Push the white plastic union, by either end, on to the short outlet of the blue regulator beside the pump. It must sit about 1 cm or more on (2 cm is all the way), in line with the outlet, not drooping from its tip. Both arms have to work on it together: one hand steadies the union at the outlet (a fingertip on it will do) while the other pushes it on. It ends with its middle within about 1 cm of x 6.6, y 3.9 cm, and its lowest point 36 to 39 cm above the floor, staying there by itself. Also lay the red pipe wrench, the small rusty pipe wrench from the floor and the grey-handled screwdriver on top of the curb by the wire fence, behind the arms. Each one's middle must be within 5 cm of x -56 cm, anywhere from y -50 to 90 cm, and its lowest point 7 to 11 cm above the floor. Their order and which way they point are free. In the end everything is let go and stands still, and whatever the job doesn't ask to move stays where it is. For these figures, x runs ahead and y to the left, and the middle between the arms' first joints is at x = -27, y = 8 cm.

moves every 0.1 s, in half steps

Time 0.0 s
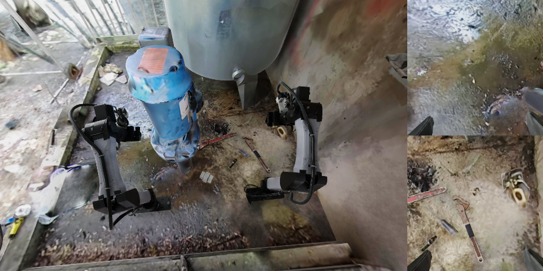C559 R580668373496587548600501508091 L405667352494589545599501511092

R498512498496498499460
R496524497492496499460
R493548495485492495481
R491566494479488494500
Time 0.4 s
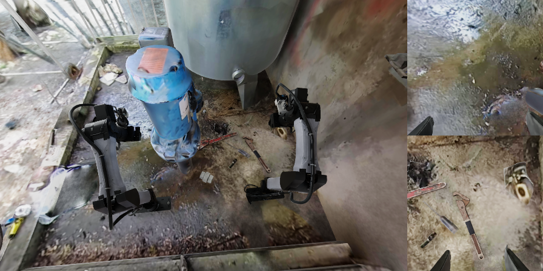C559 R580673372495590543600501509052 L405667352494589545599501511092

R487576494475484492500
R484578497475482492500
R484576497477480490500
R487576496477480490500
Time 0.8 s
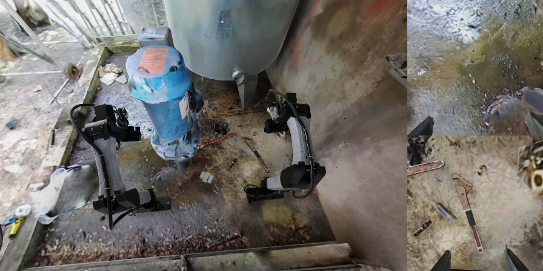C559 R578684370495595530599500516052 L405667352494589545599501511092

R487576496477482490500
R487576496477482492500
R487576496477482492500
R487578494477480492500
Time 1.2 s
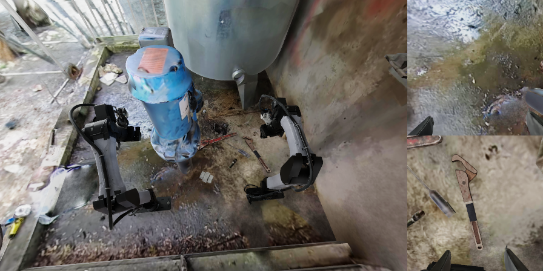C559 R576699368496599514597500525052 L405667352494589545599501511092

R485578493477480492500
R485578491477480492500
R491550496487486494500
R491546496487486494500
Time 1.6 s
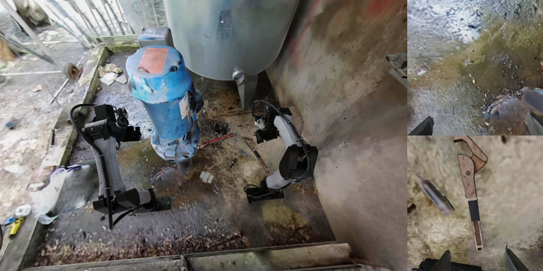C559 R574710366498600502595501532052 L405667352494589545599501511092

R491544496489486494500
R489550494487486494500
R492536497491490494500
R494528499492492497500
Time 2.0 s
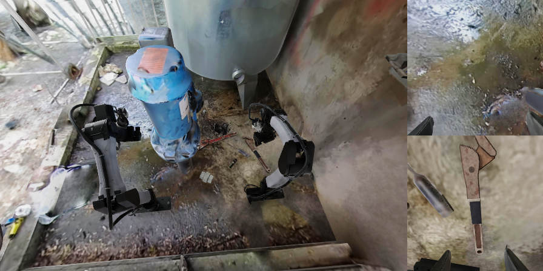C559 R573716365501600496593501536052 L405667352494589545599501511092

R494526499492492497500
R492528497492490497500
R492528499492490497500
R494524499494492497500
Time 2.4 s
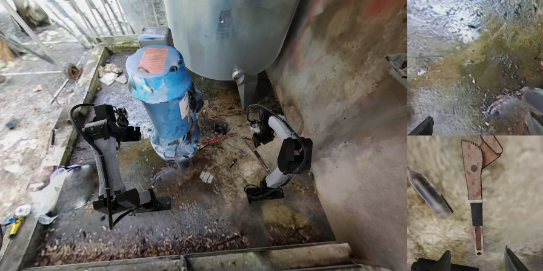C559 R573719365502600492592502538052 L405667352494589545599501511092

R494524499494492497500
R492524499494492497500
R492520499494492497500
R494514499496494497500
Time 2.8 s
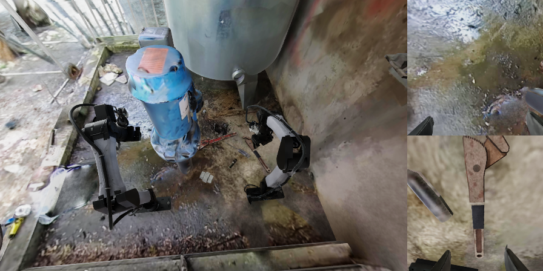C559 R573722364502599489592502540052 L405667352494589545599501511092

R496510501
R496508501
R496508501
R496508501
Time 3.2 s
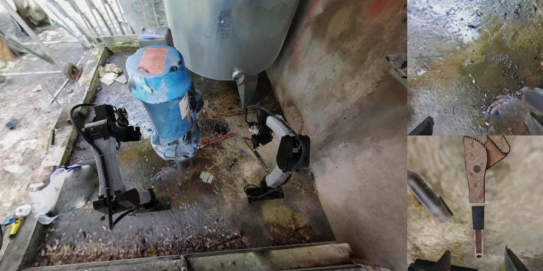C559 R572723365503599489591502541052 L405667352494589545599501511092

R496506499
hold
hold
hold
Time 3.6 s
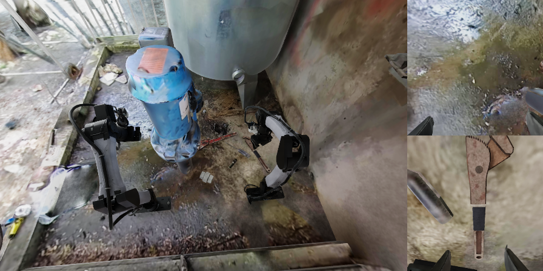C559 R572723364504599489591502542052 L405667352494589545599501511092

hold
R500510500
R502520500
R502540498500498500500
R503554496
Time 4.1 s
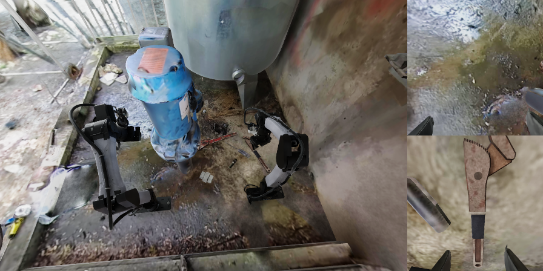C559 R572728365504599490591501542052 L405667352494589545599501511092

R503556492
R503548492
R505532495
R505526497
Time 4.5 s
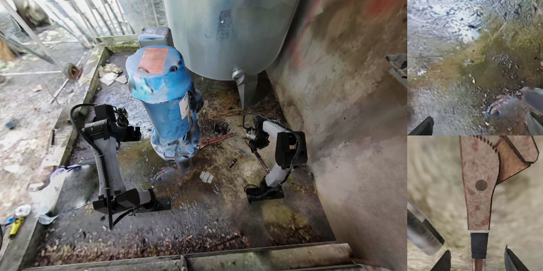C559 R572736364504599490590501543052 L405667352494589545599501511092

R504522499
R505522497
R505514497
R505512497
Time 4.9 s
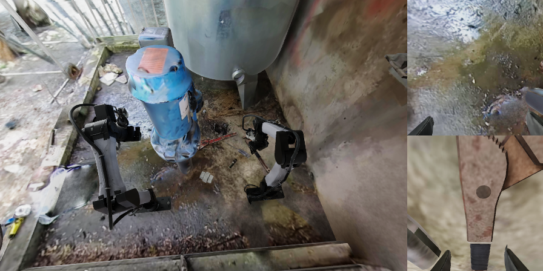C559 R572739364504599489590501543052 L405667352494589545599501511092

R504514501
R504516499
R505518497
R504510499
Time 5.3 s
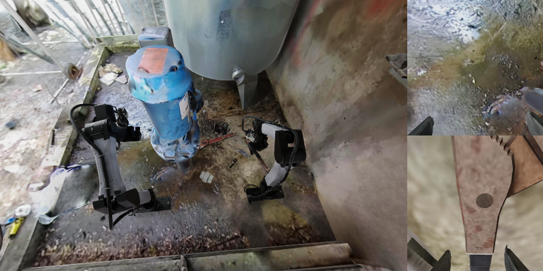C559 R572742364504599489590501543052 L405667352494589545599501511092

R504504499
R504500501
R504500501
R504500501
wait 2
R502500500500500500460
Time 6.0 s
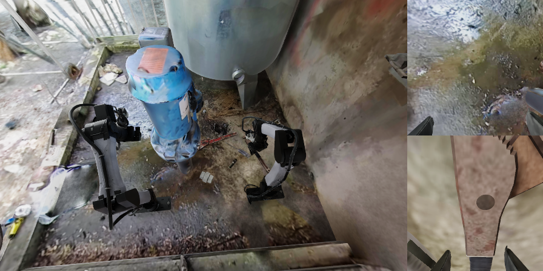C559 R572742364504599489590501543041 L405667352494589545599501511092

R502500500500500500460
R502500500500500500471
R498500498500500502480
R498500498500500502480
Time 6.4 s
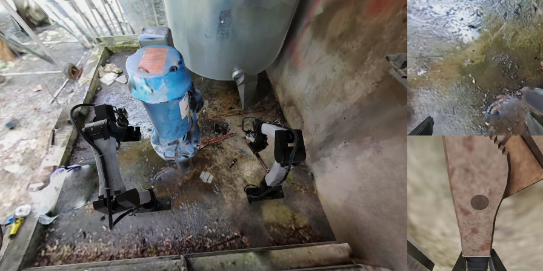C559 R573742364505599490590500544021 L405667352494589545599501511092

R498500498500500502480
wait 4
R498488498
R498478500
R500456502
R502432502
R511418504504506501490
R519410518510512500490
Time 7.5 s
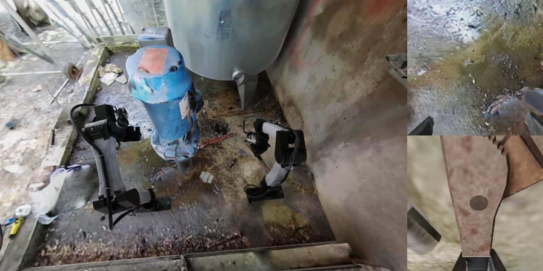C559 R574738357505598478591505542021 L405667352494589545599501511092

R535410518514518499490
R545414510514522499490
R551418497516524501490
R554420491516522503490
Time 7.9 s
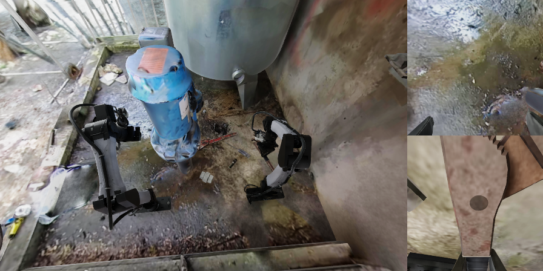C559 R582730353501597476595506529021 L405667352494589545599501511092

R553422487519518505490
R552424483523514508490
R549428478527512509490
R546430472527510511490
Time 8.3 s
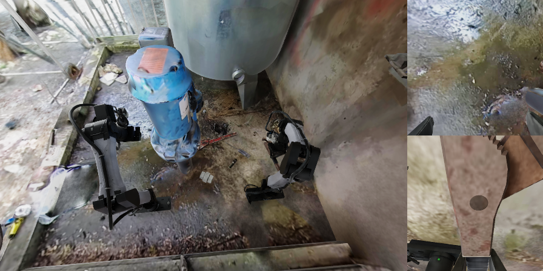C559 R591722347494598481598509517021 L405667352494589545599501511092

R541436463527510511490
R538440458529510509490
R536442456532512506490
R533446451530512505490
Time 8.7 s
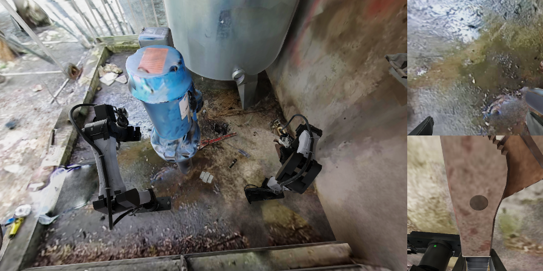C559 R600715338488599492599512505021 L405667352494589545599501511092

R531448449530514501490
R531450451531514499490
R529450450529518495490
R529450450528518493490
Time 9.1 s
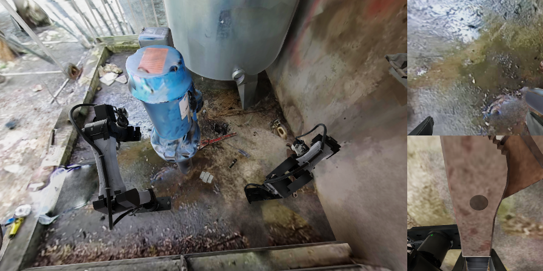C559 R606710326487599504599514490021 L405667352494589545599501511092

R529450450524520490490
R531448451523522486490
R535446451522522481490
R539442450520524477490
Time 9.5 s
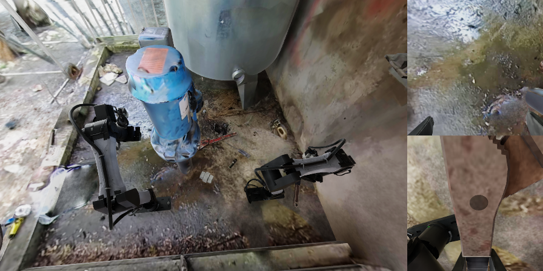C559 R610707314489599512595514472021 L405667352494589545599501511092

R540442448516522476490
R536444445512520478490
R534450443508518479490
R533456439505516481490
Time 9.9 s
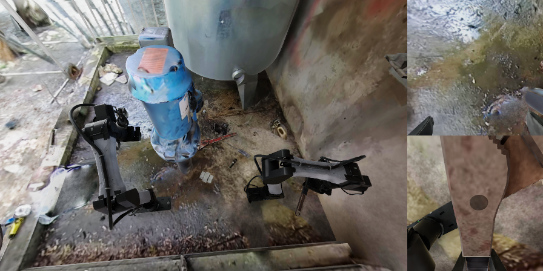C559 R615703302497599515589510456021 L405667352494589545599501511092

R532464435502514486490
R530468432500512488490
R527472430498510489490
R523476425494508491490
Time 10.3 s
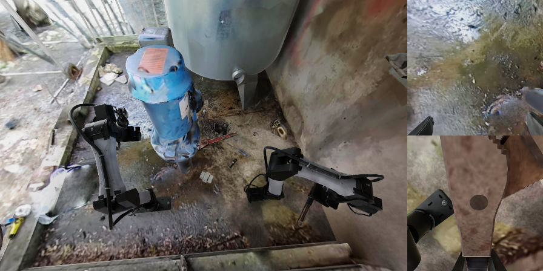C559 R617703291498599516584511447021 L405667352494589545599501511092

R520480420491506492490
R519484416489504496490
R515486413488504498490
R514488411486504501490
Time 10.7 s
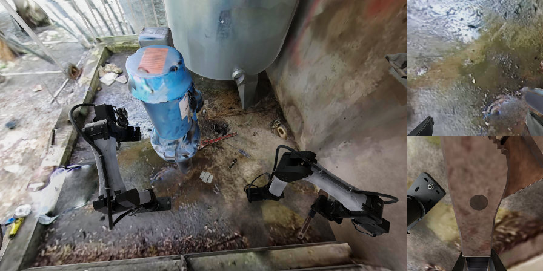C559 R617705279494599515580514442021 L405667352494589545599501511092

R506486412485506505490
R502486409484506507490
R496482406482510511490
R490480407479512517490
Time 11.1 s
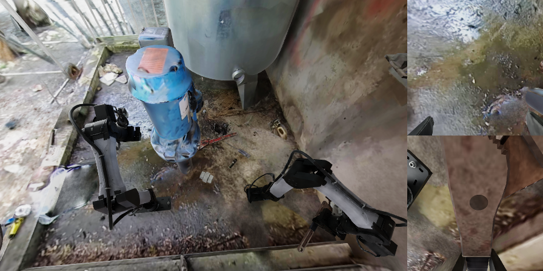C559 R615708264485598512574520436021 L405667352494589545599501511092

R485474410474516520490
R481470413470522521490
R481466422464530518490
R484464428459536513490
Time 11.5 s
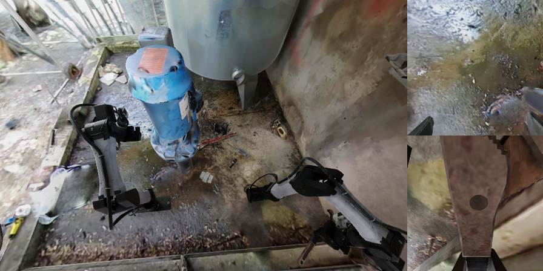C559 R612708252474596505565521427021 L405667352494589545599501511092

R490466439456540506490
R500468445454542498490
R507472450451542489490
R507472461452544483490
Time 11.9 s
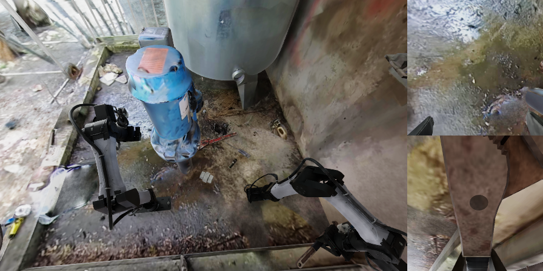C559 R613709246474596493550507414021 L405667352494589545599501511092

R505474472455542480490
R505468481456542476490
R509468481457540470490
R511468484457540466490
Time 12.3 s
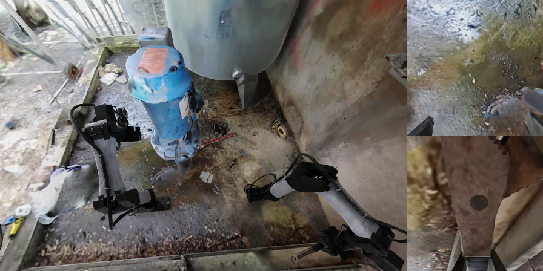C559 R615712243482597482532488406021 L405667352494589545599501511092

R513472486461536467490
R515476486465532469490
R513484484472524477490
R511488482476518484490
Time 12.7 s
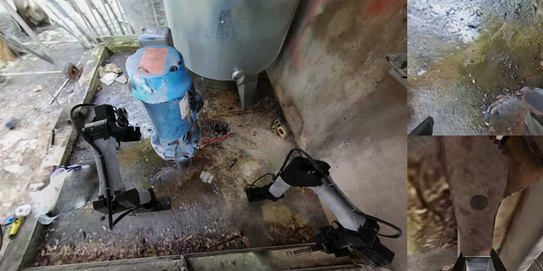C559 R616716242490596473518475405021 L405667352494589545599501511092

R509484481480512486490
R509480481482508489490
R510476479481506491490
R510476479483506491490
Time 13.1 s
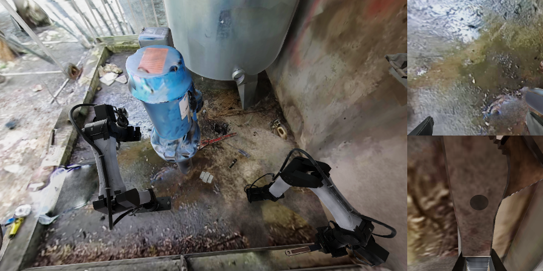C559 R616719241491596472516474405021 L405667352494589545599501511092

R508476477483506491490
R508478477485506493490
R508478479485506493490
R508476479485506493490
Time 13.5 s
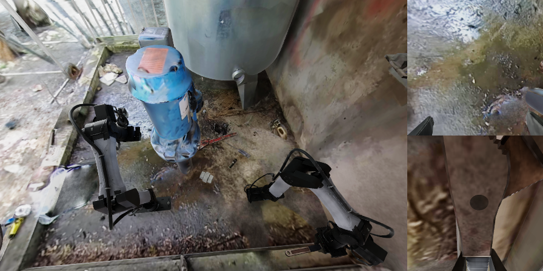C559 R617720241492595471515473405021 L405667352494589545599501511092

R507474481487506494490
R505470481487506494490
R508470479487506494490
R507470481487506494490
R507470481487504494490
R507470481487504494490
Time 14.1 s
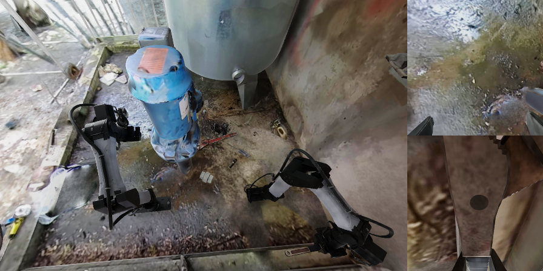C559 R617721241492595471515472405021 L405667352494589545599501511092

R507470483487504496490
R507472485489504496490
R508474487491502494490
R508478489493500495490
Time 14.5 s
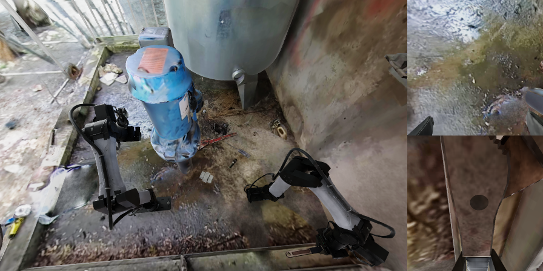C559 R617718239493594467512468406021 L405667352494589545599501511092

R507486495
R504496499
hold
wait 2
R500510498
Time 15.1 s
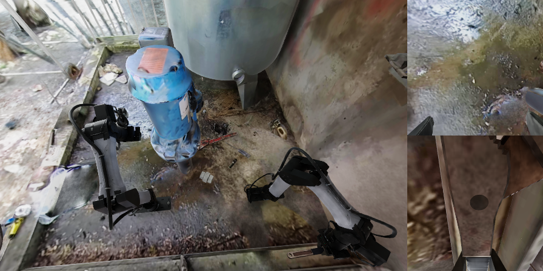C559 R618717238494594466512466407021 L405667352494589545599501511092

R501518494
R499526494
R494536499505498505490
R489538506509498508490
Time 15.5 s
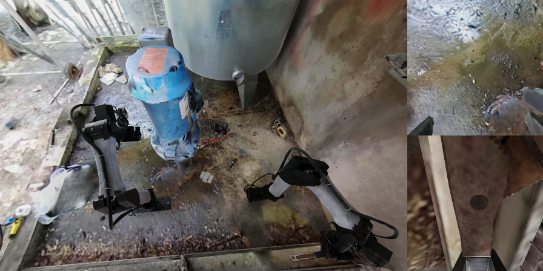C559 R620716235497592461510462408021 L405667352494589545599501511092

R484546507510498510490
R484552507512498510490
R484556507512498510490
R482556509512498510490
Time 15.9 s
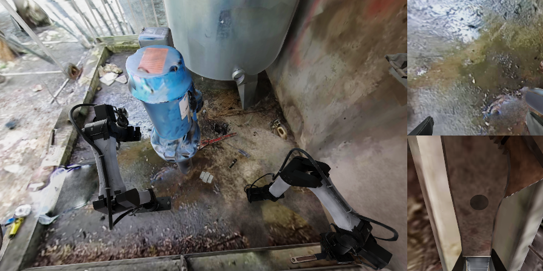C559 R620717234498592460510461409021 L405667352494589545599501511092

R484556509512498510490
R484556507512498510490
R484552511514498511490
R483548517514498511490
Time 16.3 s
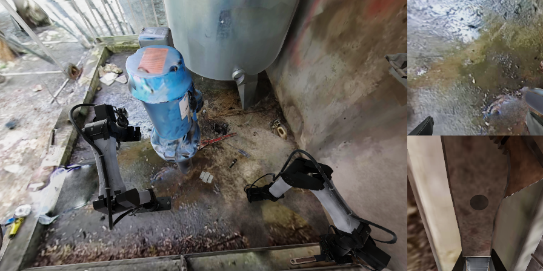C559 R620720232497592460510461409021 L405667352494589545599501511092

R483542517512498510490
R484542520512498510490
R484542520512498510490
R482542519512498510490
R487534516511498508490
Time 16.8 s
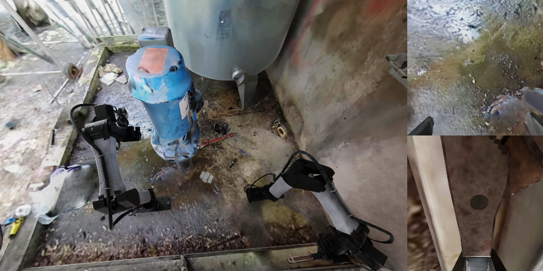C559 R619723234495593464511464407021 L405667352494589545599501511092

R492520509507498505490
R497506504
R498506502
R498506502504498501514
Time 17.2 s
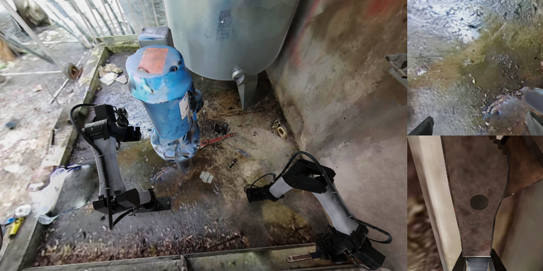C559 R618724234494593464512465407021 L405667352494589545599501511092

R498506502502498500514
R497506504502500500512
R501506506
R501506508
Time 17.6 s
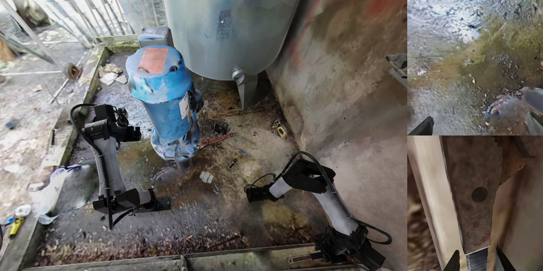C559 R618724234494593464512465407034 L405667352494589545599501511092

R501506506
R501498506
R499490506
R499474508
R501456504
R508434503
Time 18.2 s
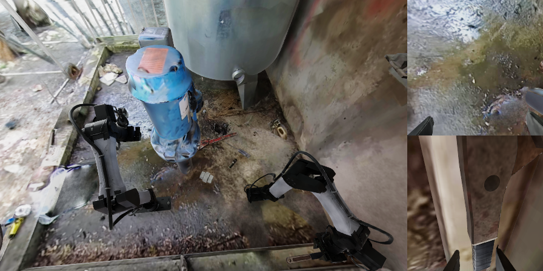C559 R617723235491594467513468406034 L405667352494589545599501511092

R509422506495498493500
R508424522495492491500
R508432536497486491500
R504452558501474492500
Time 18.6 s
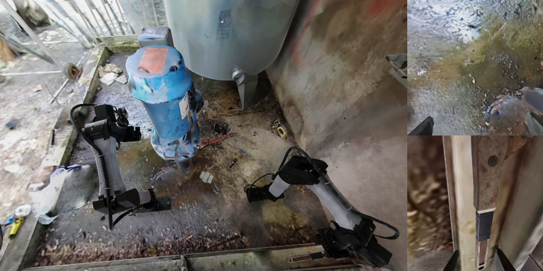C559 R615715239491594468515470406034 L405667352494589545599501511092

R502468569505466493500
R497484583509462495500
R494502592514458500500
R495506595516458503500
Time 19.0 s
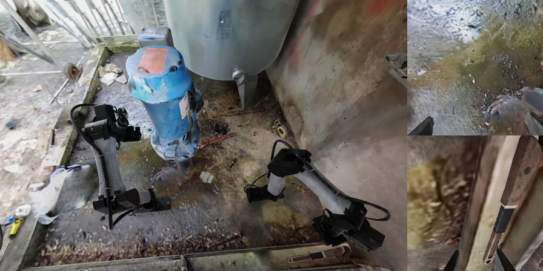C559 R614710250499595470529472409034 L405667352494589545599501511092

R495506595517458505500
R495506595517458505500
R496506593515460505500
R496506593517460507500
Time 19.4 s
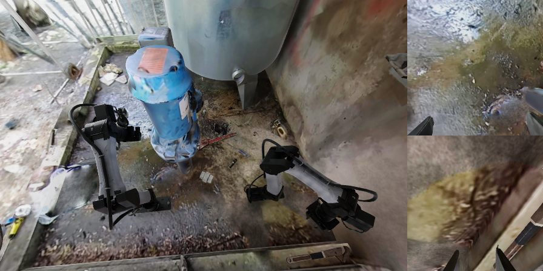C559 R613711265500597478550481416034 L405667352494589545599501511092

R496504593517460507500
R494506592519460507500
R491506594519460507500
R489506594519460505500
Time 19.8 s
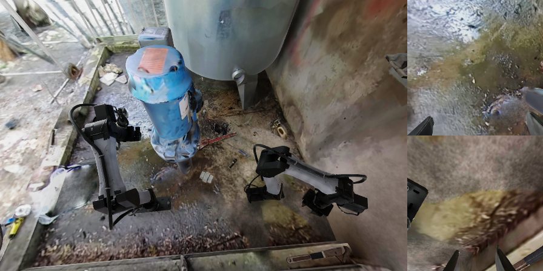C559 R612711279499599486569490428034 L405667352494589545599501511092

R489506594521462506500
R486506593521462508500
R481506594521464508500
R475506593521464506500
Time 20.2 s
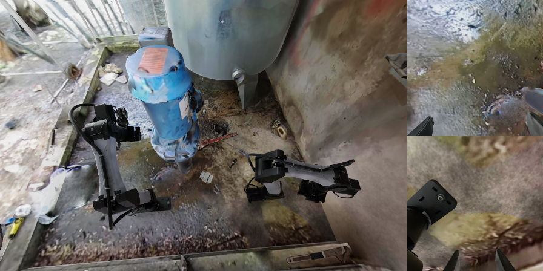C559 R610712295497600495586500449034 L405667352494589545599501511092

R471504592523466506500
R466504591523466506500
R462504591523466506500
R456504588523466506500
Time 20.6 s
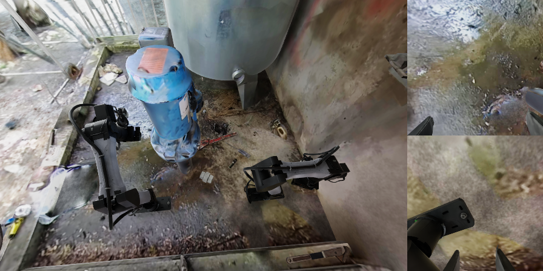C559 R606712308496600504596505472034 L405667352494589545599501511092

R450504585523468506500
R443504581525466507500
R439504579525466507500
R438504574527466509500
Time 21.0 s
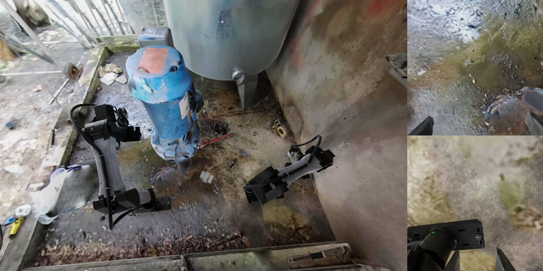C559 R599712319493599511599508493034 L405667352494589545599501511092

R436504572527464509500
R436504572527464509500
R433504569527462511500
R429504567524462514500
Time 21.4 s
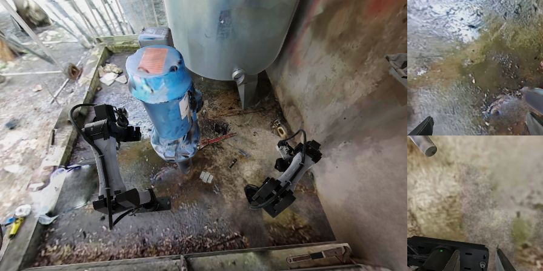C559 R589713331487597522597508522034 L405667352494589545599501511092

R426504562520462516500
R424506560517462517500
R425508558515462519500
R423514555513464519500
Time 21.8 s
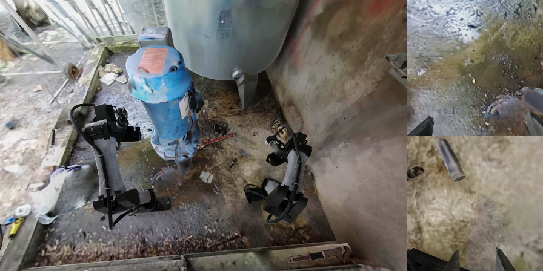C559 R581713341479594528590507544034 L405667352494589545599501511092

R422518551511464520500
R421520547509464518500
R423522543509466516500
R443518524504478513500
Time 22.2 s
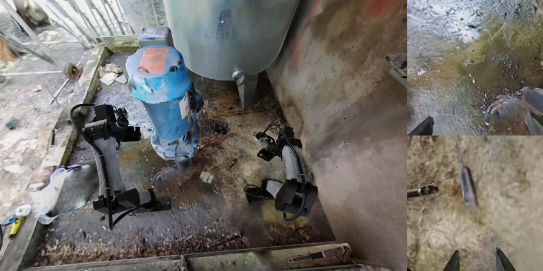C559 R570717351467590528576508564034 L405667352494589545599501511092

R448516517506482511500
R449518522508482510500
R450520520508482512500
R462516507500488510500
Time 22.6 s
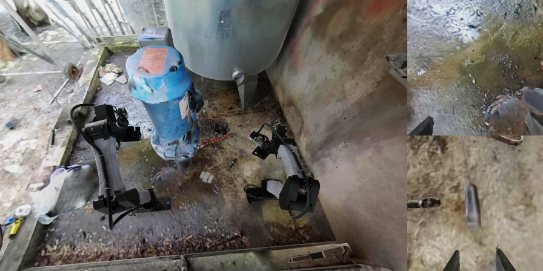C559 R564720356462587531569505572034 L405667352494589545599501511092

R465512504503490509500
R466510508505490507500
R466512506505490509500
R469512503503492509500
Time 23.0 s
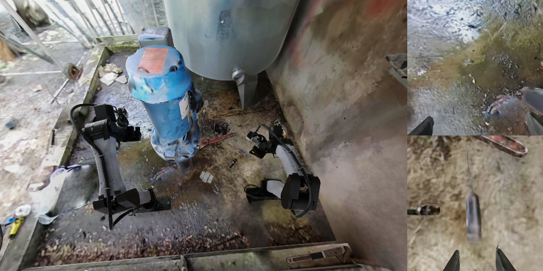C559 R561722358460586533565502576034 L405667352494589545599501511092

R471510501501492508500
R472508499501492506500
R473510501503492507500
R473510501503492507500
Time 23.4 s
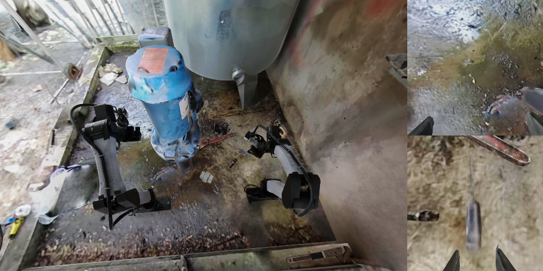C559 R559722360459585534563499578034 L405667352494589545599501511092

R478508496499494508500
R483506493497496508500
R485504493497498506500
R485502493497498506500
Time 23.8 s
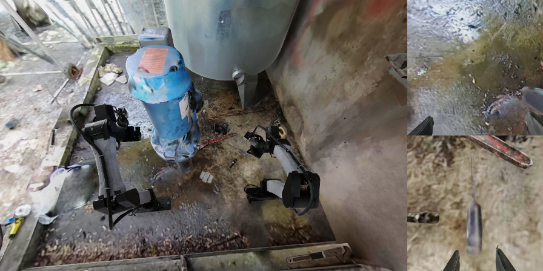C559 R558723360458584534562499579034 L405667352494589545599501511092

R487502494497498506500
R487502494497498506500
R489502494
R492502497
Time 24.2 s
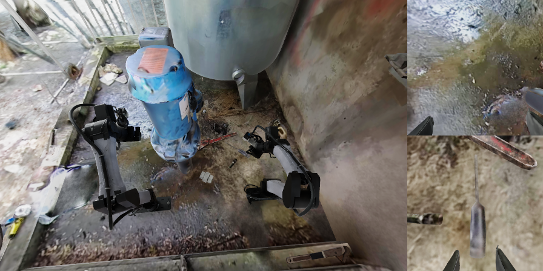C559 R556723359456584533561501579034 L405667352494589545599501511092

R496502497
hold
hold
hold
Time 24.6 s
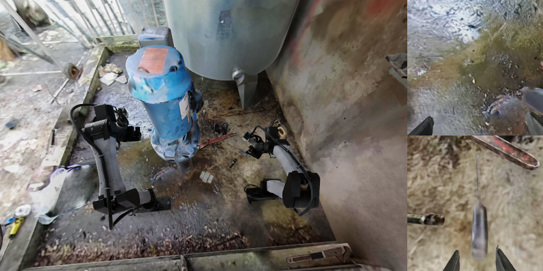C559 R556724359455583532561502579034 L405667352494589545599501511092

hold
R497508504502500500522
R495516505502500500522
R491536506498500500510
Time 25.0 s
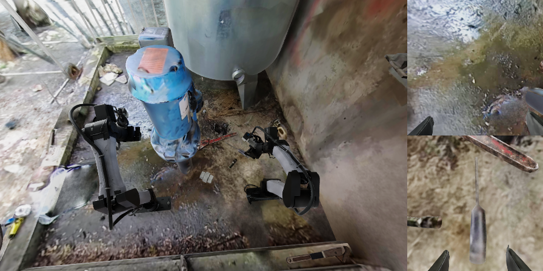C559 R555725360455583534561501580055 L405667352494589545599501511092

R488550508
R493540503
R496538499
R497534506
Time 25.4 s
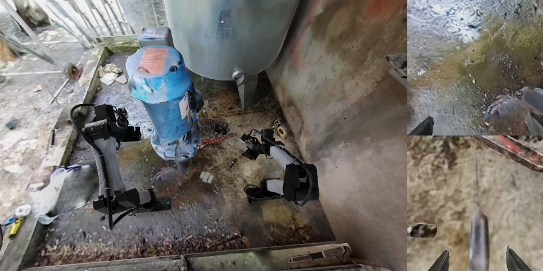C559 R553732362454582533560502580055 L405667352494589545599501511092

R499532504496500497500
R502530500
R501526504
R500524502
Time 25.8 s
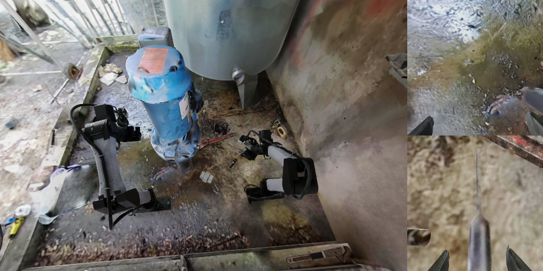C559 R552736363453582532560502580055 L405667352494589545599501511092

R502520500
R504518501
R504518503
R502520502
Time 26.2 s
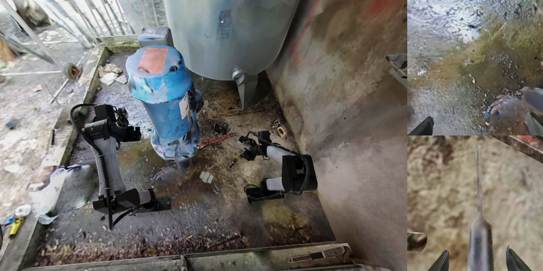C559 R551739363453582532559503581055 L405667352494589545599501511092

R502520502
R504516501
R506510499499504496500
R508506499499504494500
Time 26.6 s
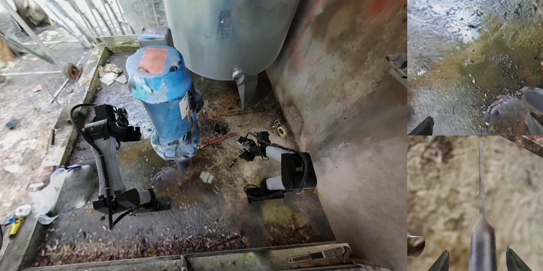C559 R551740363452582531559504581055 L405667352494589545599501511092

R508504501501502494500
R508502503501502494500
R509502504
R508502503
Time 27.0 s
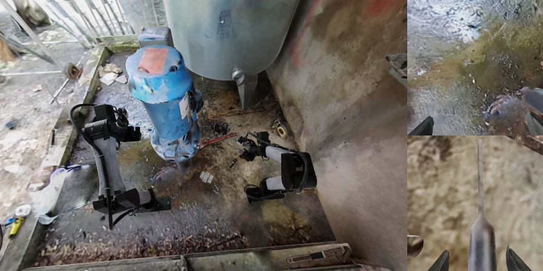C559 R551741363454583532560503580055 L405667352494589545599501511092

R506500503
hold
hold
hold
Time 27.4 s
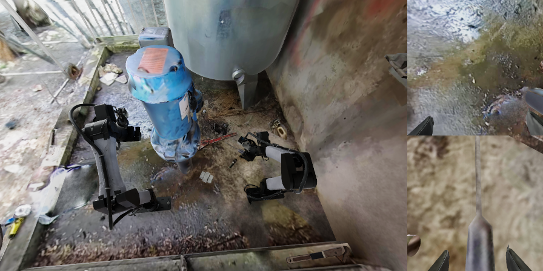C559 R552741363455583532560502580055 L405667352494589545599501511092

hold
R500498500500500500460
R500498500500500500460
R500498500500500500466
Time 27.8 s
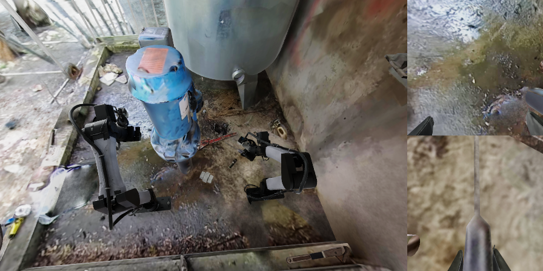C559 R552741363455584532560502580027 L405667352494589545599501511092

R498498500500500500474
R498498502500500500474
R500498500500500502474
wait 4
R498486502
R498476502
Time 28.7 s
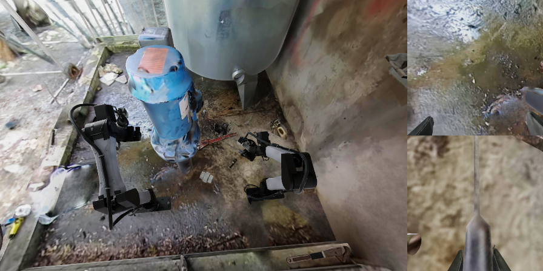C559 R552741362455584530560503580027 L405667352494589545599501511092

R497452504
R494432509508498503490
R484424507513490506490
R472426497512484510490
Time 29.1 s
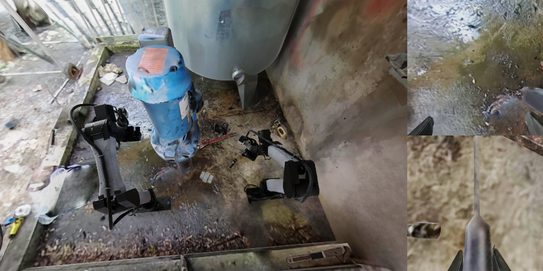C559 R552734359455585528559506580027 L405667352494589545599501511092

R458438474505474515490
R446444462504466521490
R438444459500464522490
R435444456498462524490
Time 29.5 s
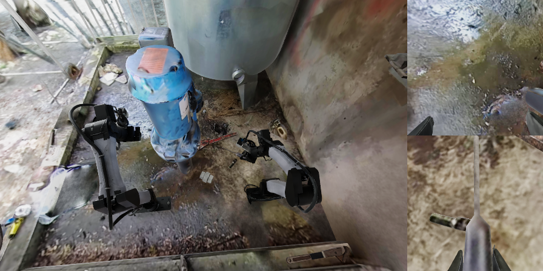C559 R545727350446582515547514587027 L405667352494589545599501511092

R432444458493462525490
R433444456492464525490
R431446455486464524490
R429448453482466523490
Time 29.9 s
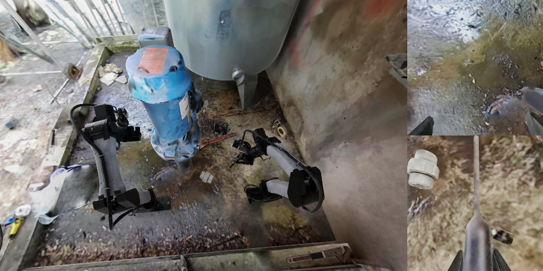C559 R536721341437578497528527592027 L405667352494589545599501511092

R429452453477468524490
R429454451473468524490
R427454453471468523490
R425454452473468524490
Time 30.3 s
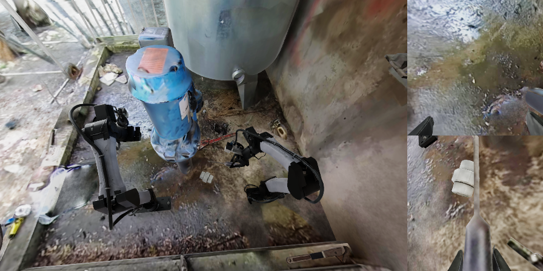C559 R527715331435571473510543590027 L405667352494589545599501511092

R423454452473470526490
R424456450471472525490
R424458448471472527490
R425460444469474527490
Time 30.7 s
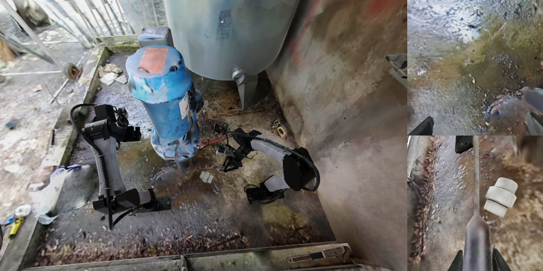C559 R517711322435559452490555583027 L405667352494589545599501511092

R425460442469474527490
R425460442468474529490
R427462442470476529490
R429464441471476527490
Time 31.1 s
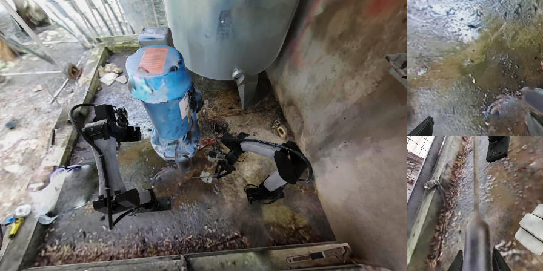C559 R507708312439545435471564571027 L405667352494589545599501511092

R434466436471476523490
R437468432472476521490
R444470429473476516490
R448470426474478508490
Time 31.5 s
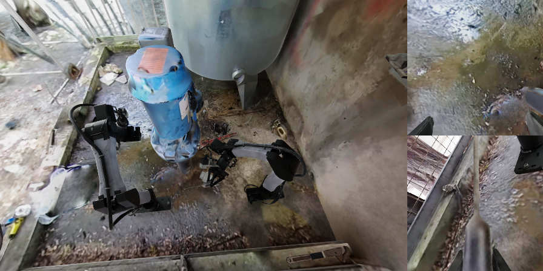C559 R498706301446533423455566560027 L405667352494589545599501511092

R450474426480480500490
R454476425483482493490
R456482425489486484490
R456486425496492479490
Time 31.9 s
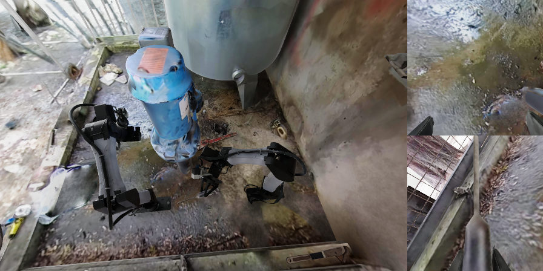C559 R491704288455531416448567552027 L405667352494589545599501511092

R454492427502500476490
R454498429509508473490
R453498431512518476490
R453496433515528482490
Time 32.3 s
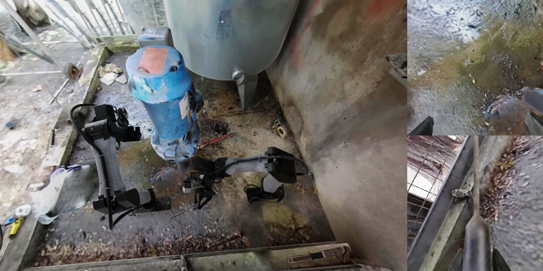C559 R485705277460538417452569555027 L405667352494589545599501511092

R461498432512536490490
R473510432508542489490
R483522434504544491490
R485524436501548496490
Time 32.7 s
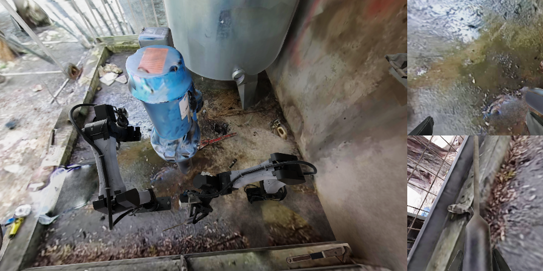C559 R480705261447542426458563565027 L405667352494589545599501511092

R478516441500546500490
R471510444498544500490
R454502451500540500490
R443508455501534494490
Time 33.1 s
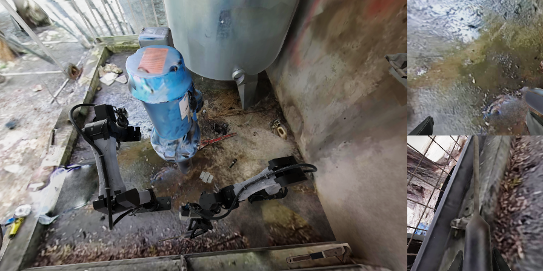C559 R477706248437542434467562571027 L405667352494589545599501511092

R430506459503530492490
R420484457505524497490
R424478458506518499490
R428480459507516497490
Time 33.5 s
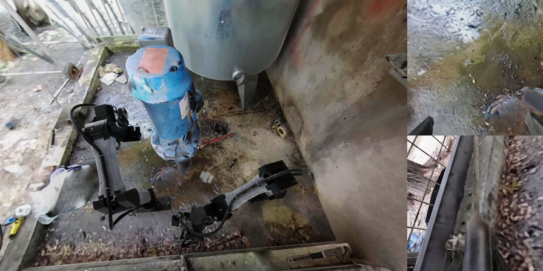C559 R468708240435548441477561576027 L405667352494589545599501511092

R434484460507512497490
R434484458507512497490
R436486458509510495490
R437486456509508495490
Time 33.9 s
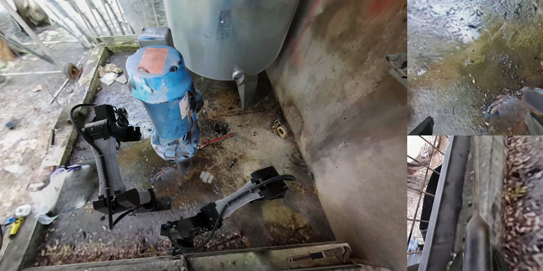C559 R459708234438556446483558580027 L405667352494589545599501511092

R437488456511508494490
R437490454512506492490
R439492453514506488490
R439494453516504489490
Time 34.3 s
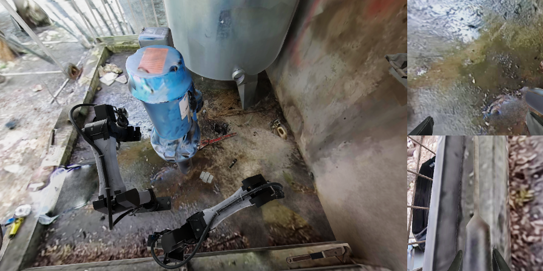C559 R452709227445568451490552585027 L405667352494589545599501511092

R441498453514504490490
R443500455513504494490
R457500470508504499490
R464508475505504505490
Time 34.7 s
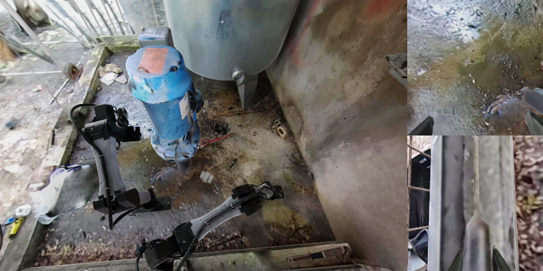C559 R445710221451575456493548588027 L405667352494589545599501511092

R469514480503504505490
R471520481503504505490
R480518484
R484516487
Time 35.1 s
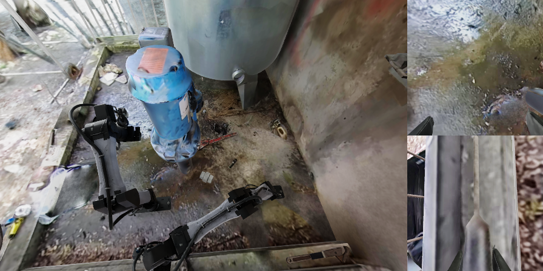C559 R443713220451575456494547588027 L405667352494589545599501511092

R482510487
R480510484501504504490
R478512484
R480514484
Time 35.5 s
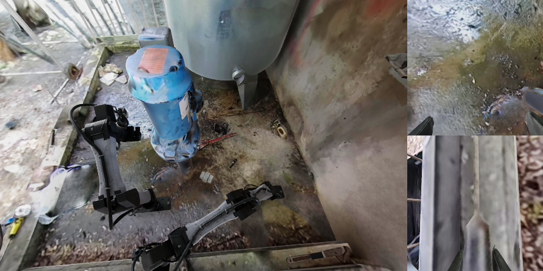C559 R441715219451575456494547588027 L405667352494589545599501511092

R484514487
R486510489
R488504490501504506490
R488500490501504506490
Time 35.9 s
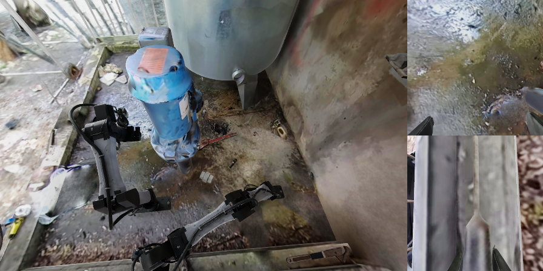C559 R441717218451576457494546588027 L405667352494589545599501511092

R488498490501502506490
R487498492501504506490
R487498492501504506490
R489498492
R493498495
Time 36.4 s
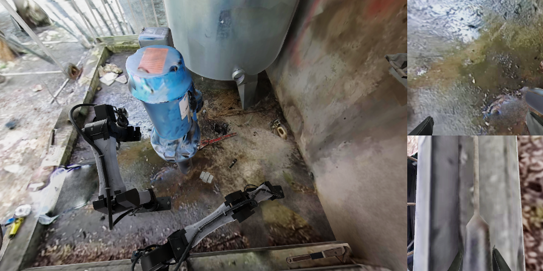C559 R440717217450575458494546589027 L405667352494589545599501511092

R494500499
R496498501
hold
hold
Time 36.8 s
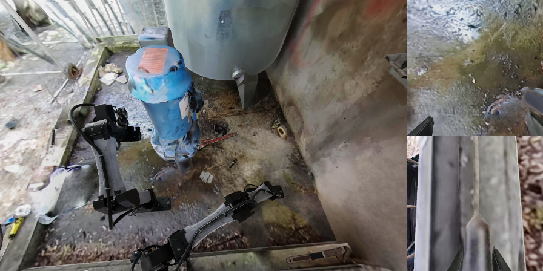C559 R440717217449575458494546589027 L405667352494589545599501511092

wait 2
R500508498
R501516496
R502518498
R507526497
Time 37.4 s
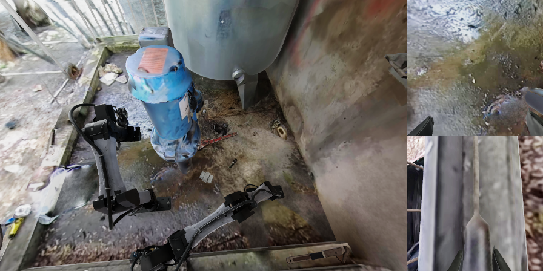C559 R439716217447573457493547588027 L405667352494589545599501511092

R509532495
R511534494
R514536492503498494490
R514536492503498494490
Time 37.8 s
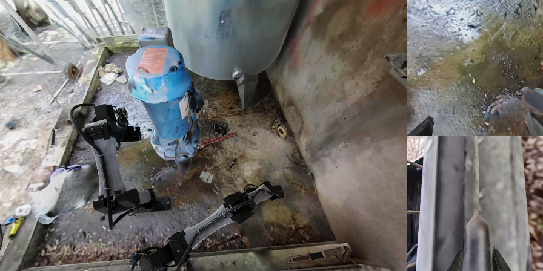C559 R438717215447573457493547588027 L405667352494589545599501511092

R513538494503498494490
R514538499503500492490
R516536503503500492490
R515534505503500492490
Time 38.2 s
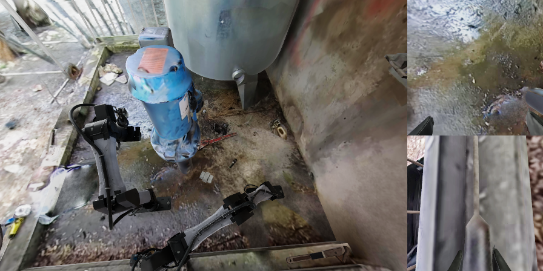C559 R438718214446572456493548588027 L405667352494589545599501511092

R515532505505500493490
R513528504505500493490
R513526504505500493490
R513524504503498492490
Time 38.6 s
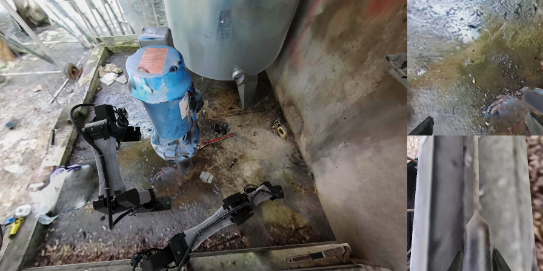C559 R439720214447573457493547588027 L405667352494589545599501511092

R511520504503500494490
R508512503
R504504501
hold
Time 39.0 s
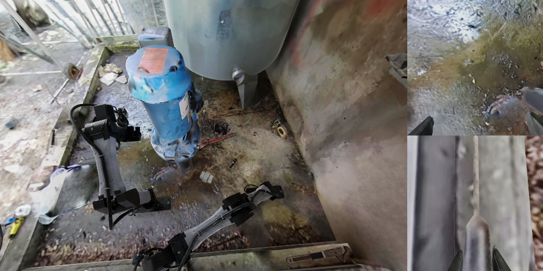C559 R440722215448575458494546589027 L405667352494589545599501511092

hold
R500498500500500500514
R500498500500500500512
R500498500500500500510
R499502506
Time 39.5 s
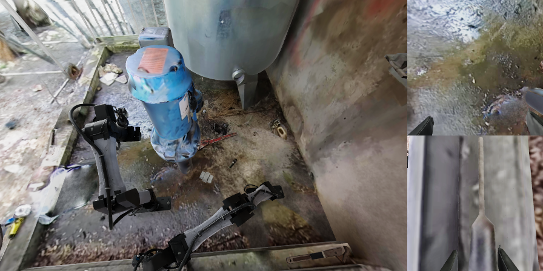C559 R440722214448574457493546588038 L405667352494589545599501511092

R499502506
R499502504
R501494504
R501488504
R504470503
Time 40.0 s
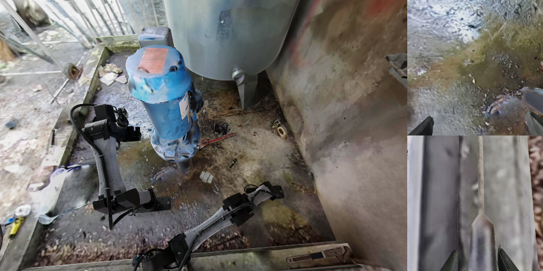C559 R440722214449575458494546589038 L405667352494589545599501511092

R504452503
R504434501
R503416496497500508500
R503394496494500511500
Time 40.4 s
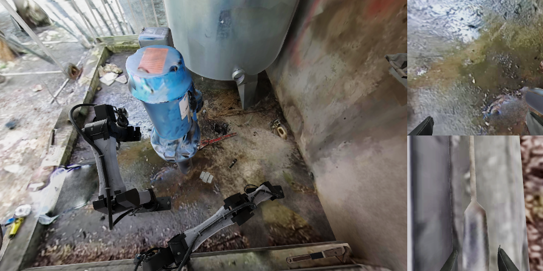C559 R443722216454579461497543590038 L405667352494589545599501511092

R505376495491500515500
R513376506493498515500
R519378520493496517500
R528396537497494516500
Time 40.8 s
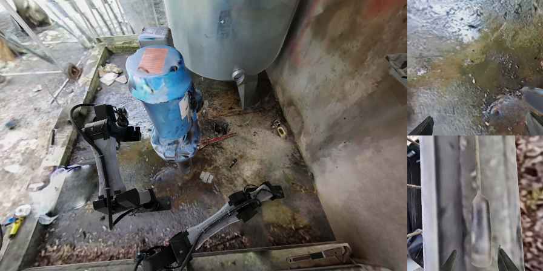C559 R447713218454580461497542591038 L405667352494589545599501511092

R537428557502494511500
R537454567505492509500
R533466577504492511500
R531464579504492513500
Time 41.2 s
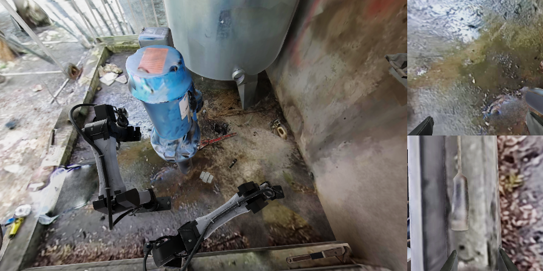C559 R455712227456582464496538592038 L405667352494589545599501511092

R533458575502490513500
R534456571501490514500
R534460569500488514500
R536466569501488514500
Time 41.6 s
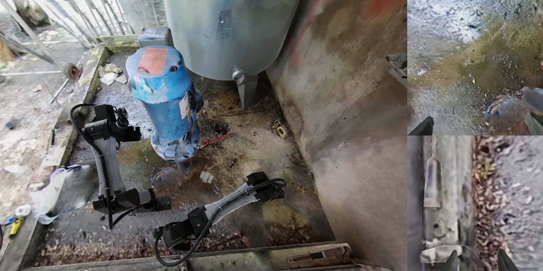C559 R463712242457584467494533594038 L405667352494589545599501511092

R537472567502488513500
R537474567502488513500
R535474567502488513500
R535476567502486511500
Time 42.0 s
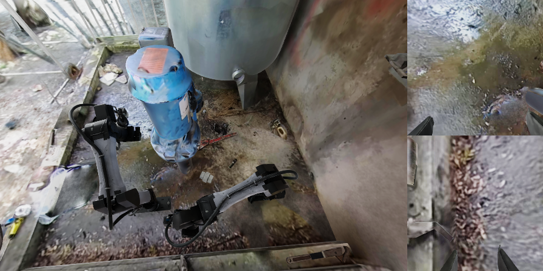C559 R471713254458585470491529595038 L405667352494589545599501511092

R533478565502486511500
R535480565502486511500
R537484565505486509500
R537484567505486507500
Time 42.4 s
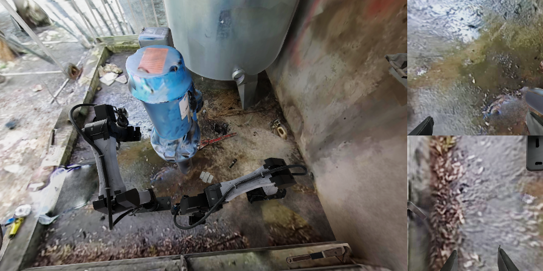C559 R477715266459587472489526596038 L405667352494589545599501511092

R539486568505486505500
R539488568505484505500
R539488568505484505500
R537486567505484507500
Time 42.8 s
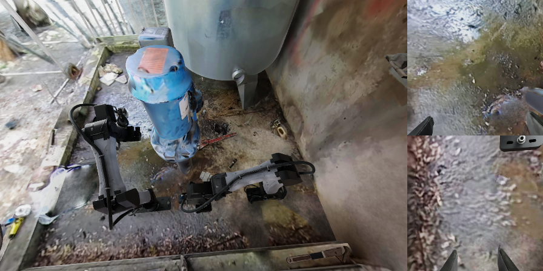C559 R484716279463589475487521597038 L405667352494589545599501511092

R537486567505484507500
R535484567506486509500
R535484567506486509500
R532484569506486511500
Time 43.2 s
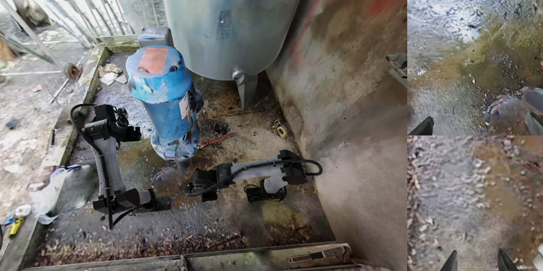C559 R491717291464591479485517597038 L405667352494589545599501511092

R532484571506486511500
R532486569508486512500
R531486568508486512500
R528484570508486512500
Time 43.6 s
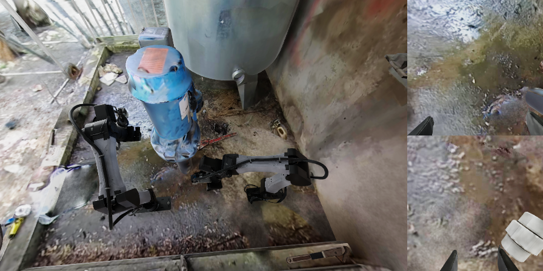C559 R497717305464592483484512598038 L405667352494589545599501511092

R526484570510486512500
R524484569510484512500
R522484571512484510500
R518484572510484510500
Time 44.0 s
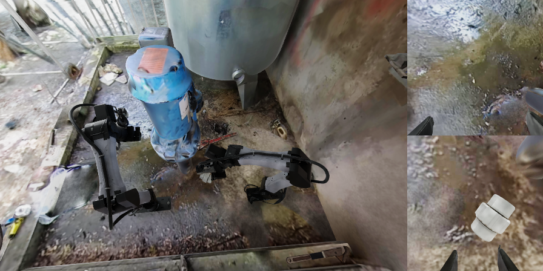C559 R502717318464592488482506598038 L405667352494589545599501511092

R513480575511484508500
R504478578511484508500
R494476582511484506500
R487478583509484504500
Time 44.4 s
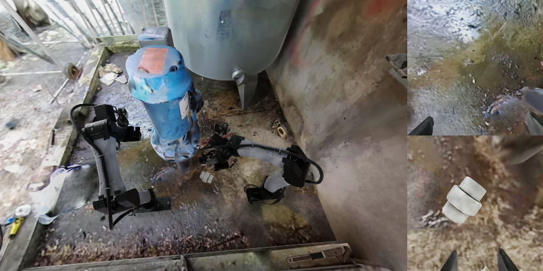C559 R506717329467594490480503598038 L405667352494589545599501511092

R485478587509484504500
R482482590508484501500
R482484590508484501500
R482490592508484501500
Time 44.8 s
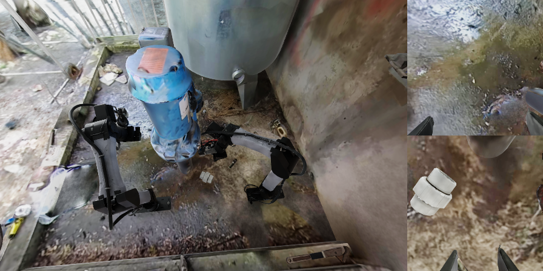C559 R505717343471595490476503597038 L405667352494589545599501511092

R482494592506484499500
R481496594506484499500
R481500596506486499500
R483504595506486501500
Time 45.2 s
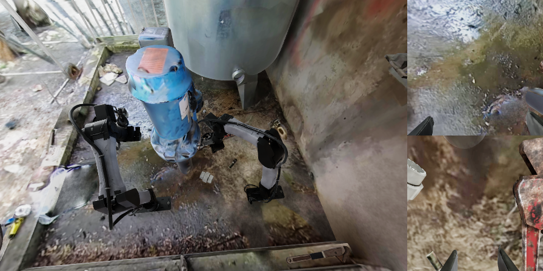C559 R504718356476596488472505596038 L405667352494589545599501511092

R483506595506486501500
R486500567506488503500
R487500561507490505500
R488498559505490505500
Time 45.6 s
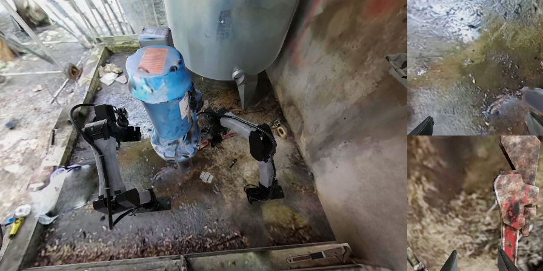C559 R502721368479597488467505594038 L405667352494589545599501511092

R487502565505492505500
R492502547505494505500
R493500539505494505500
R491494539505494505500
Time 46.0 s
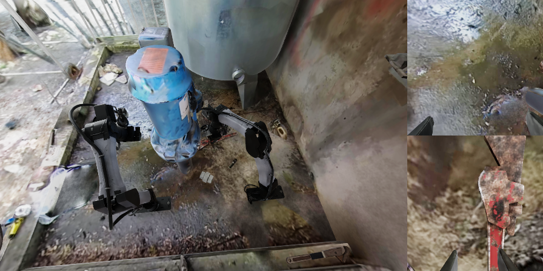C559 R501723373480597488465505594038 L405667352494589545599501511092

R491496541505496505500
R493500537503496505500
R494500533503496505500
R494498533503496507500
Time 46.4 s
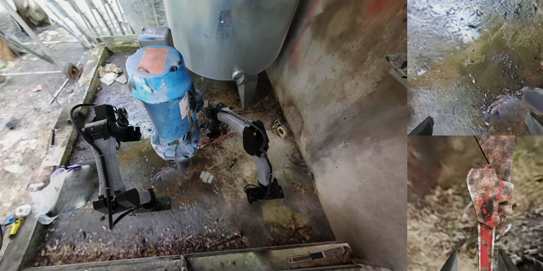C559 R501723377480597488464504593038 L405667352494589545599501511092

R494498533503498507500
R494496532503498505500
R493496525503498505500
R495494519503498507500
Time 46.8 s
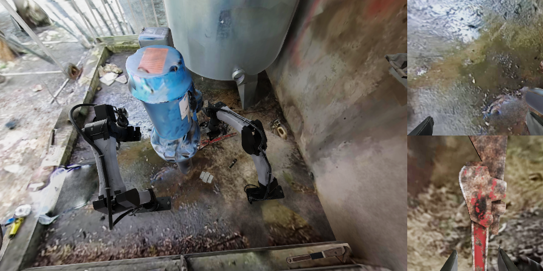C559 R500724380481597488464504593038 L405667352494589545599501511092

R497494518503498507500
R497492516503498507500
R495492515503498507500
R495494515503498507500
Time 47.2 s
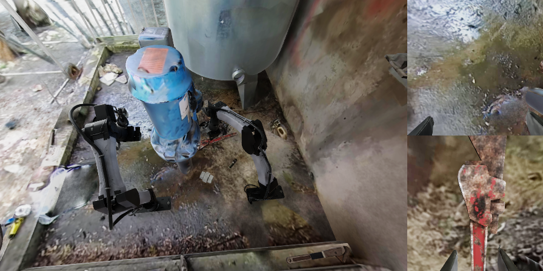C559 R500724380481597488463504593038 L405667352494589545599501511092

R496494513
R495496505
R494498501
R494500499
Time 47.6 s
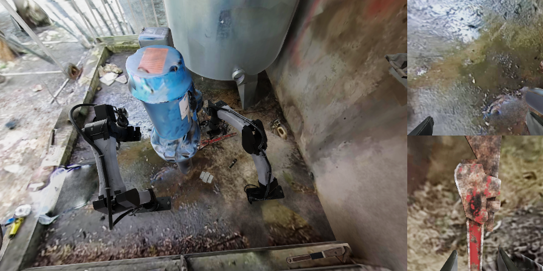C559 R500723382479597489462502593038 L405667352494589545599501511092

R496500499
hold
hold
hold
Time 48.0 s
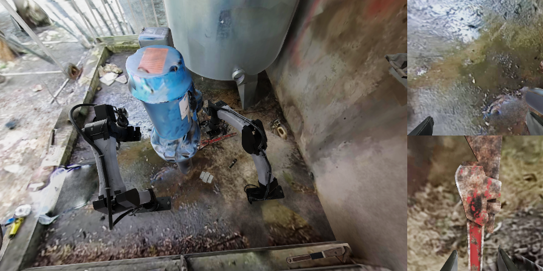C559 R500723381479597489462503593038 L405667352494589545599501511092

hold
R498508502500500500535
R496516501500500500535
R494536501500498500516
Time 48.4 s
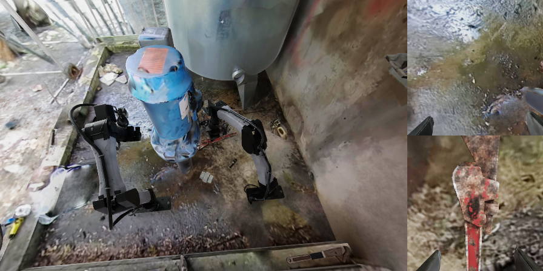C559 R499724383477597490462501593072 L405667352494589545599501511092

R494554499
R502550488495498495500
R505554483493498493500
R503550484495498495500
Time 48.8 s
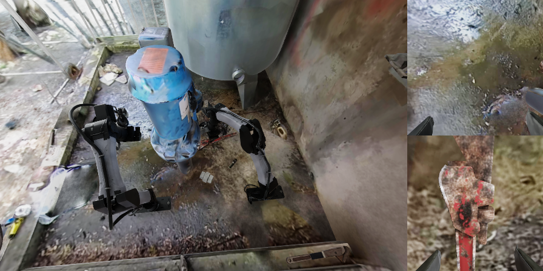C559 R498729384477597491462500593072 L405667352494589545599501511092

R504544487495498495500
R505544483495498495500
R505540483495498495500
R505538481495498495500
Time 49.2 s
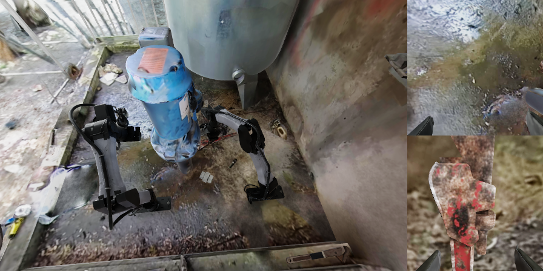C559 R498734384477597491462500593072 L405667352494589545599501511092

R505532481495498495500
R505530481495498495500
R503532480495498495500
R503534480495498495500
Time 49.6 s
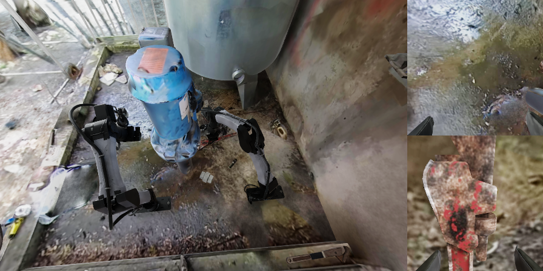C559 R498737385477597491462500593072 L405667352494589545599501511092

R504536478495498495500
R504528478495498495500
R504522478495498495500
R504518478495498495500
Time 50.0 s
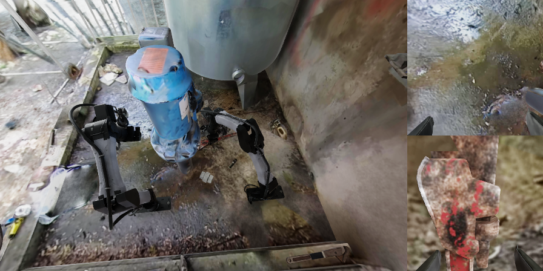C559 R498739384477597491462500593072 L405667352494589545599501511092

R504518478495498495500
R503518480495498495500
R503518480495498495500
R501514482
R500508488
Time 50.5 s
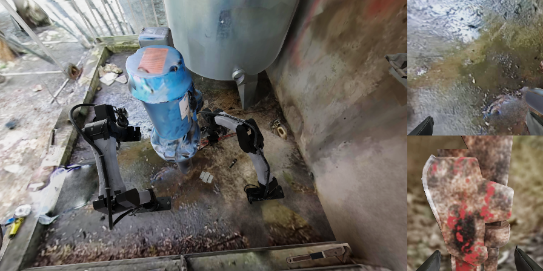C559 R498741382478597488461502592072 L405667352494589545599501511092

R499502494
hold
hold
hold
R502500500500500500460
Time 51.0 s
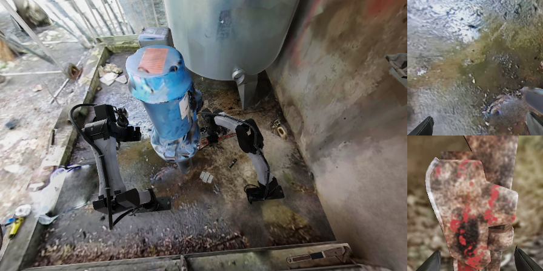C559 R498741382479597488461503592072 L405667352494589545599501511092

R502500500500500500460
R500500500500500500460
R500500502502500500460
R500500502502500500460
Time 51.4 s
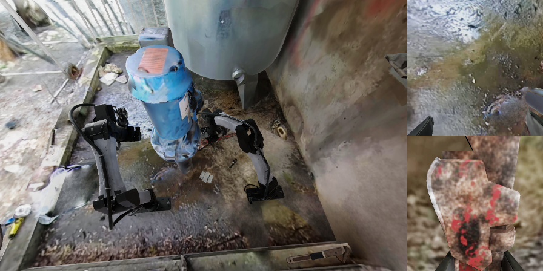C559 R498741382479597488461503592045 L405667352494589545599501511092

R500500500502500500460
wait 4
R502488500
R502476500
R500454502
R497430504
R497406506
R490386512507500505490
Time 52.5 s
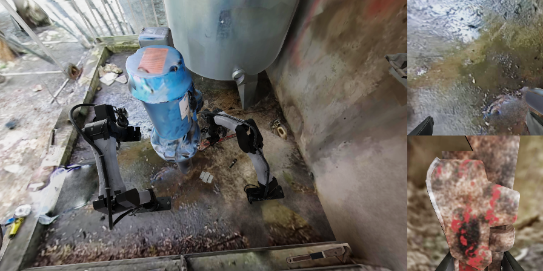C559 R501740379485597483461510592045 L405667352494589545599501511092

R478368519514498515490
R472354519519498520490
R466364520520498526490
R477362502518494524490
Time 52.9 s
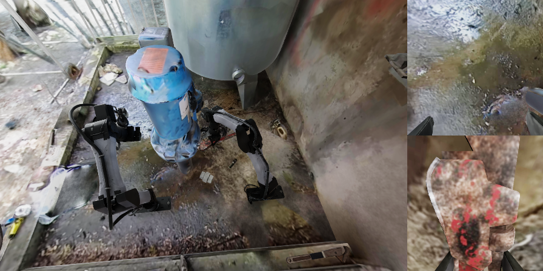C559 R504736378492598480462515591045 L405667352494589545599501511092

R493354484519490522490
R492356488520490522490
R482358497524494527490
R492350486524492527490
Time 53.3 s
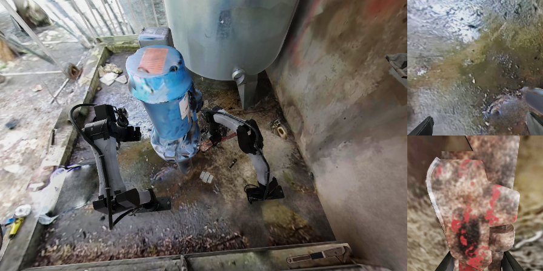C559 R506734375496598479459517590045 L405667352494589545599501511092

R494360487520494524490
R505356472520490522490
R511354459521488520490
R506362467521490520490
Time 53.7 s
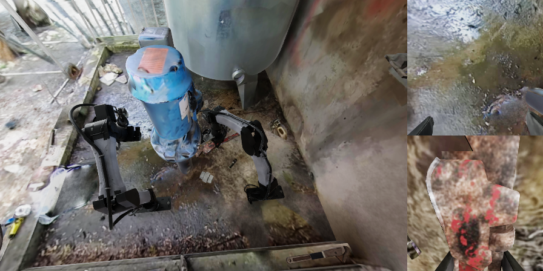C559 R510728369499598480456518588045 L405667352494589545599501511092

R509360461521490520490
R512364455521490520490
R523366441519490518490
R522368433519490518490
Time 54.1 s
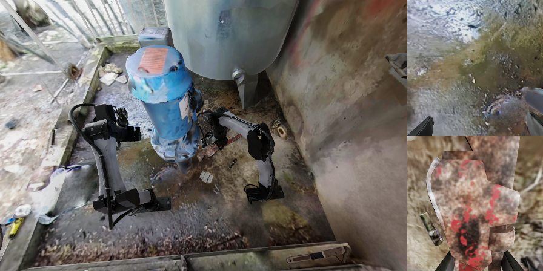C559 R514721363502598481452518586045 L405667352494589545599501511092

R519372428521492518490
R515378426521496520490
R514386423519502522490
R508392420516508523490
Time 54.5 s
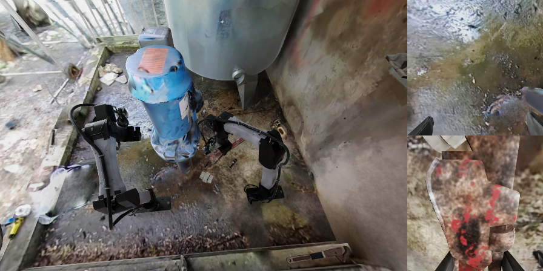C559 R518713350503599484447515584045 L405667352494589545599501511092

R502400419516512525490
R492406417511518528490
R487412414508522534490
R477416415501526539490
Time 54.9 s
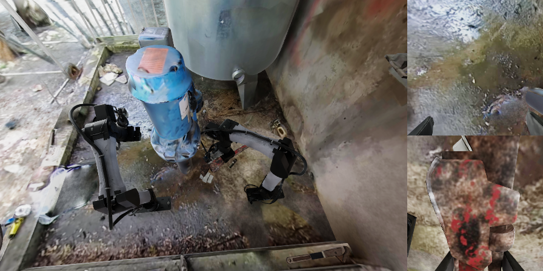C559 R519707335500599488451511586045 L405667352494589545599501511092

R467420411495530542490
R457422411488532547490
R451424410483532548490
R452422406476532546490
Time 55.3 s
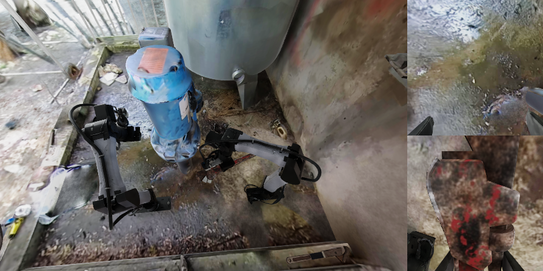C559 R515706323489598485460510591045 L405667352494589545599501511092

R450420404471532548490
R449416400465532547490
R449412398459530546490
R452410394454526543490
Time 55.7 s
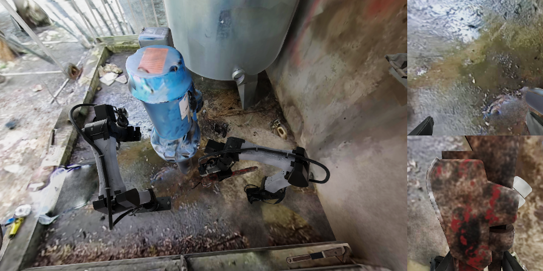C559 R510705312480595478471516594045 L405667352494589545599501511092

R452406392452524540490
R455404388449522538490
R457400385447520535490
R464400382444518531490
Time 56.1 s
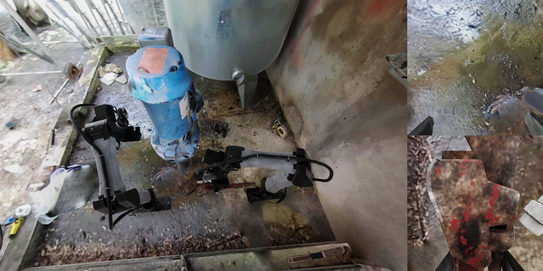C559 R504705297472590466483530594045 L405667352494589545599501511092

R468398381443514526490
R473400379443512522490
R475402380446510521490
R479406380451508516490
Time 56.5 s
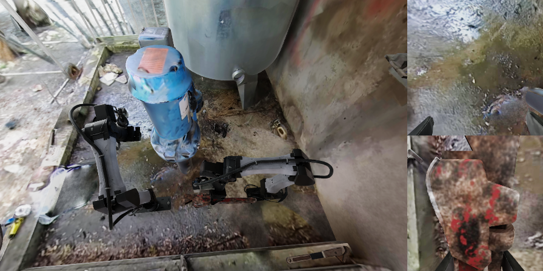C559 R501706283472585456492544590045 L405667352494589545599501511092

R482410381451506512490
R482416383458502509490
R482424385462500506490
R481434387469498505490
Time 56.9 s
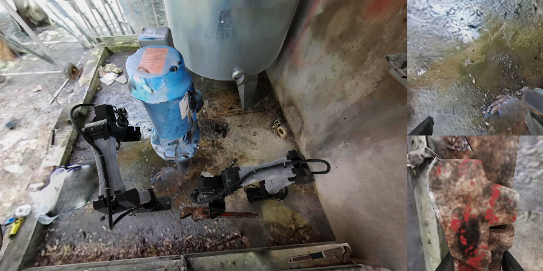C559 R502709269477584450498551586045 L405667352494589545599501511092

R479436389475498506490
R476430392482496511490
R474424394487494514490
R469410391490490523490
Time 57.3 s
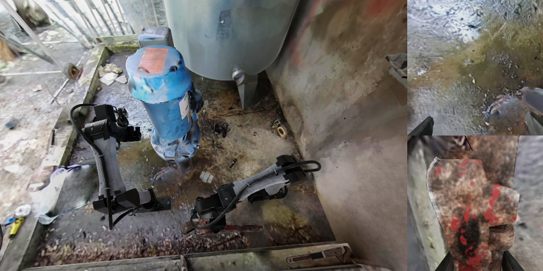C559 R505717255489588455500546589045 L405667352494589545599501511092

R456390415485492530490
R450378440476496534490
R451378432480496535490
R464382414488490534490
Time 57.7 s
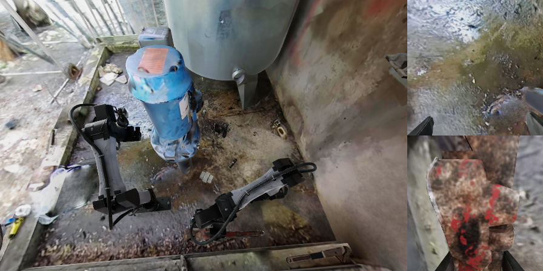C559 R505717249490591459497540591045 L405667352494589545599501511092

R466382417484490532490
R478382409484488532490
R489382413489494530490
R500382409493496529490
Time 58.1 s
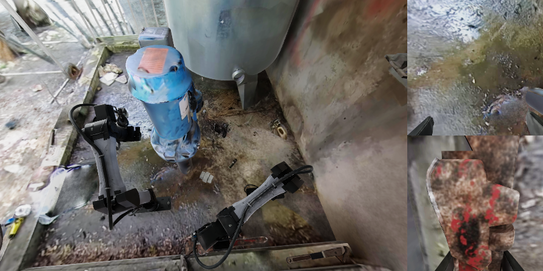C559 R509717240492594467488532594045 L405667352494589545599501511092

R511380417491504527490
R513380429487512526490
R511386449487522526490
R509388461485528526490
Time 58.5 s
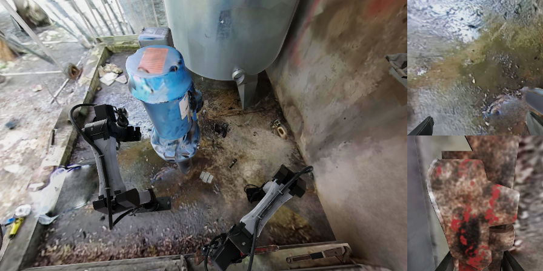C559 R519717233493597476488523597045 L405667352494589545599501511092

R502394468481528527490
R495400469479526529490
R485414471475520528490
R476424473475516528490
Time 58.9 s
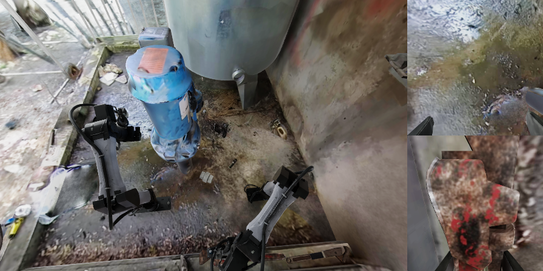C559 R523718231491598480495519598045 L405667352494589545599501511092

R472426475475512526490
R470416476475510526490
R468416472473506528490
R470420472473504528490
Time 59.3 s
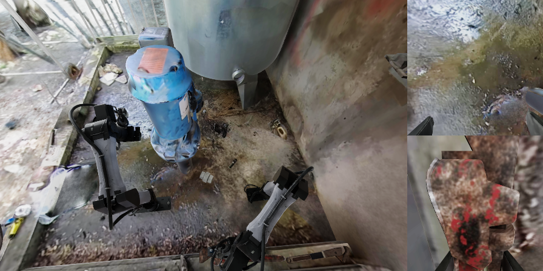C559 R523721230489597480499520598045 L405667352494589545599501511092

R472422473475504526490
R472422473475504524490
R473426471476504522490
R473430471476504522490
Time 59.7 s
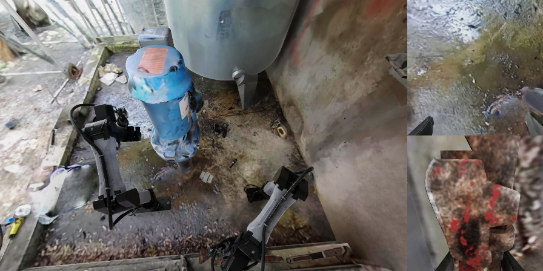C559 R523722230488597480499520598045 L405667352494589545599501511092

R475428471476502522490
R474426473478502522490
R474422473478502520490
R474420473478502520490
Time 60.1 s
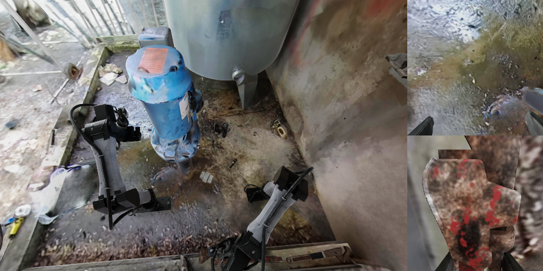C559 R523723230487597480499520598045 L405667352494589545599501511092

R474420473476502520490
R474420473476502520490
R476422475478502520490
R480424478480502519490
R481430480483502517490
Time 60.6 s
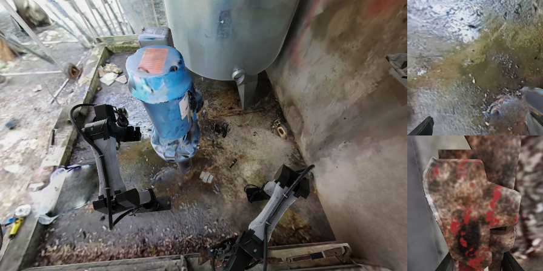C559 R522720229484596477499523597045 L405667352494589545599501511092

R481444482485502514490
R484464487490502508490
R489484494495500505490
R494498499
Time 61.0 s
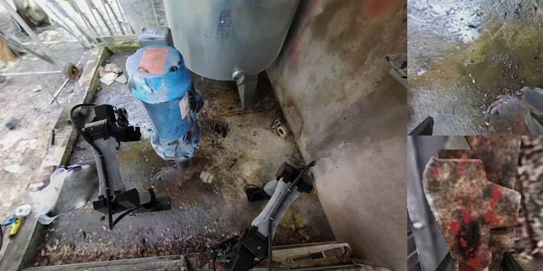C559 R520713226479593471498529596045 L405667352494589545599501511092

hold
hold
R498510500
R498520498
R500530498
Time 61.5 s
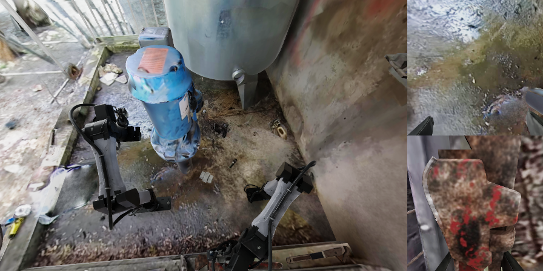C559 R519713225477592469497531595045 L405667352494589545599501511092

R505542505505500497490
R510546512509500494490
R516554513512500492490
R516560511512500490490
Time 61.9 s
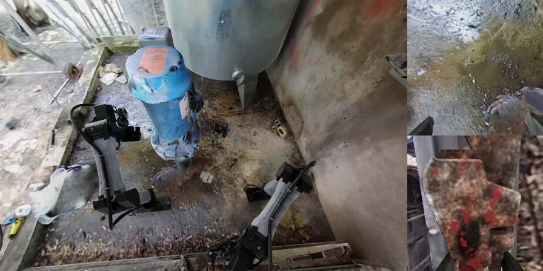C559 R518712223475591466496534594045 L405667352494589545599501511092

R519564509512500490490
R519566507512500490490
R519570505514500490490
R520572503514500488490
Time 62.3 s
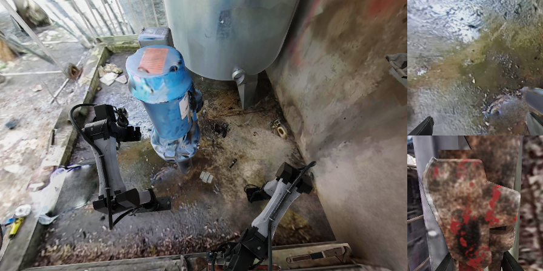C559 R518713223474590466496534594045 L405667352494589545599501511092

R519570505514500488490
R519566507512500488490
R519562509512502488490
R519560509512502488490
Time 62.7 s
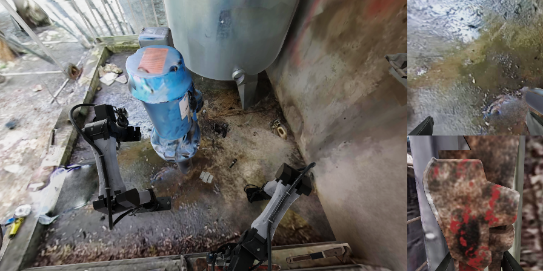C559 R518714222474590466496534594045 L405667352494589545599501511092

R519558509512500488490
R519558509512502488490
R519552509510500490490
R515536509508500491490
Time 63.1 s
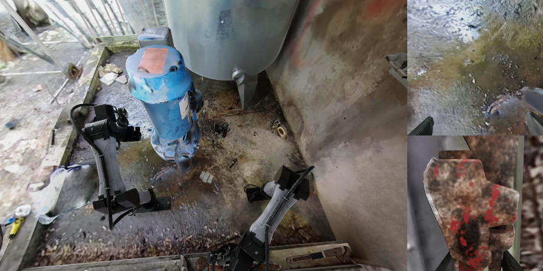C559 R519721223477593470498530595045 L405667352494589545599501511092

R507512507
hold
hold
R500500502500498500514
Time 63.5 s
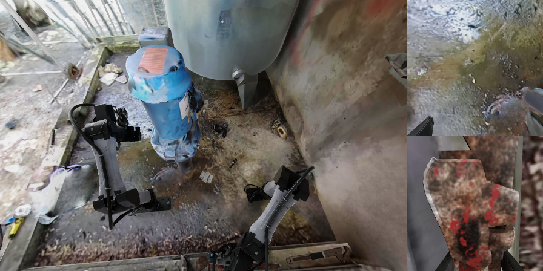C559 R520722223478593471498530596045 L405667352494589545599501511092

R500500502500498500511
R500500502500498500510
R508518512507498495500
R510526512507498493500
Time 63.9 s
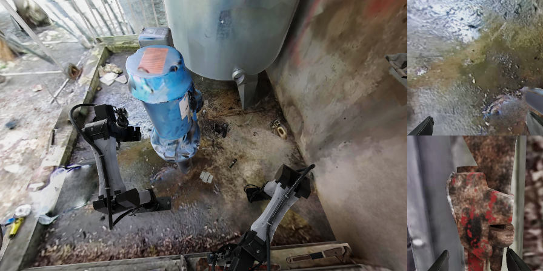C559 R518718222474591468497533594055 L405667352494589545599501511092

R508524510507498493500
R508516510507498493500
R510508510507500493500
R506490509507500495500
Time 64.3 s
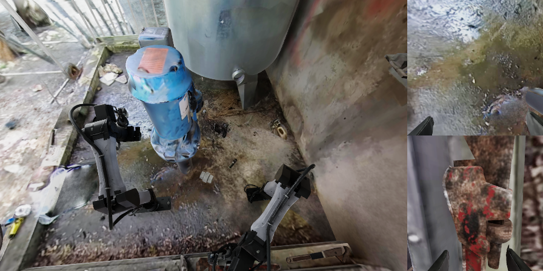C559 R520718223477592469497531595055 L405667352494589545599501511092

R501472508
R496456513
R495446519
R491450539503504505500
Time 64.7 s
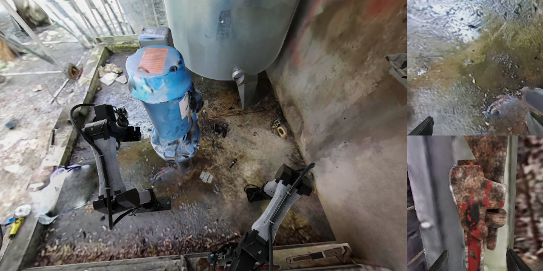C559 R520712225479593471497529596055 L405667352494589545599501511092

R486454554503508509500
R483474572506512513500
R481492584510514514500
R484516601518516515500
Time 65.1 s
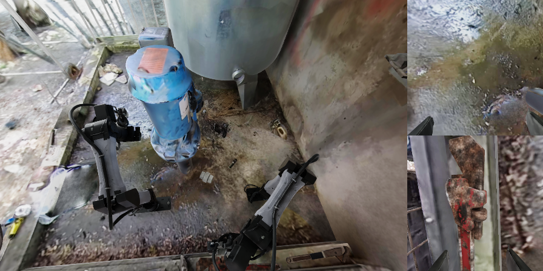C559 R518705231473591469499532595055 L405667352494589545599501511092

R483528609522516514500
R481528608524516514500
R479524606522516516500
R481524606521516518500
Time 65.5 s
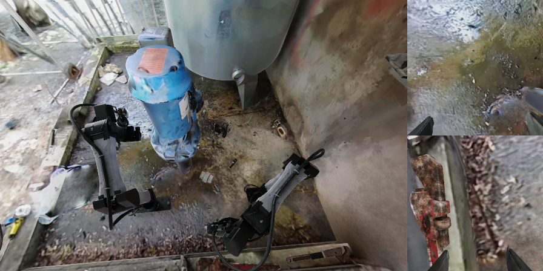C559 R515707248464591479506525597055 L405667352494589545599501511092

R483526607521518518500
R483526607524518516500
R485526607524518514500
R485526609524518514500
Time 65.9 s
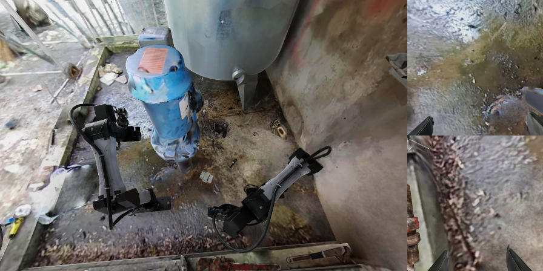C559 R512708262455588488513520597055 L405667352494589545599501511092

R487526607524518514500
R489526608524518514500
R491528606524518512500
R493528606526518513500
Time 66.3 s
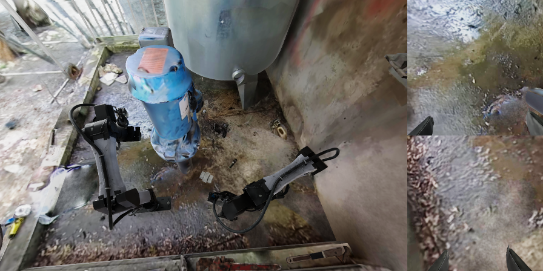C559 R509709277446584498521516596055 L405667352494589545599501511092

R495530607527518511500
R497532607527518511500
R500532606527518509500
R504536604525518507500
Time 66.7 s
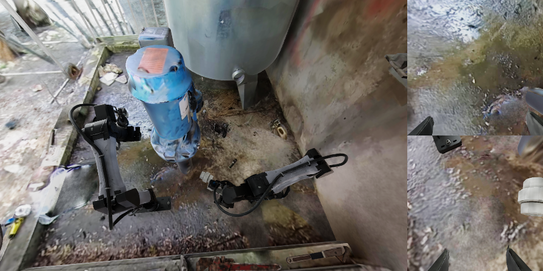C559 R506711292439578510529511595055 L405667352494589545599501511092

R504540602525518507500
R508542595524518504500
R512544581522514500500
R512542569519512497500
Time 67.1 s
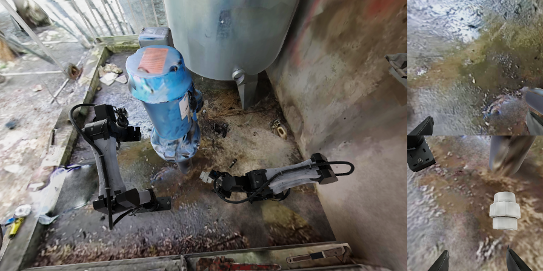C559 R504714305434572521537507593055 L405667352494589545599501511092

R514536547515508497500
R515534539511508496500
R516534535509508495500
R516534535509510495500
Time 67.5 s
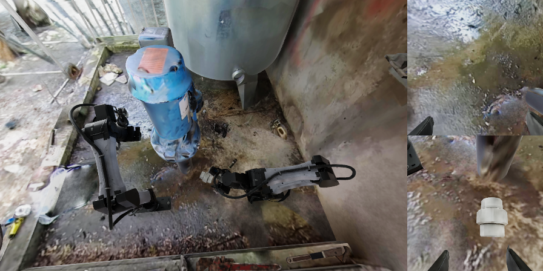C559 R504715311433570526540504592055 L405667352494589545599501511092

R515534531507508495500
R515534529507508495500
R516534527505508495500
R518536526505506493500
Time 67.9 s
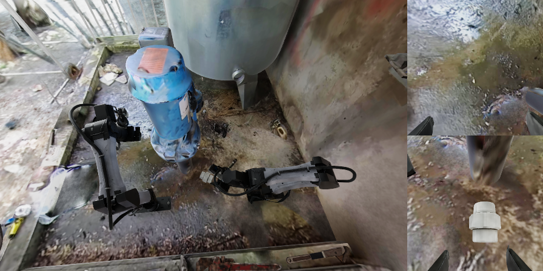C559 R504716314433568529542503591055 L405667352494589545599501511092

R516536523505506493500
R517534517503504492500
R516534511501504492500
R517532507501504492500
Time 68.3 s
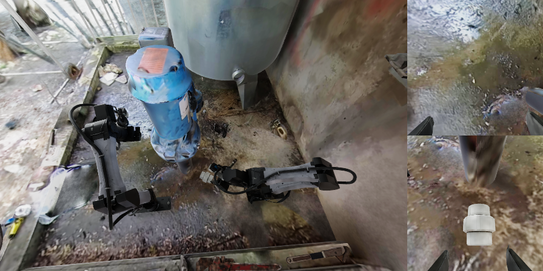C559 R504716316432567531543502590055 L405667352494589545599501511092

R515532505501504492500
R517532505499502492500
R517532505499502492500
R513524504501502492500
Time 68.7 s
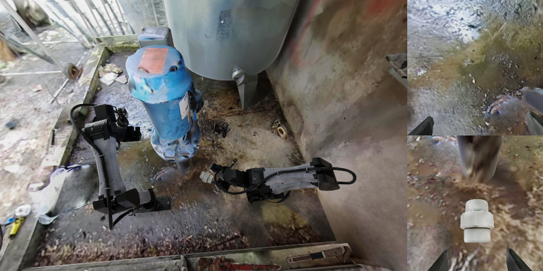C559 R505719317434568531544501590055 L405667352494589545599501511092

R506512503
R504506503
R504504503
hold
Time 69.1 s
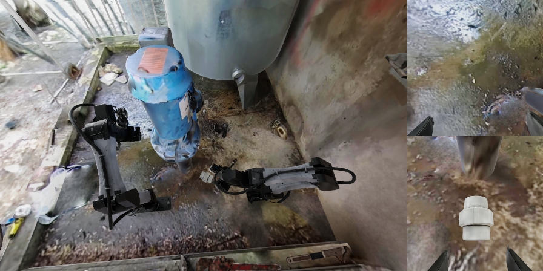C559 R506720317435569531544500590055 L405667352494589545599501511092

hold
hold
hold
R498508502500502500525
R493518503500500500525
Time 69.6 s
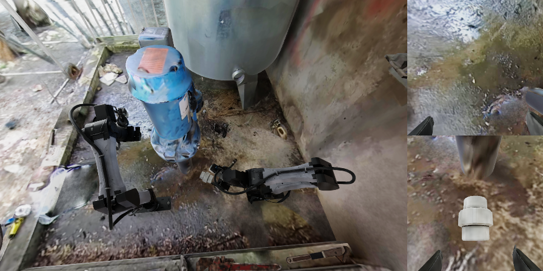C559 R505721317435569532544500590074 L405667352494589545599501511092

R487536504500500500511
R485550505
R493540503
R495540503
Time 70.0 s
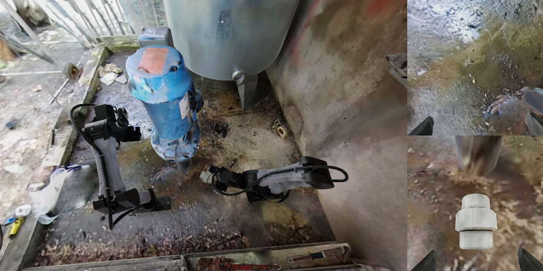C559 R503727318435569532544500590080 L405667352494589545599501511092

R489532504
R491532503
R496530501
R492524501
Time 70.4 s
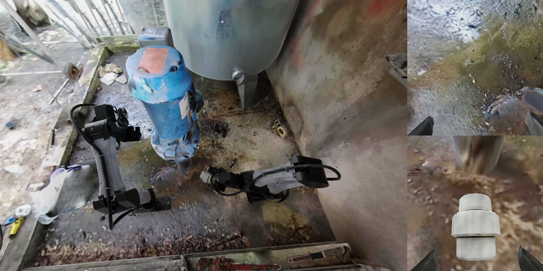C559 R501732319435568533545499589080 L405667352494589545599501511092

R492522501
R496518497
R494516497
R492516497
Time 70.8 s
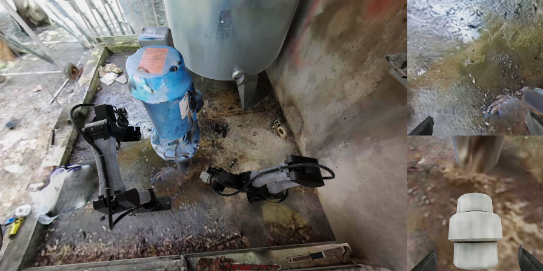C559 R501735319435568534545499589080 L405667352494589545599501511092

R494518499
R494520499
R494514497
R497510495
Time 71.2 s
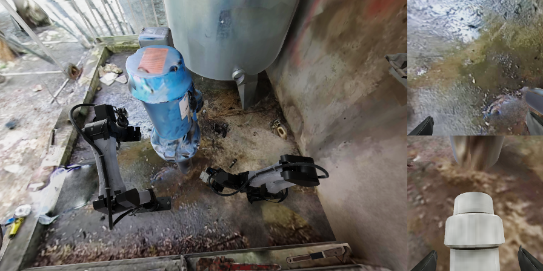C559 R500737320436569534545498589080 L405667352494589545599501511092

R499504494
R497502493
R497502493
R497502493
R497502495
hold
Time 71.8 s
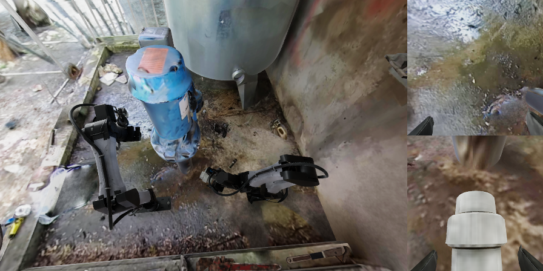C559 R500737320435569533545499590080 L405667352494589545599501511092

hold
hold
hold
hold
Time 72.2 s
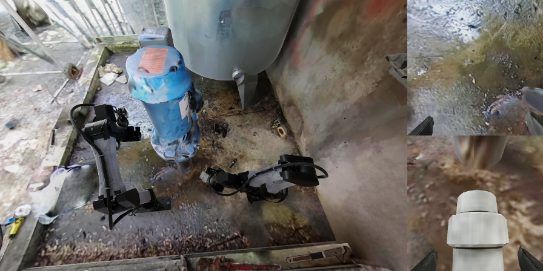C559 R500737319435569532544500590080 L405667352494589545599501511092

R500498500500500500460
R500498500500500500460
R500498500500500500460
R500498500500500500460
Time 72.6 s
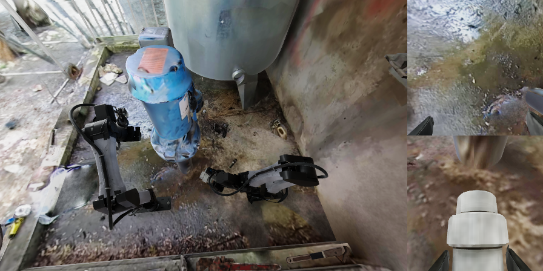C559 R500737319435569532544500590055 L405667352494589545599501511092

R500498500500500500460
R500498500500500500460
hold
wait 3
R500490500 L500506498504506501460
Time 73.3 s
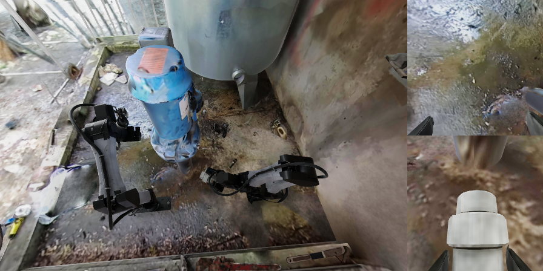C559 R500737319435569532544500590055 L405667352494589545599501511092

R500480500 L501512496508514501460
R497460504 L510528488512528502460
R489440506 L518538479516540501460
R481426515503498509490 L530548471516550501460
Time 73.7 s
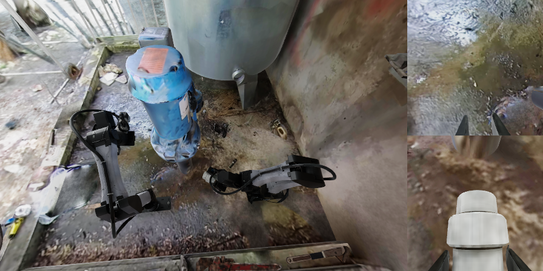C559 R504736319440574531544498590055 L405673350497586551600503500012

R471414525504496513490 L538554470518556501479
R473418538504496513490 L544560469518560503500
R478426545505494509490 L546562468518560503500
R481430547506492509490 L548560468520560502500
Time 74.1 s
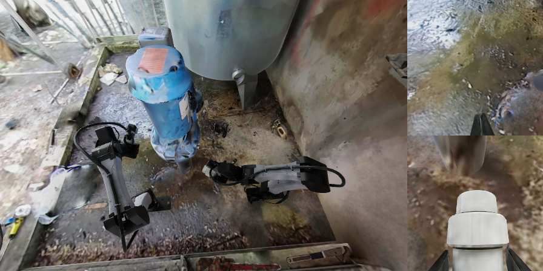C559 R504728325440573532546498589055 L409682345508583556598505479000

R481430547508490510490 L550560470522560502500
R481428547508488510490 L551558475522562504500
R481426549511488508490 L553556475524562504500
R483426550511488508490 L555552477525560507500
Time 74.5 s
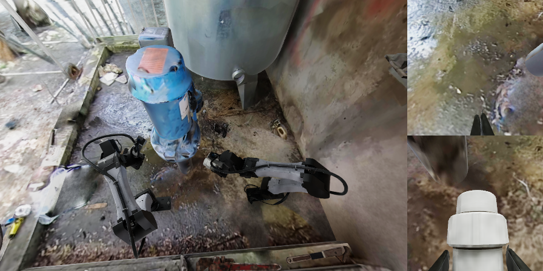C559 R505722334441574533545497589055 L415694338522579557588509454000

R483426550511488508490 L557548476527560507500
R485426550511488508490 L561540476527558511500
R485428550509486508490 L563536479527558511500
R487430551509486508490 L567532479526556515500
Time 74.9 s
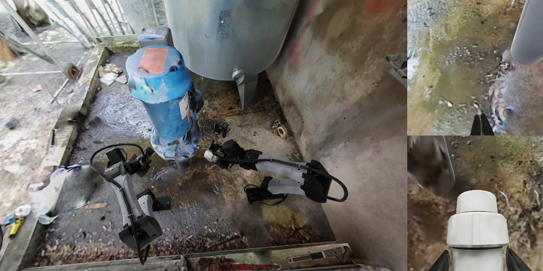C559 R507714344440573534543494590055 L424703333534575558570521432000

R487432549507484507490 L571530478524556516500
R490432547507484505490 L574526474519552518500
R490430545509484506490 L572524472517548519500
R490428543511484508490 L568524471514542523500
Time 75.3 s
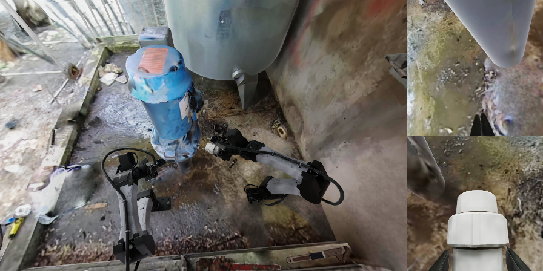C559 R509706352440573533541493591055 L437706329543572555542538418000

R495426542511484508490 L562524470512536524500
R497424540513486506490 L558522470512526522500
R497422538517488507490 L552520473514520523500
R498420534519490505490 L545514475519512518500
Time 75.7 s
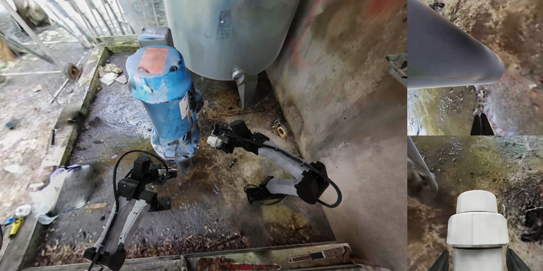C559 R511698358439571534538489592055 L450707322550570551511553416000

R503420531520492503490 L540508483525506517500
R503416529522494502490 L538496491530498511500
R505414527524496500490 L536486500535494506500
R508412526526498501490 L533476510540486503500
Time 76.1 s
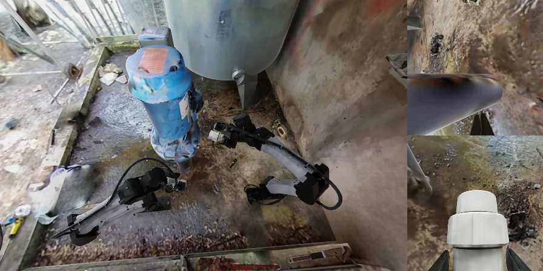C559 R513689361439570538536482592055 L462705316557563553494567426000

R512410526529500499490 L532470516542484501500
R516408525529500499490 L535466518544480504500
R518402524529500497490 L537464521545478508500
R518400524529500497490 L540458525547476512500
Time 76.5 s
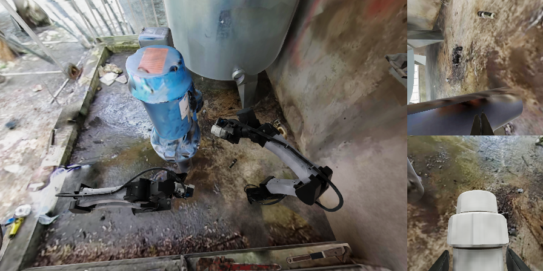C559 R516681363441569543534474590055 L471701315557552563492580441000

R518400524529500497490 L542446528549474511500
R518404524527498499490 L546428528547474510500
R518408524525498496490 L548418529547474510500
R514410523523496496490 L549416531545472512500
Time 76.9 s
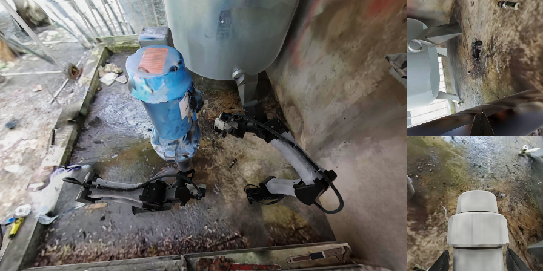C559 R520667366443565550532462587055 L482694318545540580488591461000

R510414524523496496490 L550418529540474515500
R508418524525496496490 L549420531536474515500
R506420523527498499490 L549420531530474513500
R500426520524500500490 L547420535525474508500
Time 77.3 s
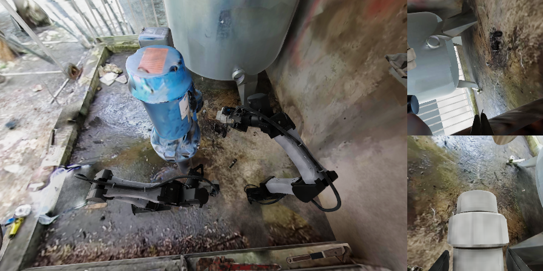C559 R522657368443562554530454584055 L491686321533532589481595473000

R495432519520500500490 L544422538521474508500
R485446518514502500490 L537422543516474499500
R477454516512502500490 L535420545512476492500
R468462511508500499490 L527418543507478483500
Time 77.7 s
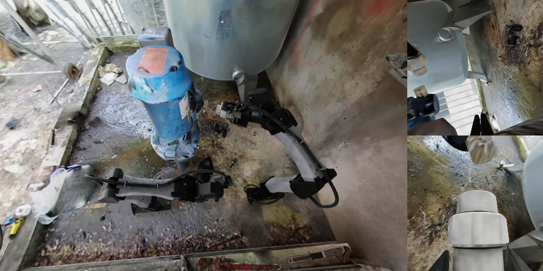C559 R521650371444558559530448580055 L500676326523526594482596478000

R462462507506500501490 L523416543506478479500
R472468507506502503490 L519422540505480474500
R483474505505502505490 L514432537503482474500
R491478503505504505490 L509444532502484478500
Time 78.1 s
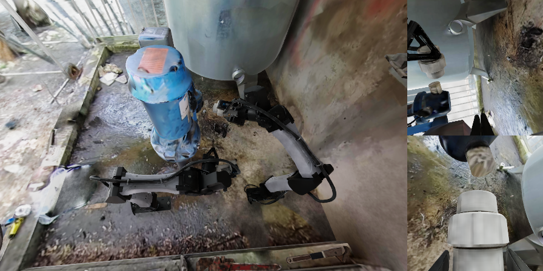C559 R518648371445559559528447580055 L505663333518522596496597478000

R489478502503502505490 L504462523503486484500
R489478502503502507490 L502468521503488484500
R489478502503502507490 L502472521502488486500
R492482501503502505490 L500468522502488486500
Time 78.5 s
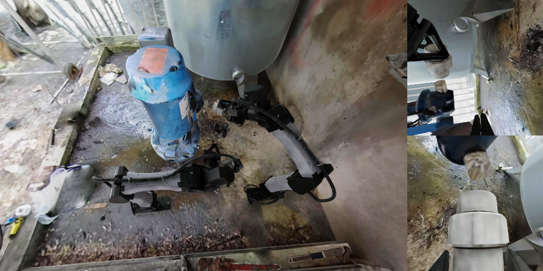C559 R517647371444558559529447580055 L506659335516521596502598478000

R494488501 L500470520502490486500
R495494503 L499474518502490488500
R497496504 L499474518502490488500
L501474516502490488500
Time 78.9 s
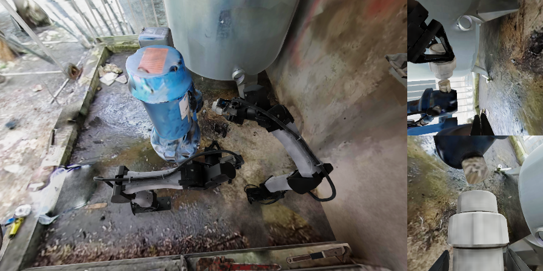C559 R516646371444557560530447579055 L507656336514521597506597478000

L501476516502490488500
L500482514504492491500
L496486511503492494500
L494490511503494496500
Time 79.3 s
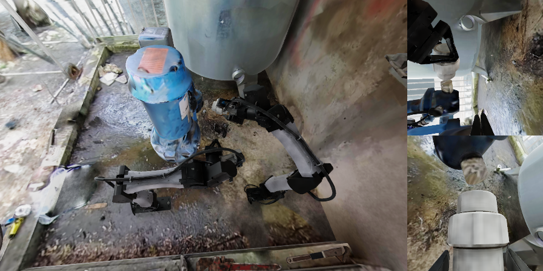C559 R516646372444557560531447579055 L508654337514520597509597478000

L494490511503494496500
L494490509503494496500
L494492509503494496500
L497492508503494496500
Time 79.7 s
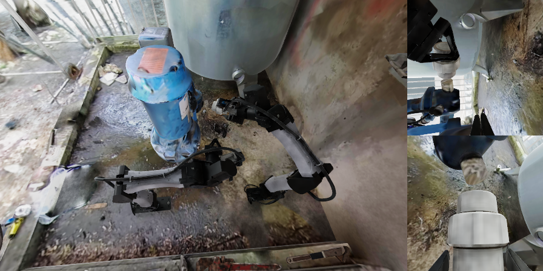C559 R516645372444557560531447579055 L507654338513520597509597479000

L499492506
L500494502
hold
hold
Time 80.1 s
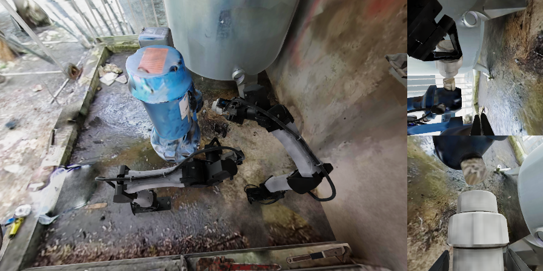C559 R516645372444557560531447579055 L507653339511519598511597480000

hold
hold
hold
hold
R494500501 L501500504499500508500
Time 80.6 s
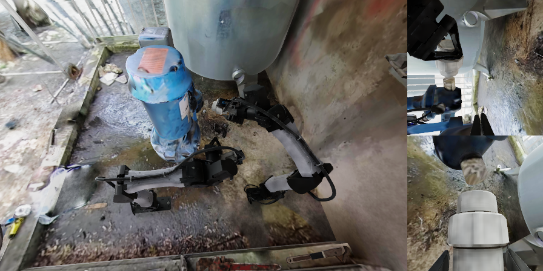C559 R516645372444557560530446579055 L507653339511519598511597480000

R485500503500498500490 L501498506500500512500
R481500505 L501496514500498524500
R481504507 L500494520502496537500
R482506507 L502490525500496545500
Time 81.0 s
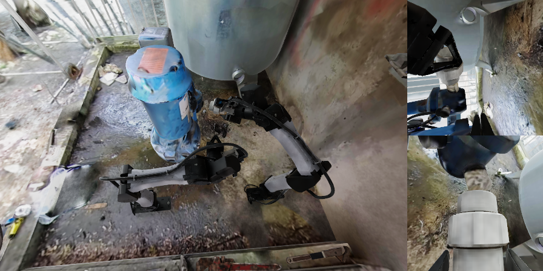C559 R513645372443557559529446579054 L507652341506520598500598480000

R486504508 L500490524499496549500
R488504508 L500490524500496547500
R491502506 L498490524500496547500
R495504505 L499494516500498535500
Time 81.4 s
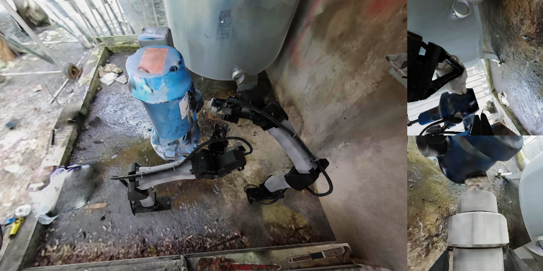C559 R511645372443557559529446579054 L507651345499522598478595479000

R497504506 L497494516500500533500
R497502506 L496494513500500533500
R495504505 L493494515500498535500
R497504504 L495498515498498536500
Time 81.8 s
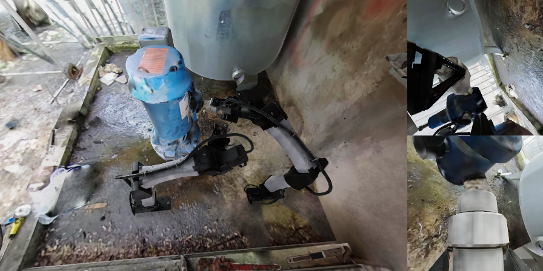C559 R510645373443557560529446579054 L506649348495521598466591478000

R499504504 L497498518498498536500
R499504504 L497498518498498534500
R500504502 L496498511499500526500
L497500506499500518500
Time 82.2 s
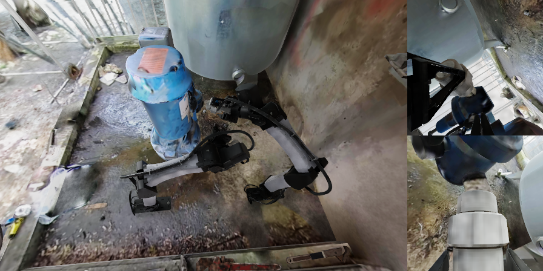C559 R510645373443557560529446579054 L506649350491522597454586477000

L498500502500500512500
L498500500501500508500
L500502500501500508500
L500502500501500508500
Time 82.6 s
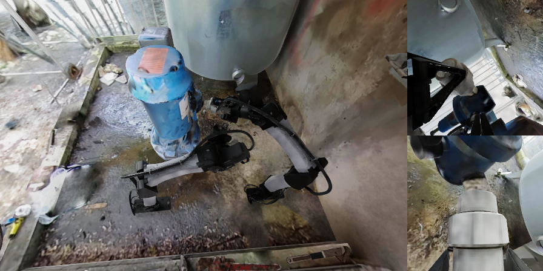C559 R510645373443557560530447579054 L506649350490521597453585477000

L500504500499500508500
hold
hold
R497500504 L499498504
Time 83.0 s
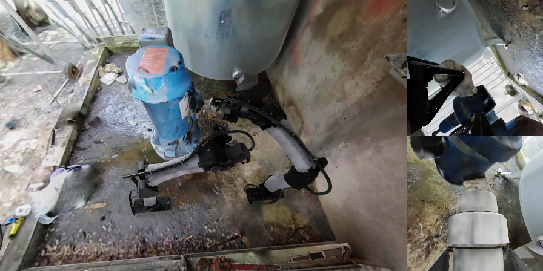C559 R510645373443557560530447579054 L506649350489521597450583476000

R497500508 L501498508
R496498509 L499496518
R498498512 L500494524
R498500512 L497498528
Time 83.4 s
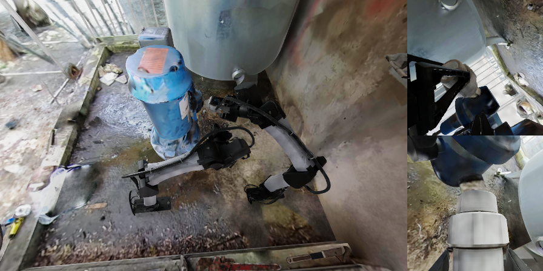C559 R509645374444557560530446579054 L506647354488520597452585477000

R500500514 L497502528497504504500
R501498516500496500490 L499504526495506505500
R501498518500492498490 L495506526492506509500
R501498518500486498490 L493498525493506505500
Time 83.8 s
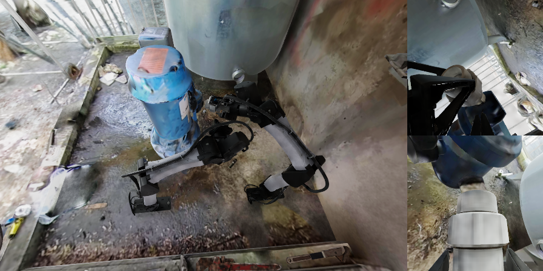C559 R509645375443557559528446580054 L507647359487519597452585477000

R500498520498482498490 L495498526495506503500
R500498522499476496490 L500498524496506501500
R500498522501474496490 L500500524495508503500
R500500520501472496490 L500502524493508503500
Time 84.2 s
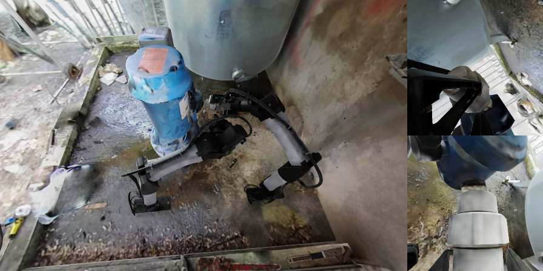C559 R508645376437560549516448584054 L506645364487519597452585477000

R501500516501472496490 L500504524493508505500
R503500515502480498490 L503506517493508503500
R504500513502478498490 L508504514496508501500
R506500511501478496490 L510502514496508499500
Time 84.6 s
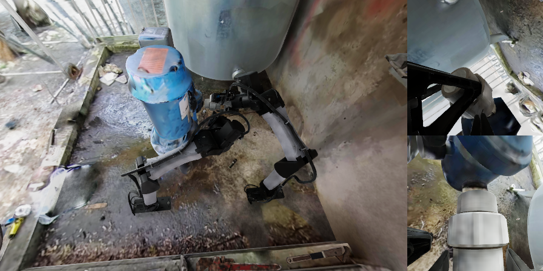C559 R508645378432560542506448585054 L505645368487519597450584477000

R506500509501480496490 L508504512496506499500
R507500505502488498490 L508506514496506499500
R508502503502492500490 L510504514496506497500
R508502501 L510504512496506497500
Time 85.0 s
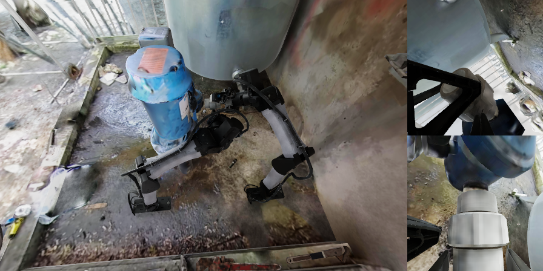C559 R508644379431561539501447585054 L504645370487519597450583476000

R508502501 L510504512496506497500
R508502501 L508502512496508497500
R506502501 L509502508497508495500
R506502501 L509504504496506497500
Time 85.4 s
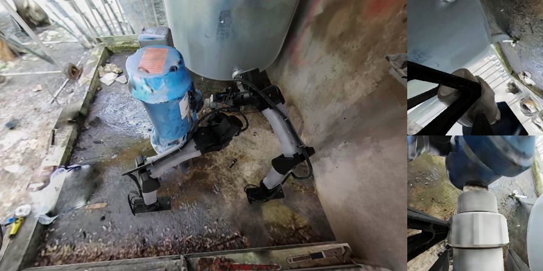C559 R509644379430560538499447585054 L504645371487520597450583476000

R504502501 L510504500496506497500
L510504500496506497500
L510504500496506497500
L510504500496506497500
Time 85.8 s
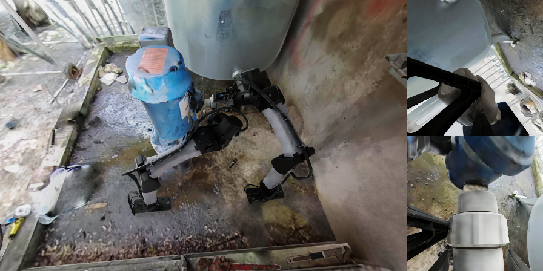C559 R509644379429560537499447585054 L505645371488520597450583477000

L508504499496506497500
L506504501
L504504501
hold
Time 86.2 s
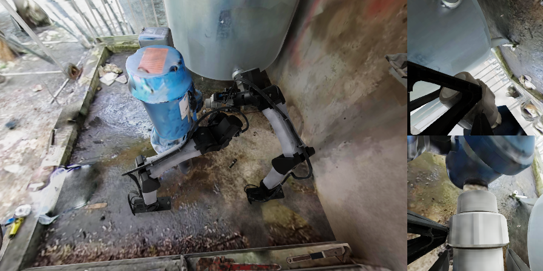C559 R509644379429560537499447585054 L506645371490521597450583477000

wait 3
L497500504
L497498506
L499498506
L499500506
L499498504
L499498504
L499498504
L499498504
L499498504
L499498504
L499500504
R496502499 L495500503
R492502499 L493500503
R488502500 L489500502
R486502500 L486500501
R482502501 L483500503
R478502500 L479502502
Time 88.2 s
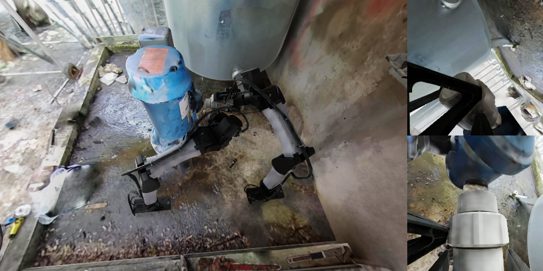C559 R509644379429560537499447585054 L506645371490521597450583477000

R473504501 L477502502
R469502501 L473502501
R467502500 L471502503
R465504502 L471502503
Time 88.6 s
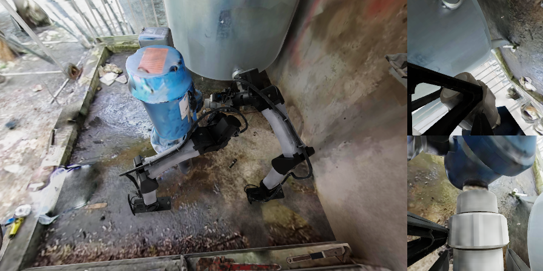C559 R508645379431561539501447585054 L505645371491521597451584477000

R463502502 L471502503
R461502501 L469500503
R459500501 L471500503
R457500501 L473500503
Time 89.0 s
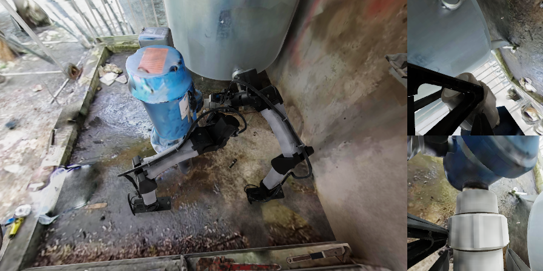C559 R508645379432562540501447585054 L504645371492522597451584477000

R453502500 L473500501
R449502501497496504490 L473500503
R447502501497494506490 L473500503
R443502500497494506490 L475500502
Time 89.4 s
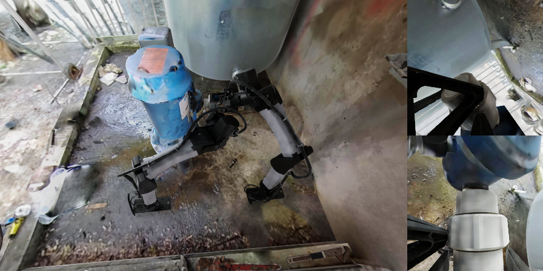C559 R507645379434563541501446584054 L504645371492522597451584477000

R443504500497492508490 L475500502
R445504500497492508490 L475500502
R445504500496492509490 L475500502
R445504500496492509490 L475500502
R445504500496490509490 L475500502
R445504500496490509490 L477500502
R445504500496490509490 L477500502
R445504500496490509490 L477500502
R441504500496490509490 L475500502
R439504499496490509490 L476500500
R435504501496490509490 L476502500
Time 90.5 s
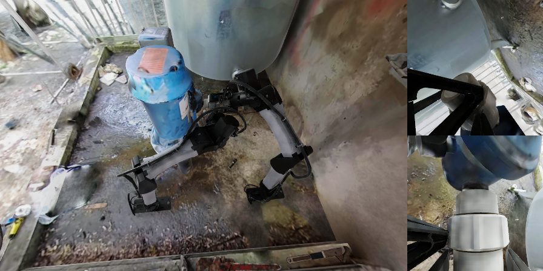C559 R507645379435563542501446584054 L504645371492522597451584477000

R433504500496490509490 L476500500
R429506500494490509490 L478500500
R427504499494490511490 L478502500
R429506500494490511490 L478500500
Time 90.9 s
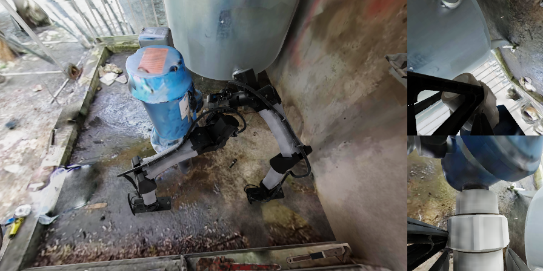C559 R507645379436564543501445584054 L504645371492522597450584477000

R429506500494488513490 L478502500
R429506500494488513490 L478502500
R429506500494488513490 L480502500
R431506500494488513490 L480502500
R431506500494488513490 L480502500
R429506500494488513490 L480502500
R429506500494488513490 L480502500
R447504499497492506526 L482502499
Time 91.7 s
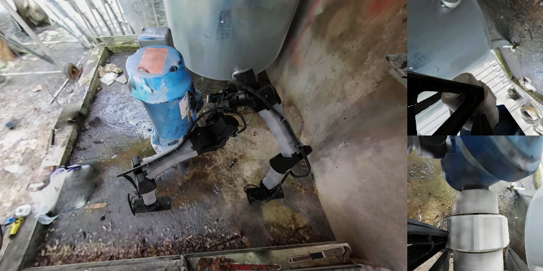C559 R507645379437564543502445584056 L504645371492522597450584477000

R465504500500498500526 L485502495
R484502499500498500521 L490504488500498500500
R505510485496492499500 L499502482
R507508481496490499500 L503504470
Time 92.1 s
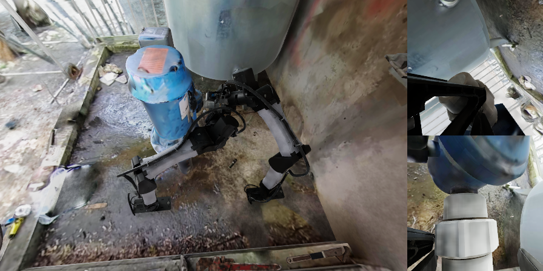C559 R506644381437563547505443582079 L503646371491522597450583476000

R508504477496490499500 L509506459
R515490474500490500500 L511504447
R523482472502490500500 L515502438
R530474471504490503500 L514500433507498495500
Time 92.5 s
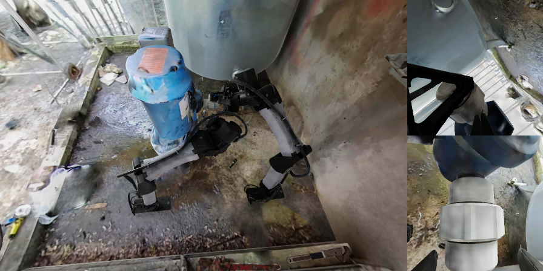C559 R510646380439566544504447585079 L504648365491524597448582475000

R532468471506490503500 L512498435507494495500
R519470473508490503500 L507494450507494495500
R518470477507488505500 L507488471510494490500
R520474477507488505500 L501488482508496491500
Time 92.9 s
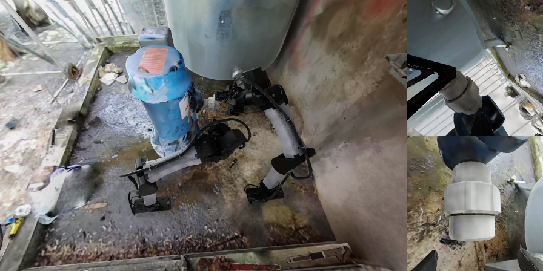C559 R515644379439565544504447585079 L505649360490524597449582474000

R524476478506490503500 L501488484507498495500
R519480475506488503500 L501490482507498497500
R514482478506488503500 L501490482506500499500
R512482480506488503500 L500492486
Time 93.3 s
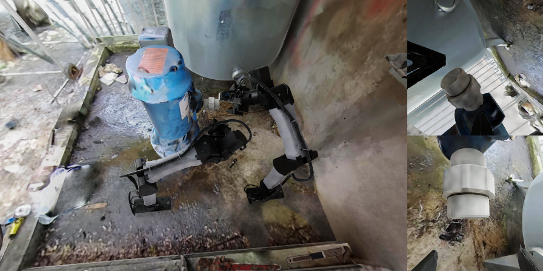C559 R519643379438565544505447584079 L506648359489522597450583476000

R510486477504488503500 L499496492
R510486479504488503500 L497500495
R510486479506490503500 L497500495
R504484478506490503500 L496502497
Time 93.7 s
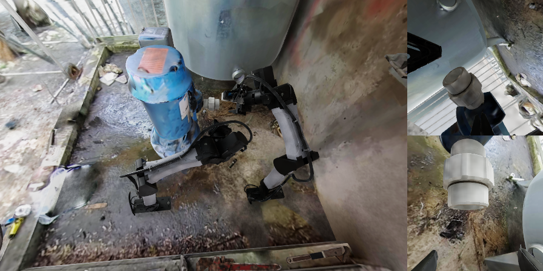C559 R522643379438565544505447585079 L506648358489521597450583476000

R498486477506488503500 L496500497
R495492481504490501500 L494498499
R495494483502490500500 L494494499
R495494485502490500500 L496492499
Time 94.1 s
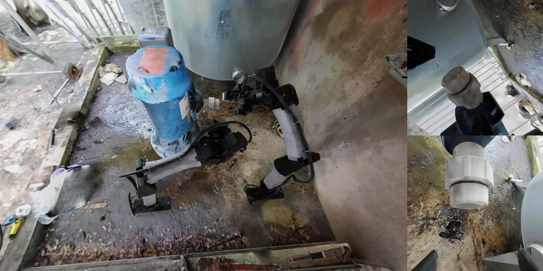C559 R522642378437564544504446584079 L506648358489521597450583477000

R495494485504490501500
R494492489504492503500
R496494489
R497496493
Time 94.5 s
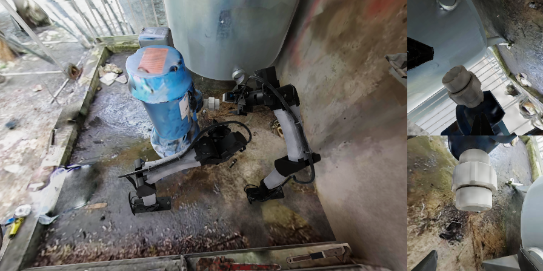C559 R522641376435563543501445584079 L505648358489521597450583477000

hold
hold
R500504502
R500504502
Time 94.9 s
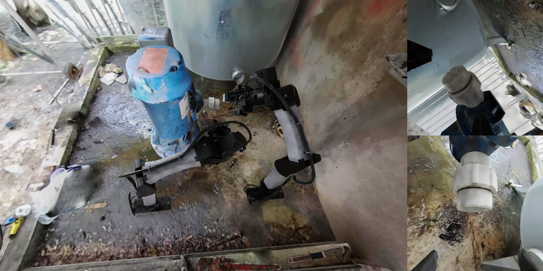C559 R522640376435563542501445583079 L505648358489521597450583477000

R500504502
hold
hold
hold
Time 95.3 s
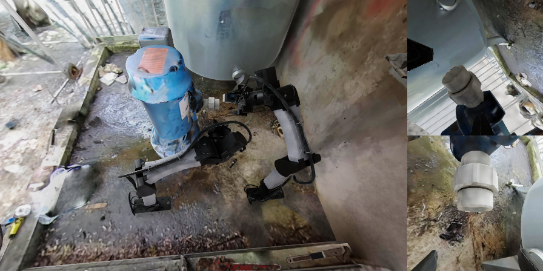C559 R522641376435563542501445584079 L505648358489521597450583477000

hold
hold
hold
hold
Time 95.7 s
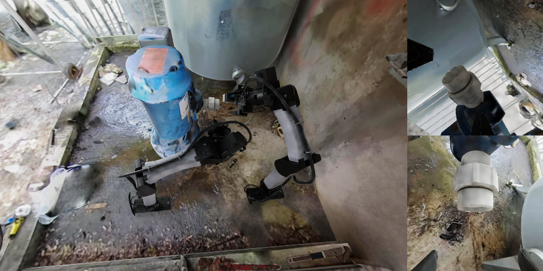C559 R522641376435563542501445584079 L505648358489521597450583477000

hold
hold
hold
hold
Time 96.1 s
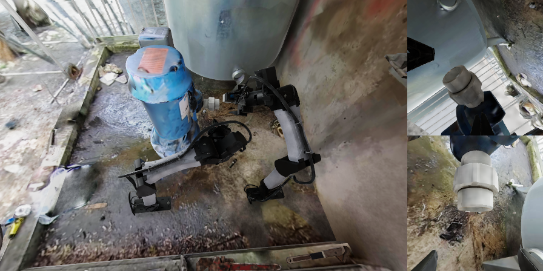C559 R522641376435563542501445584079 L505648358490521597450583477000

done
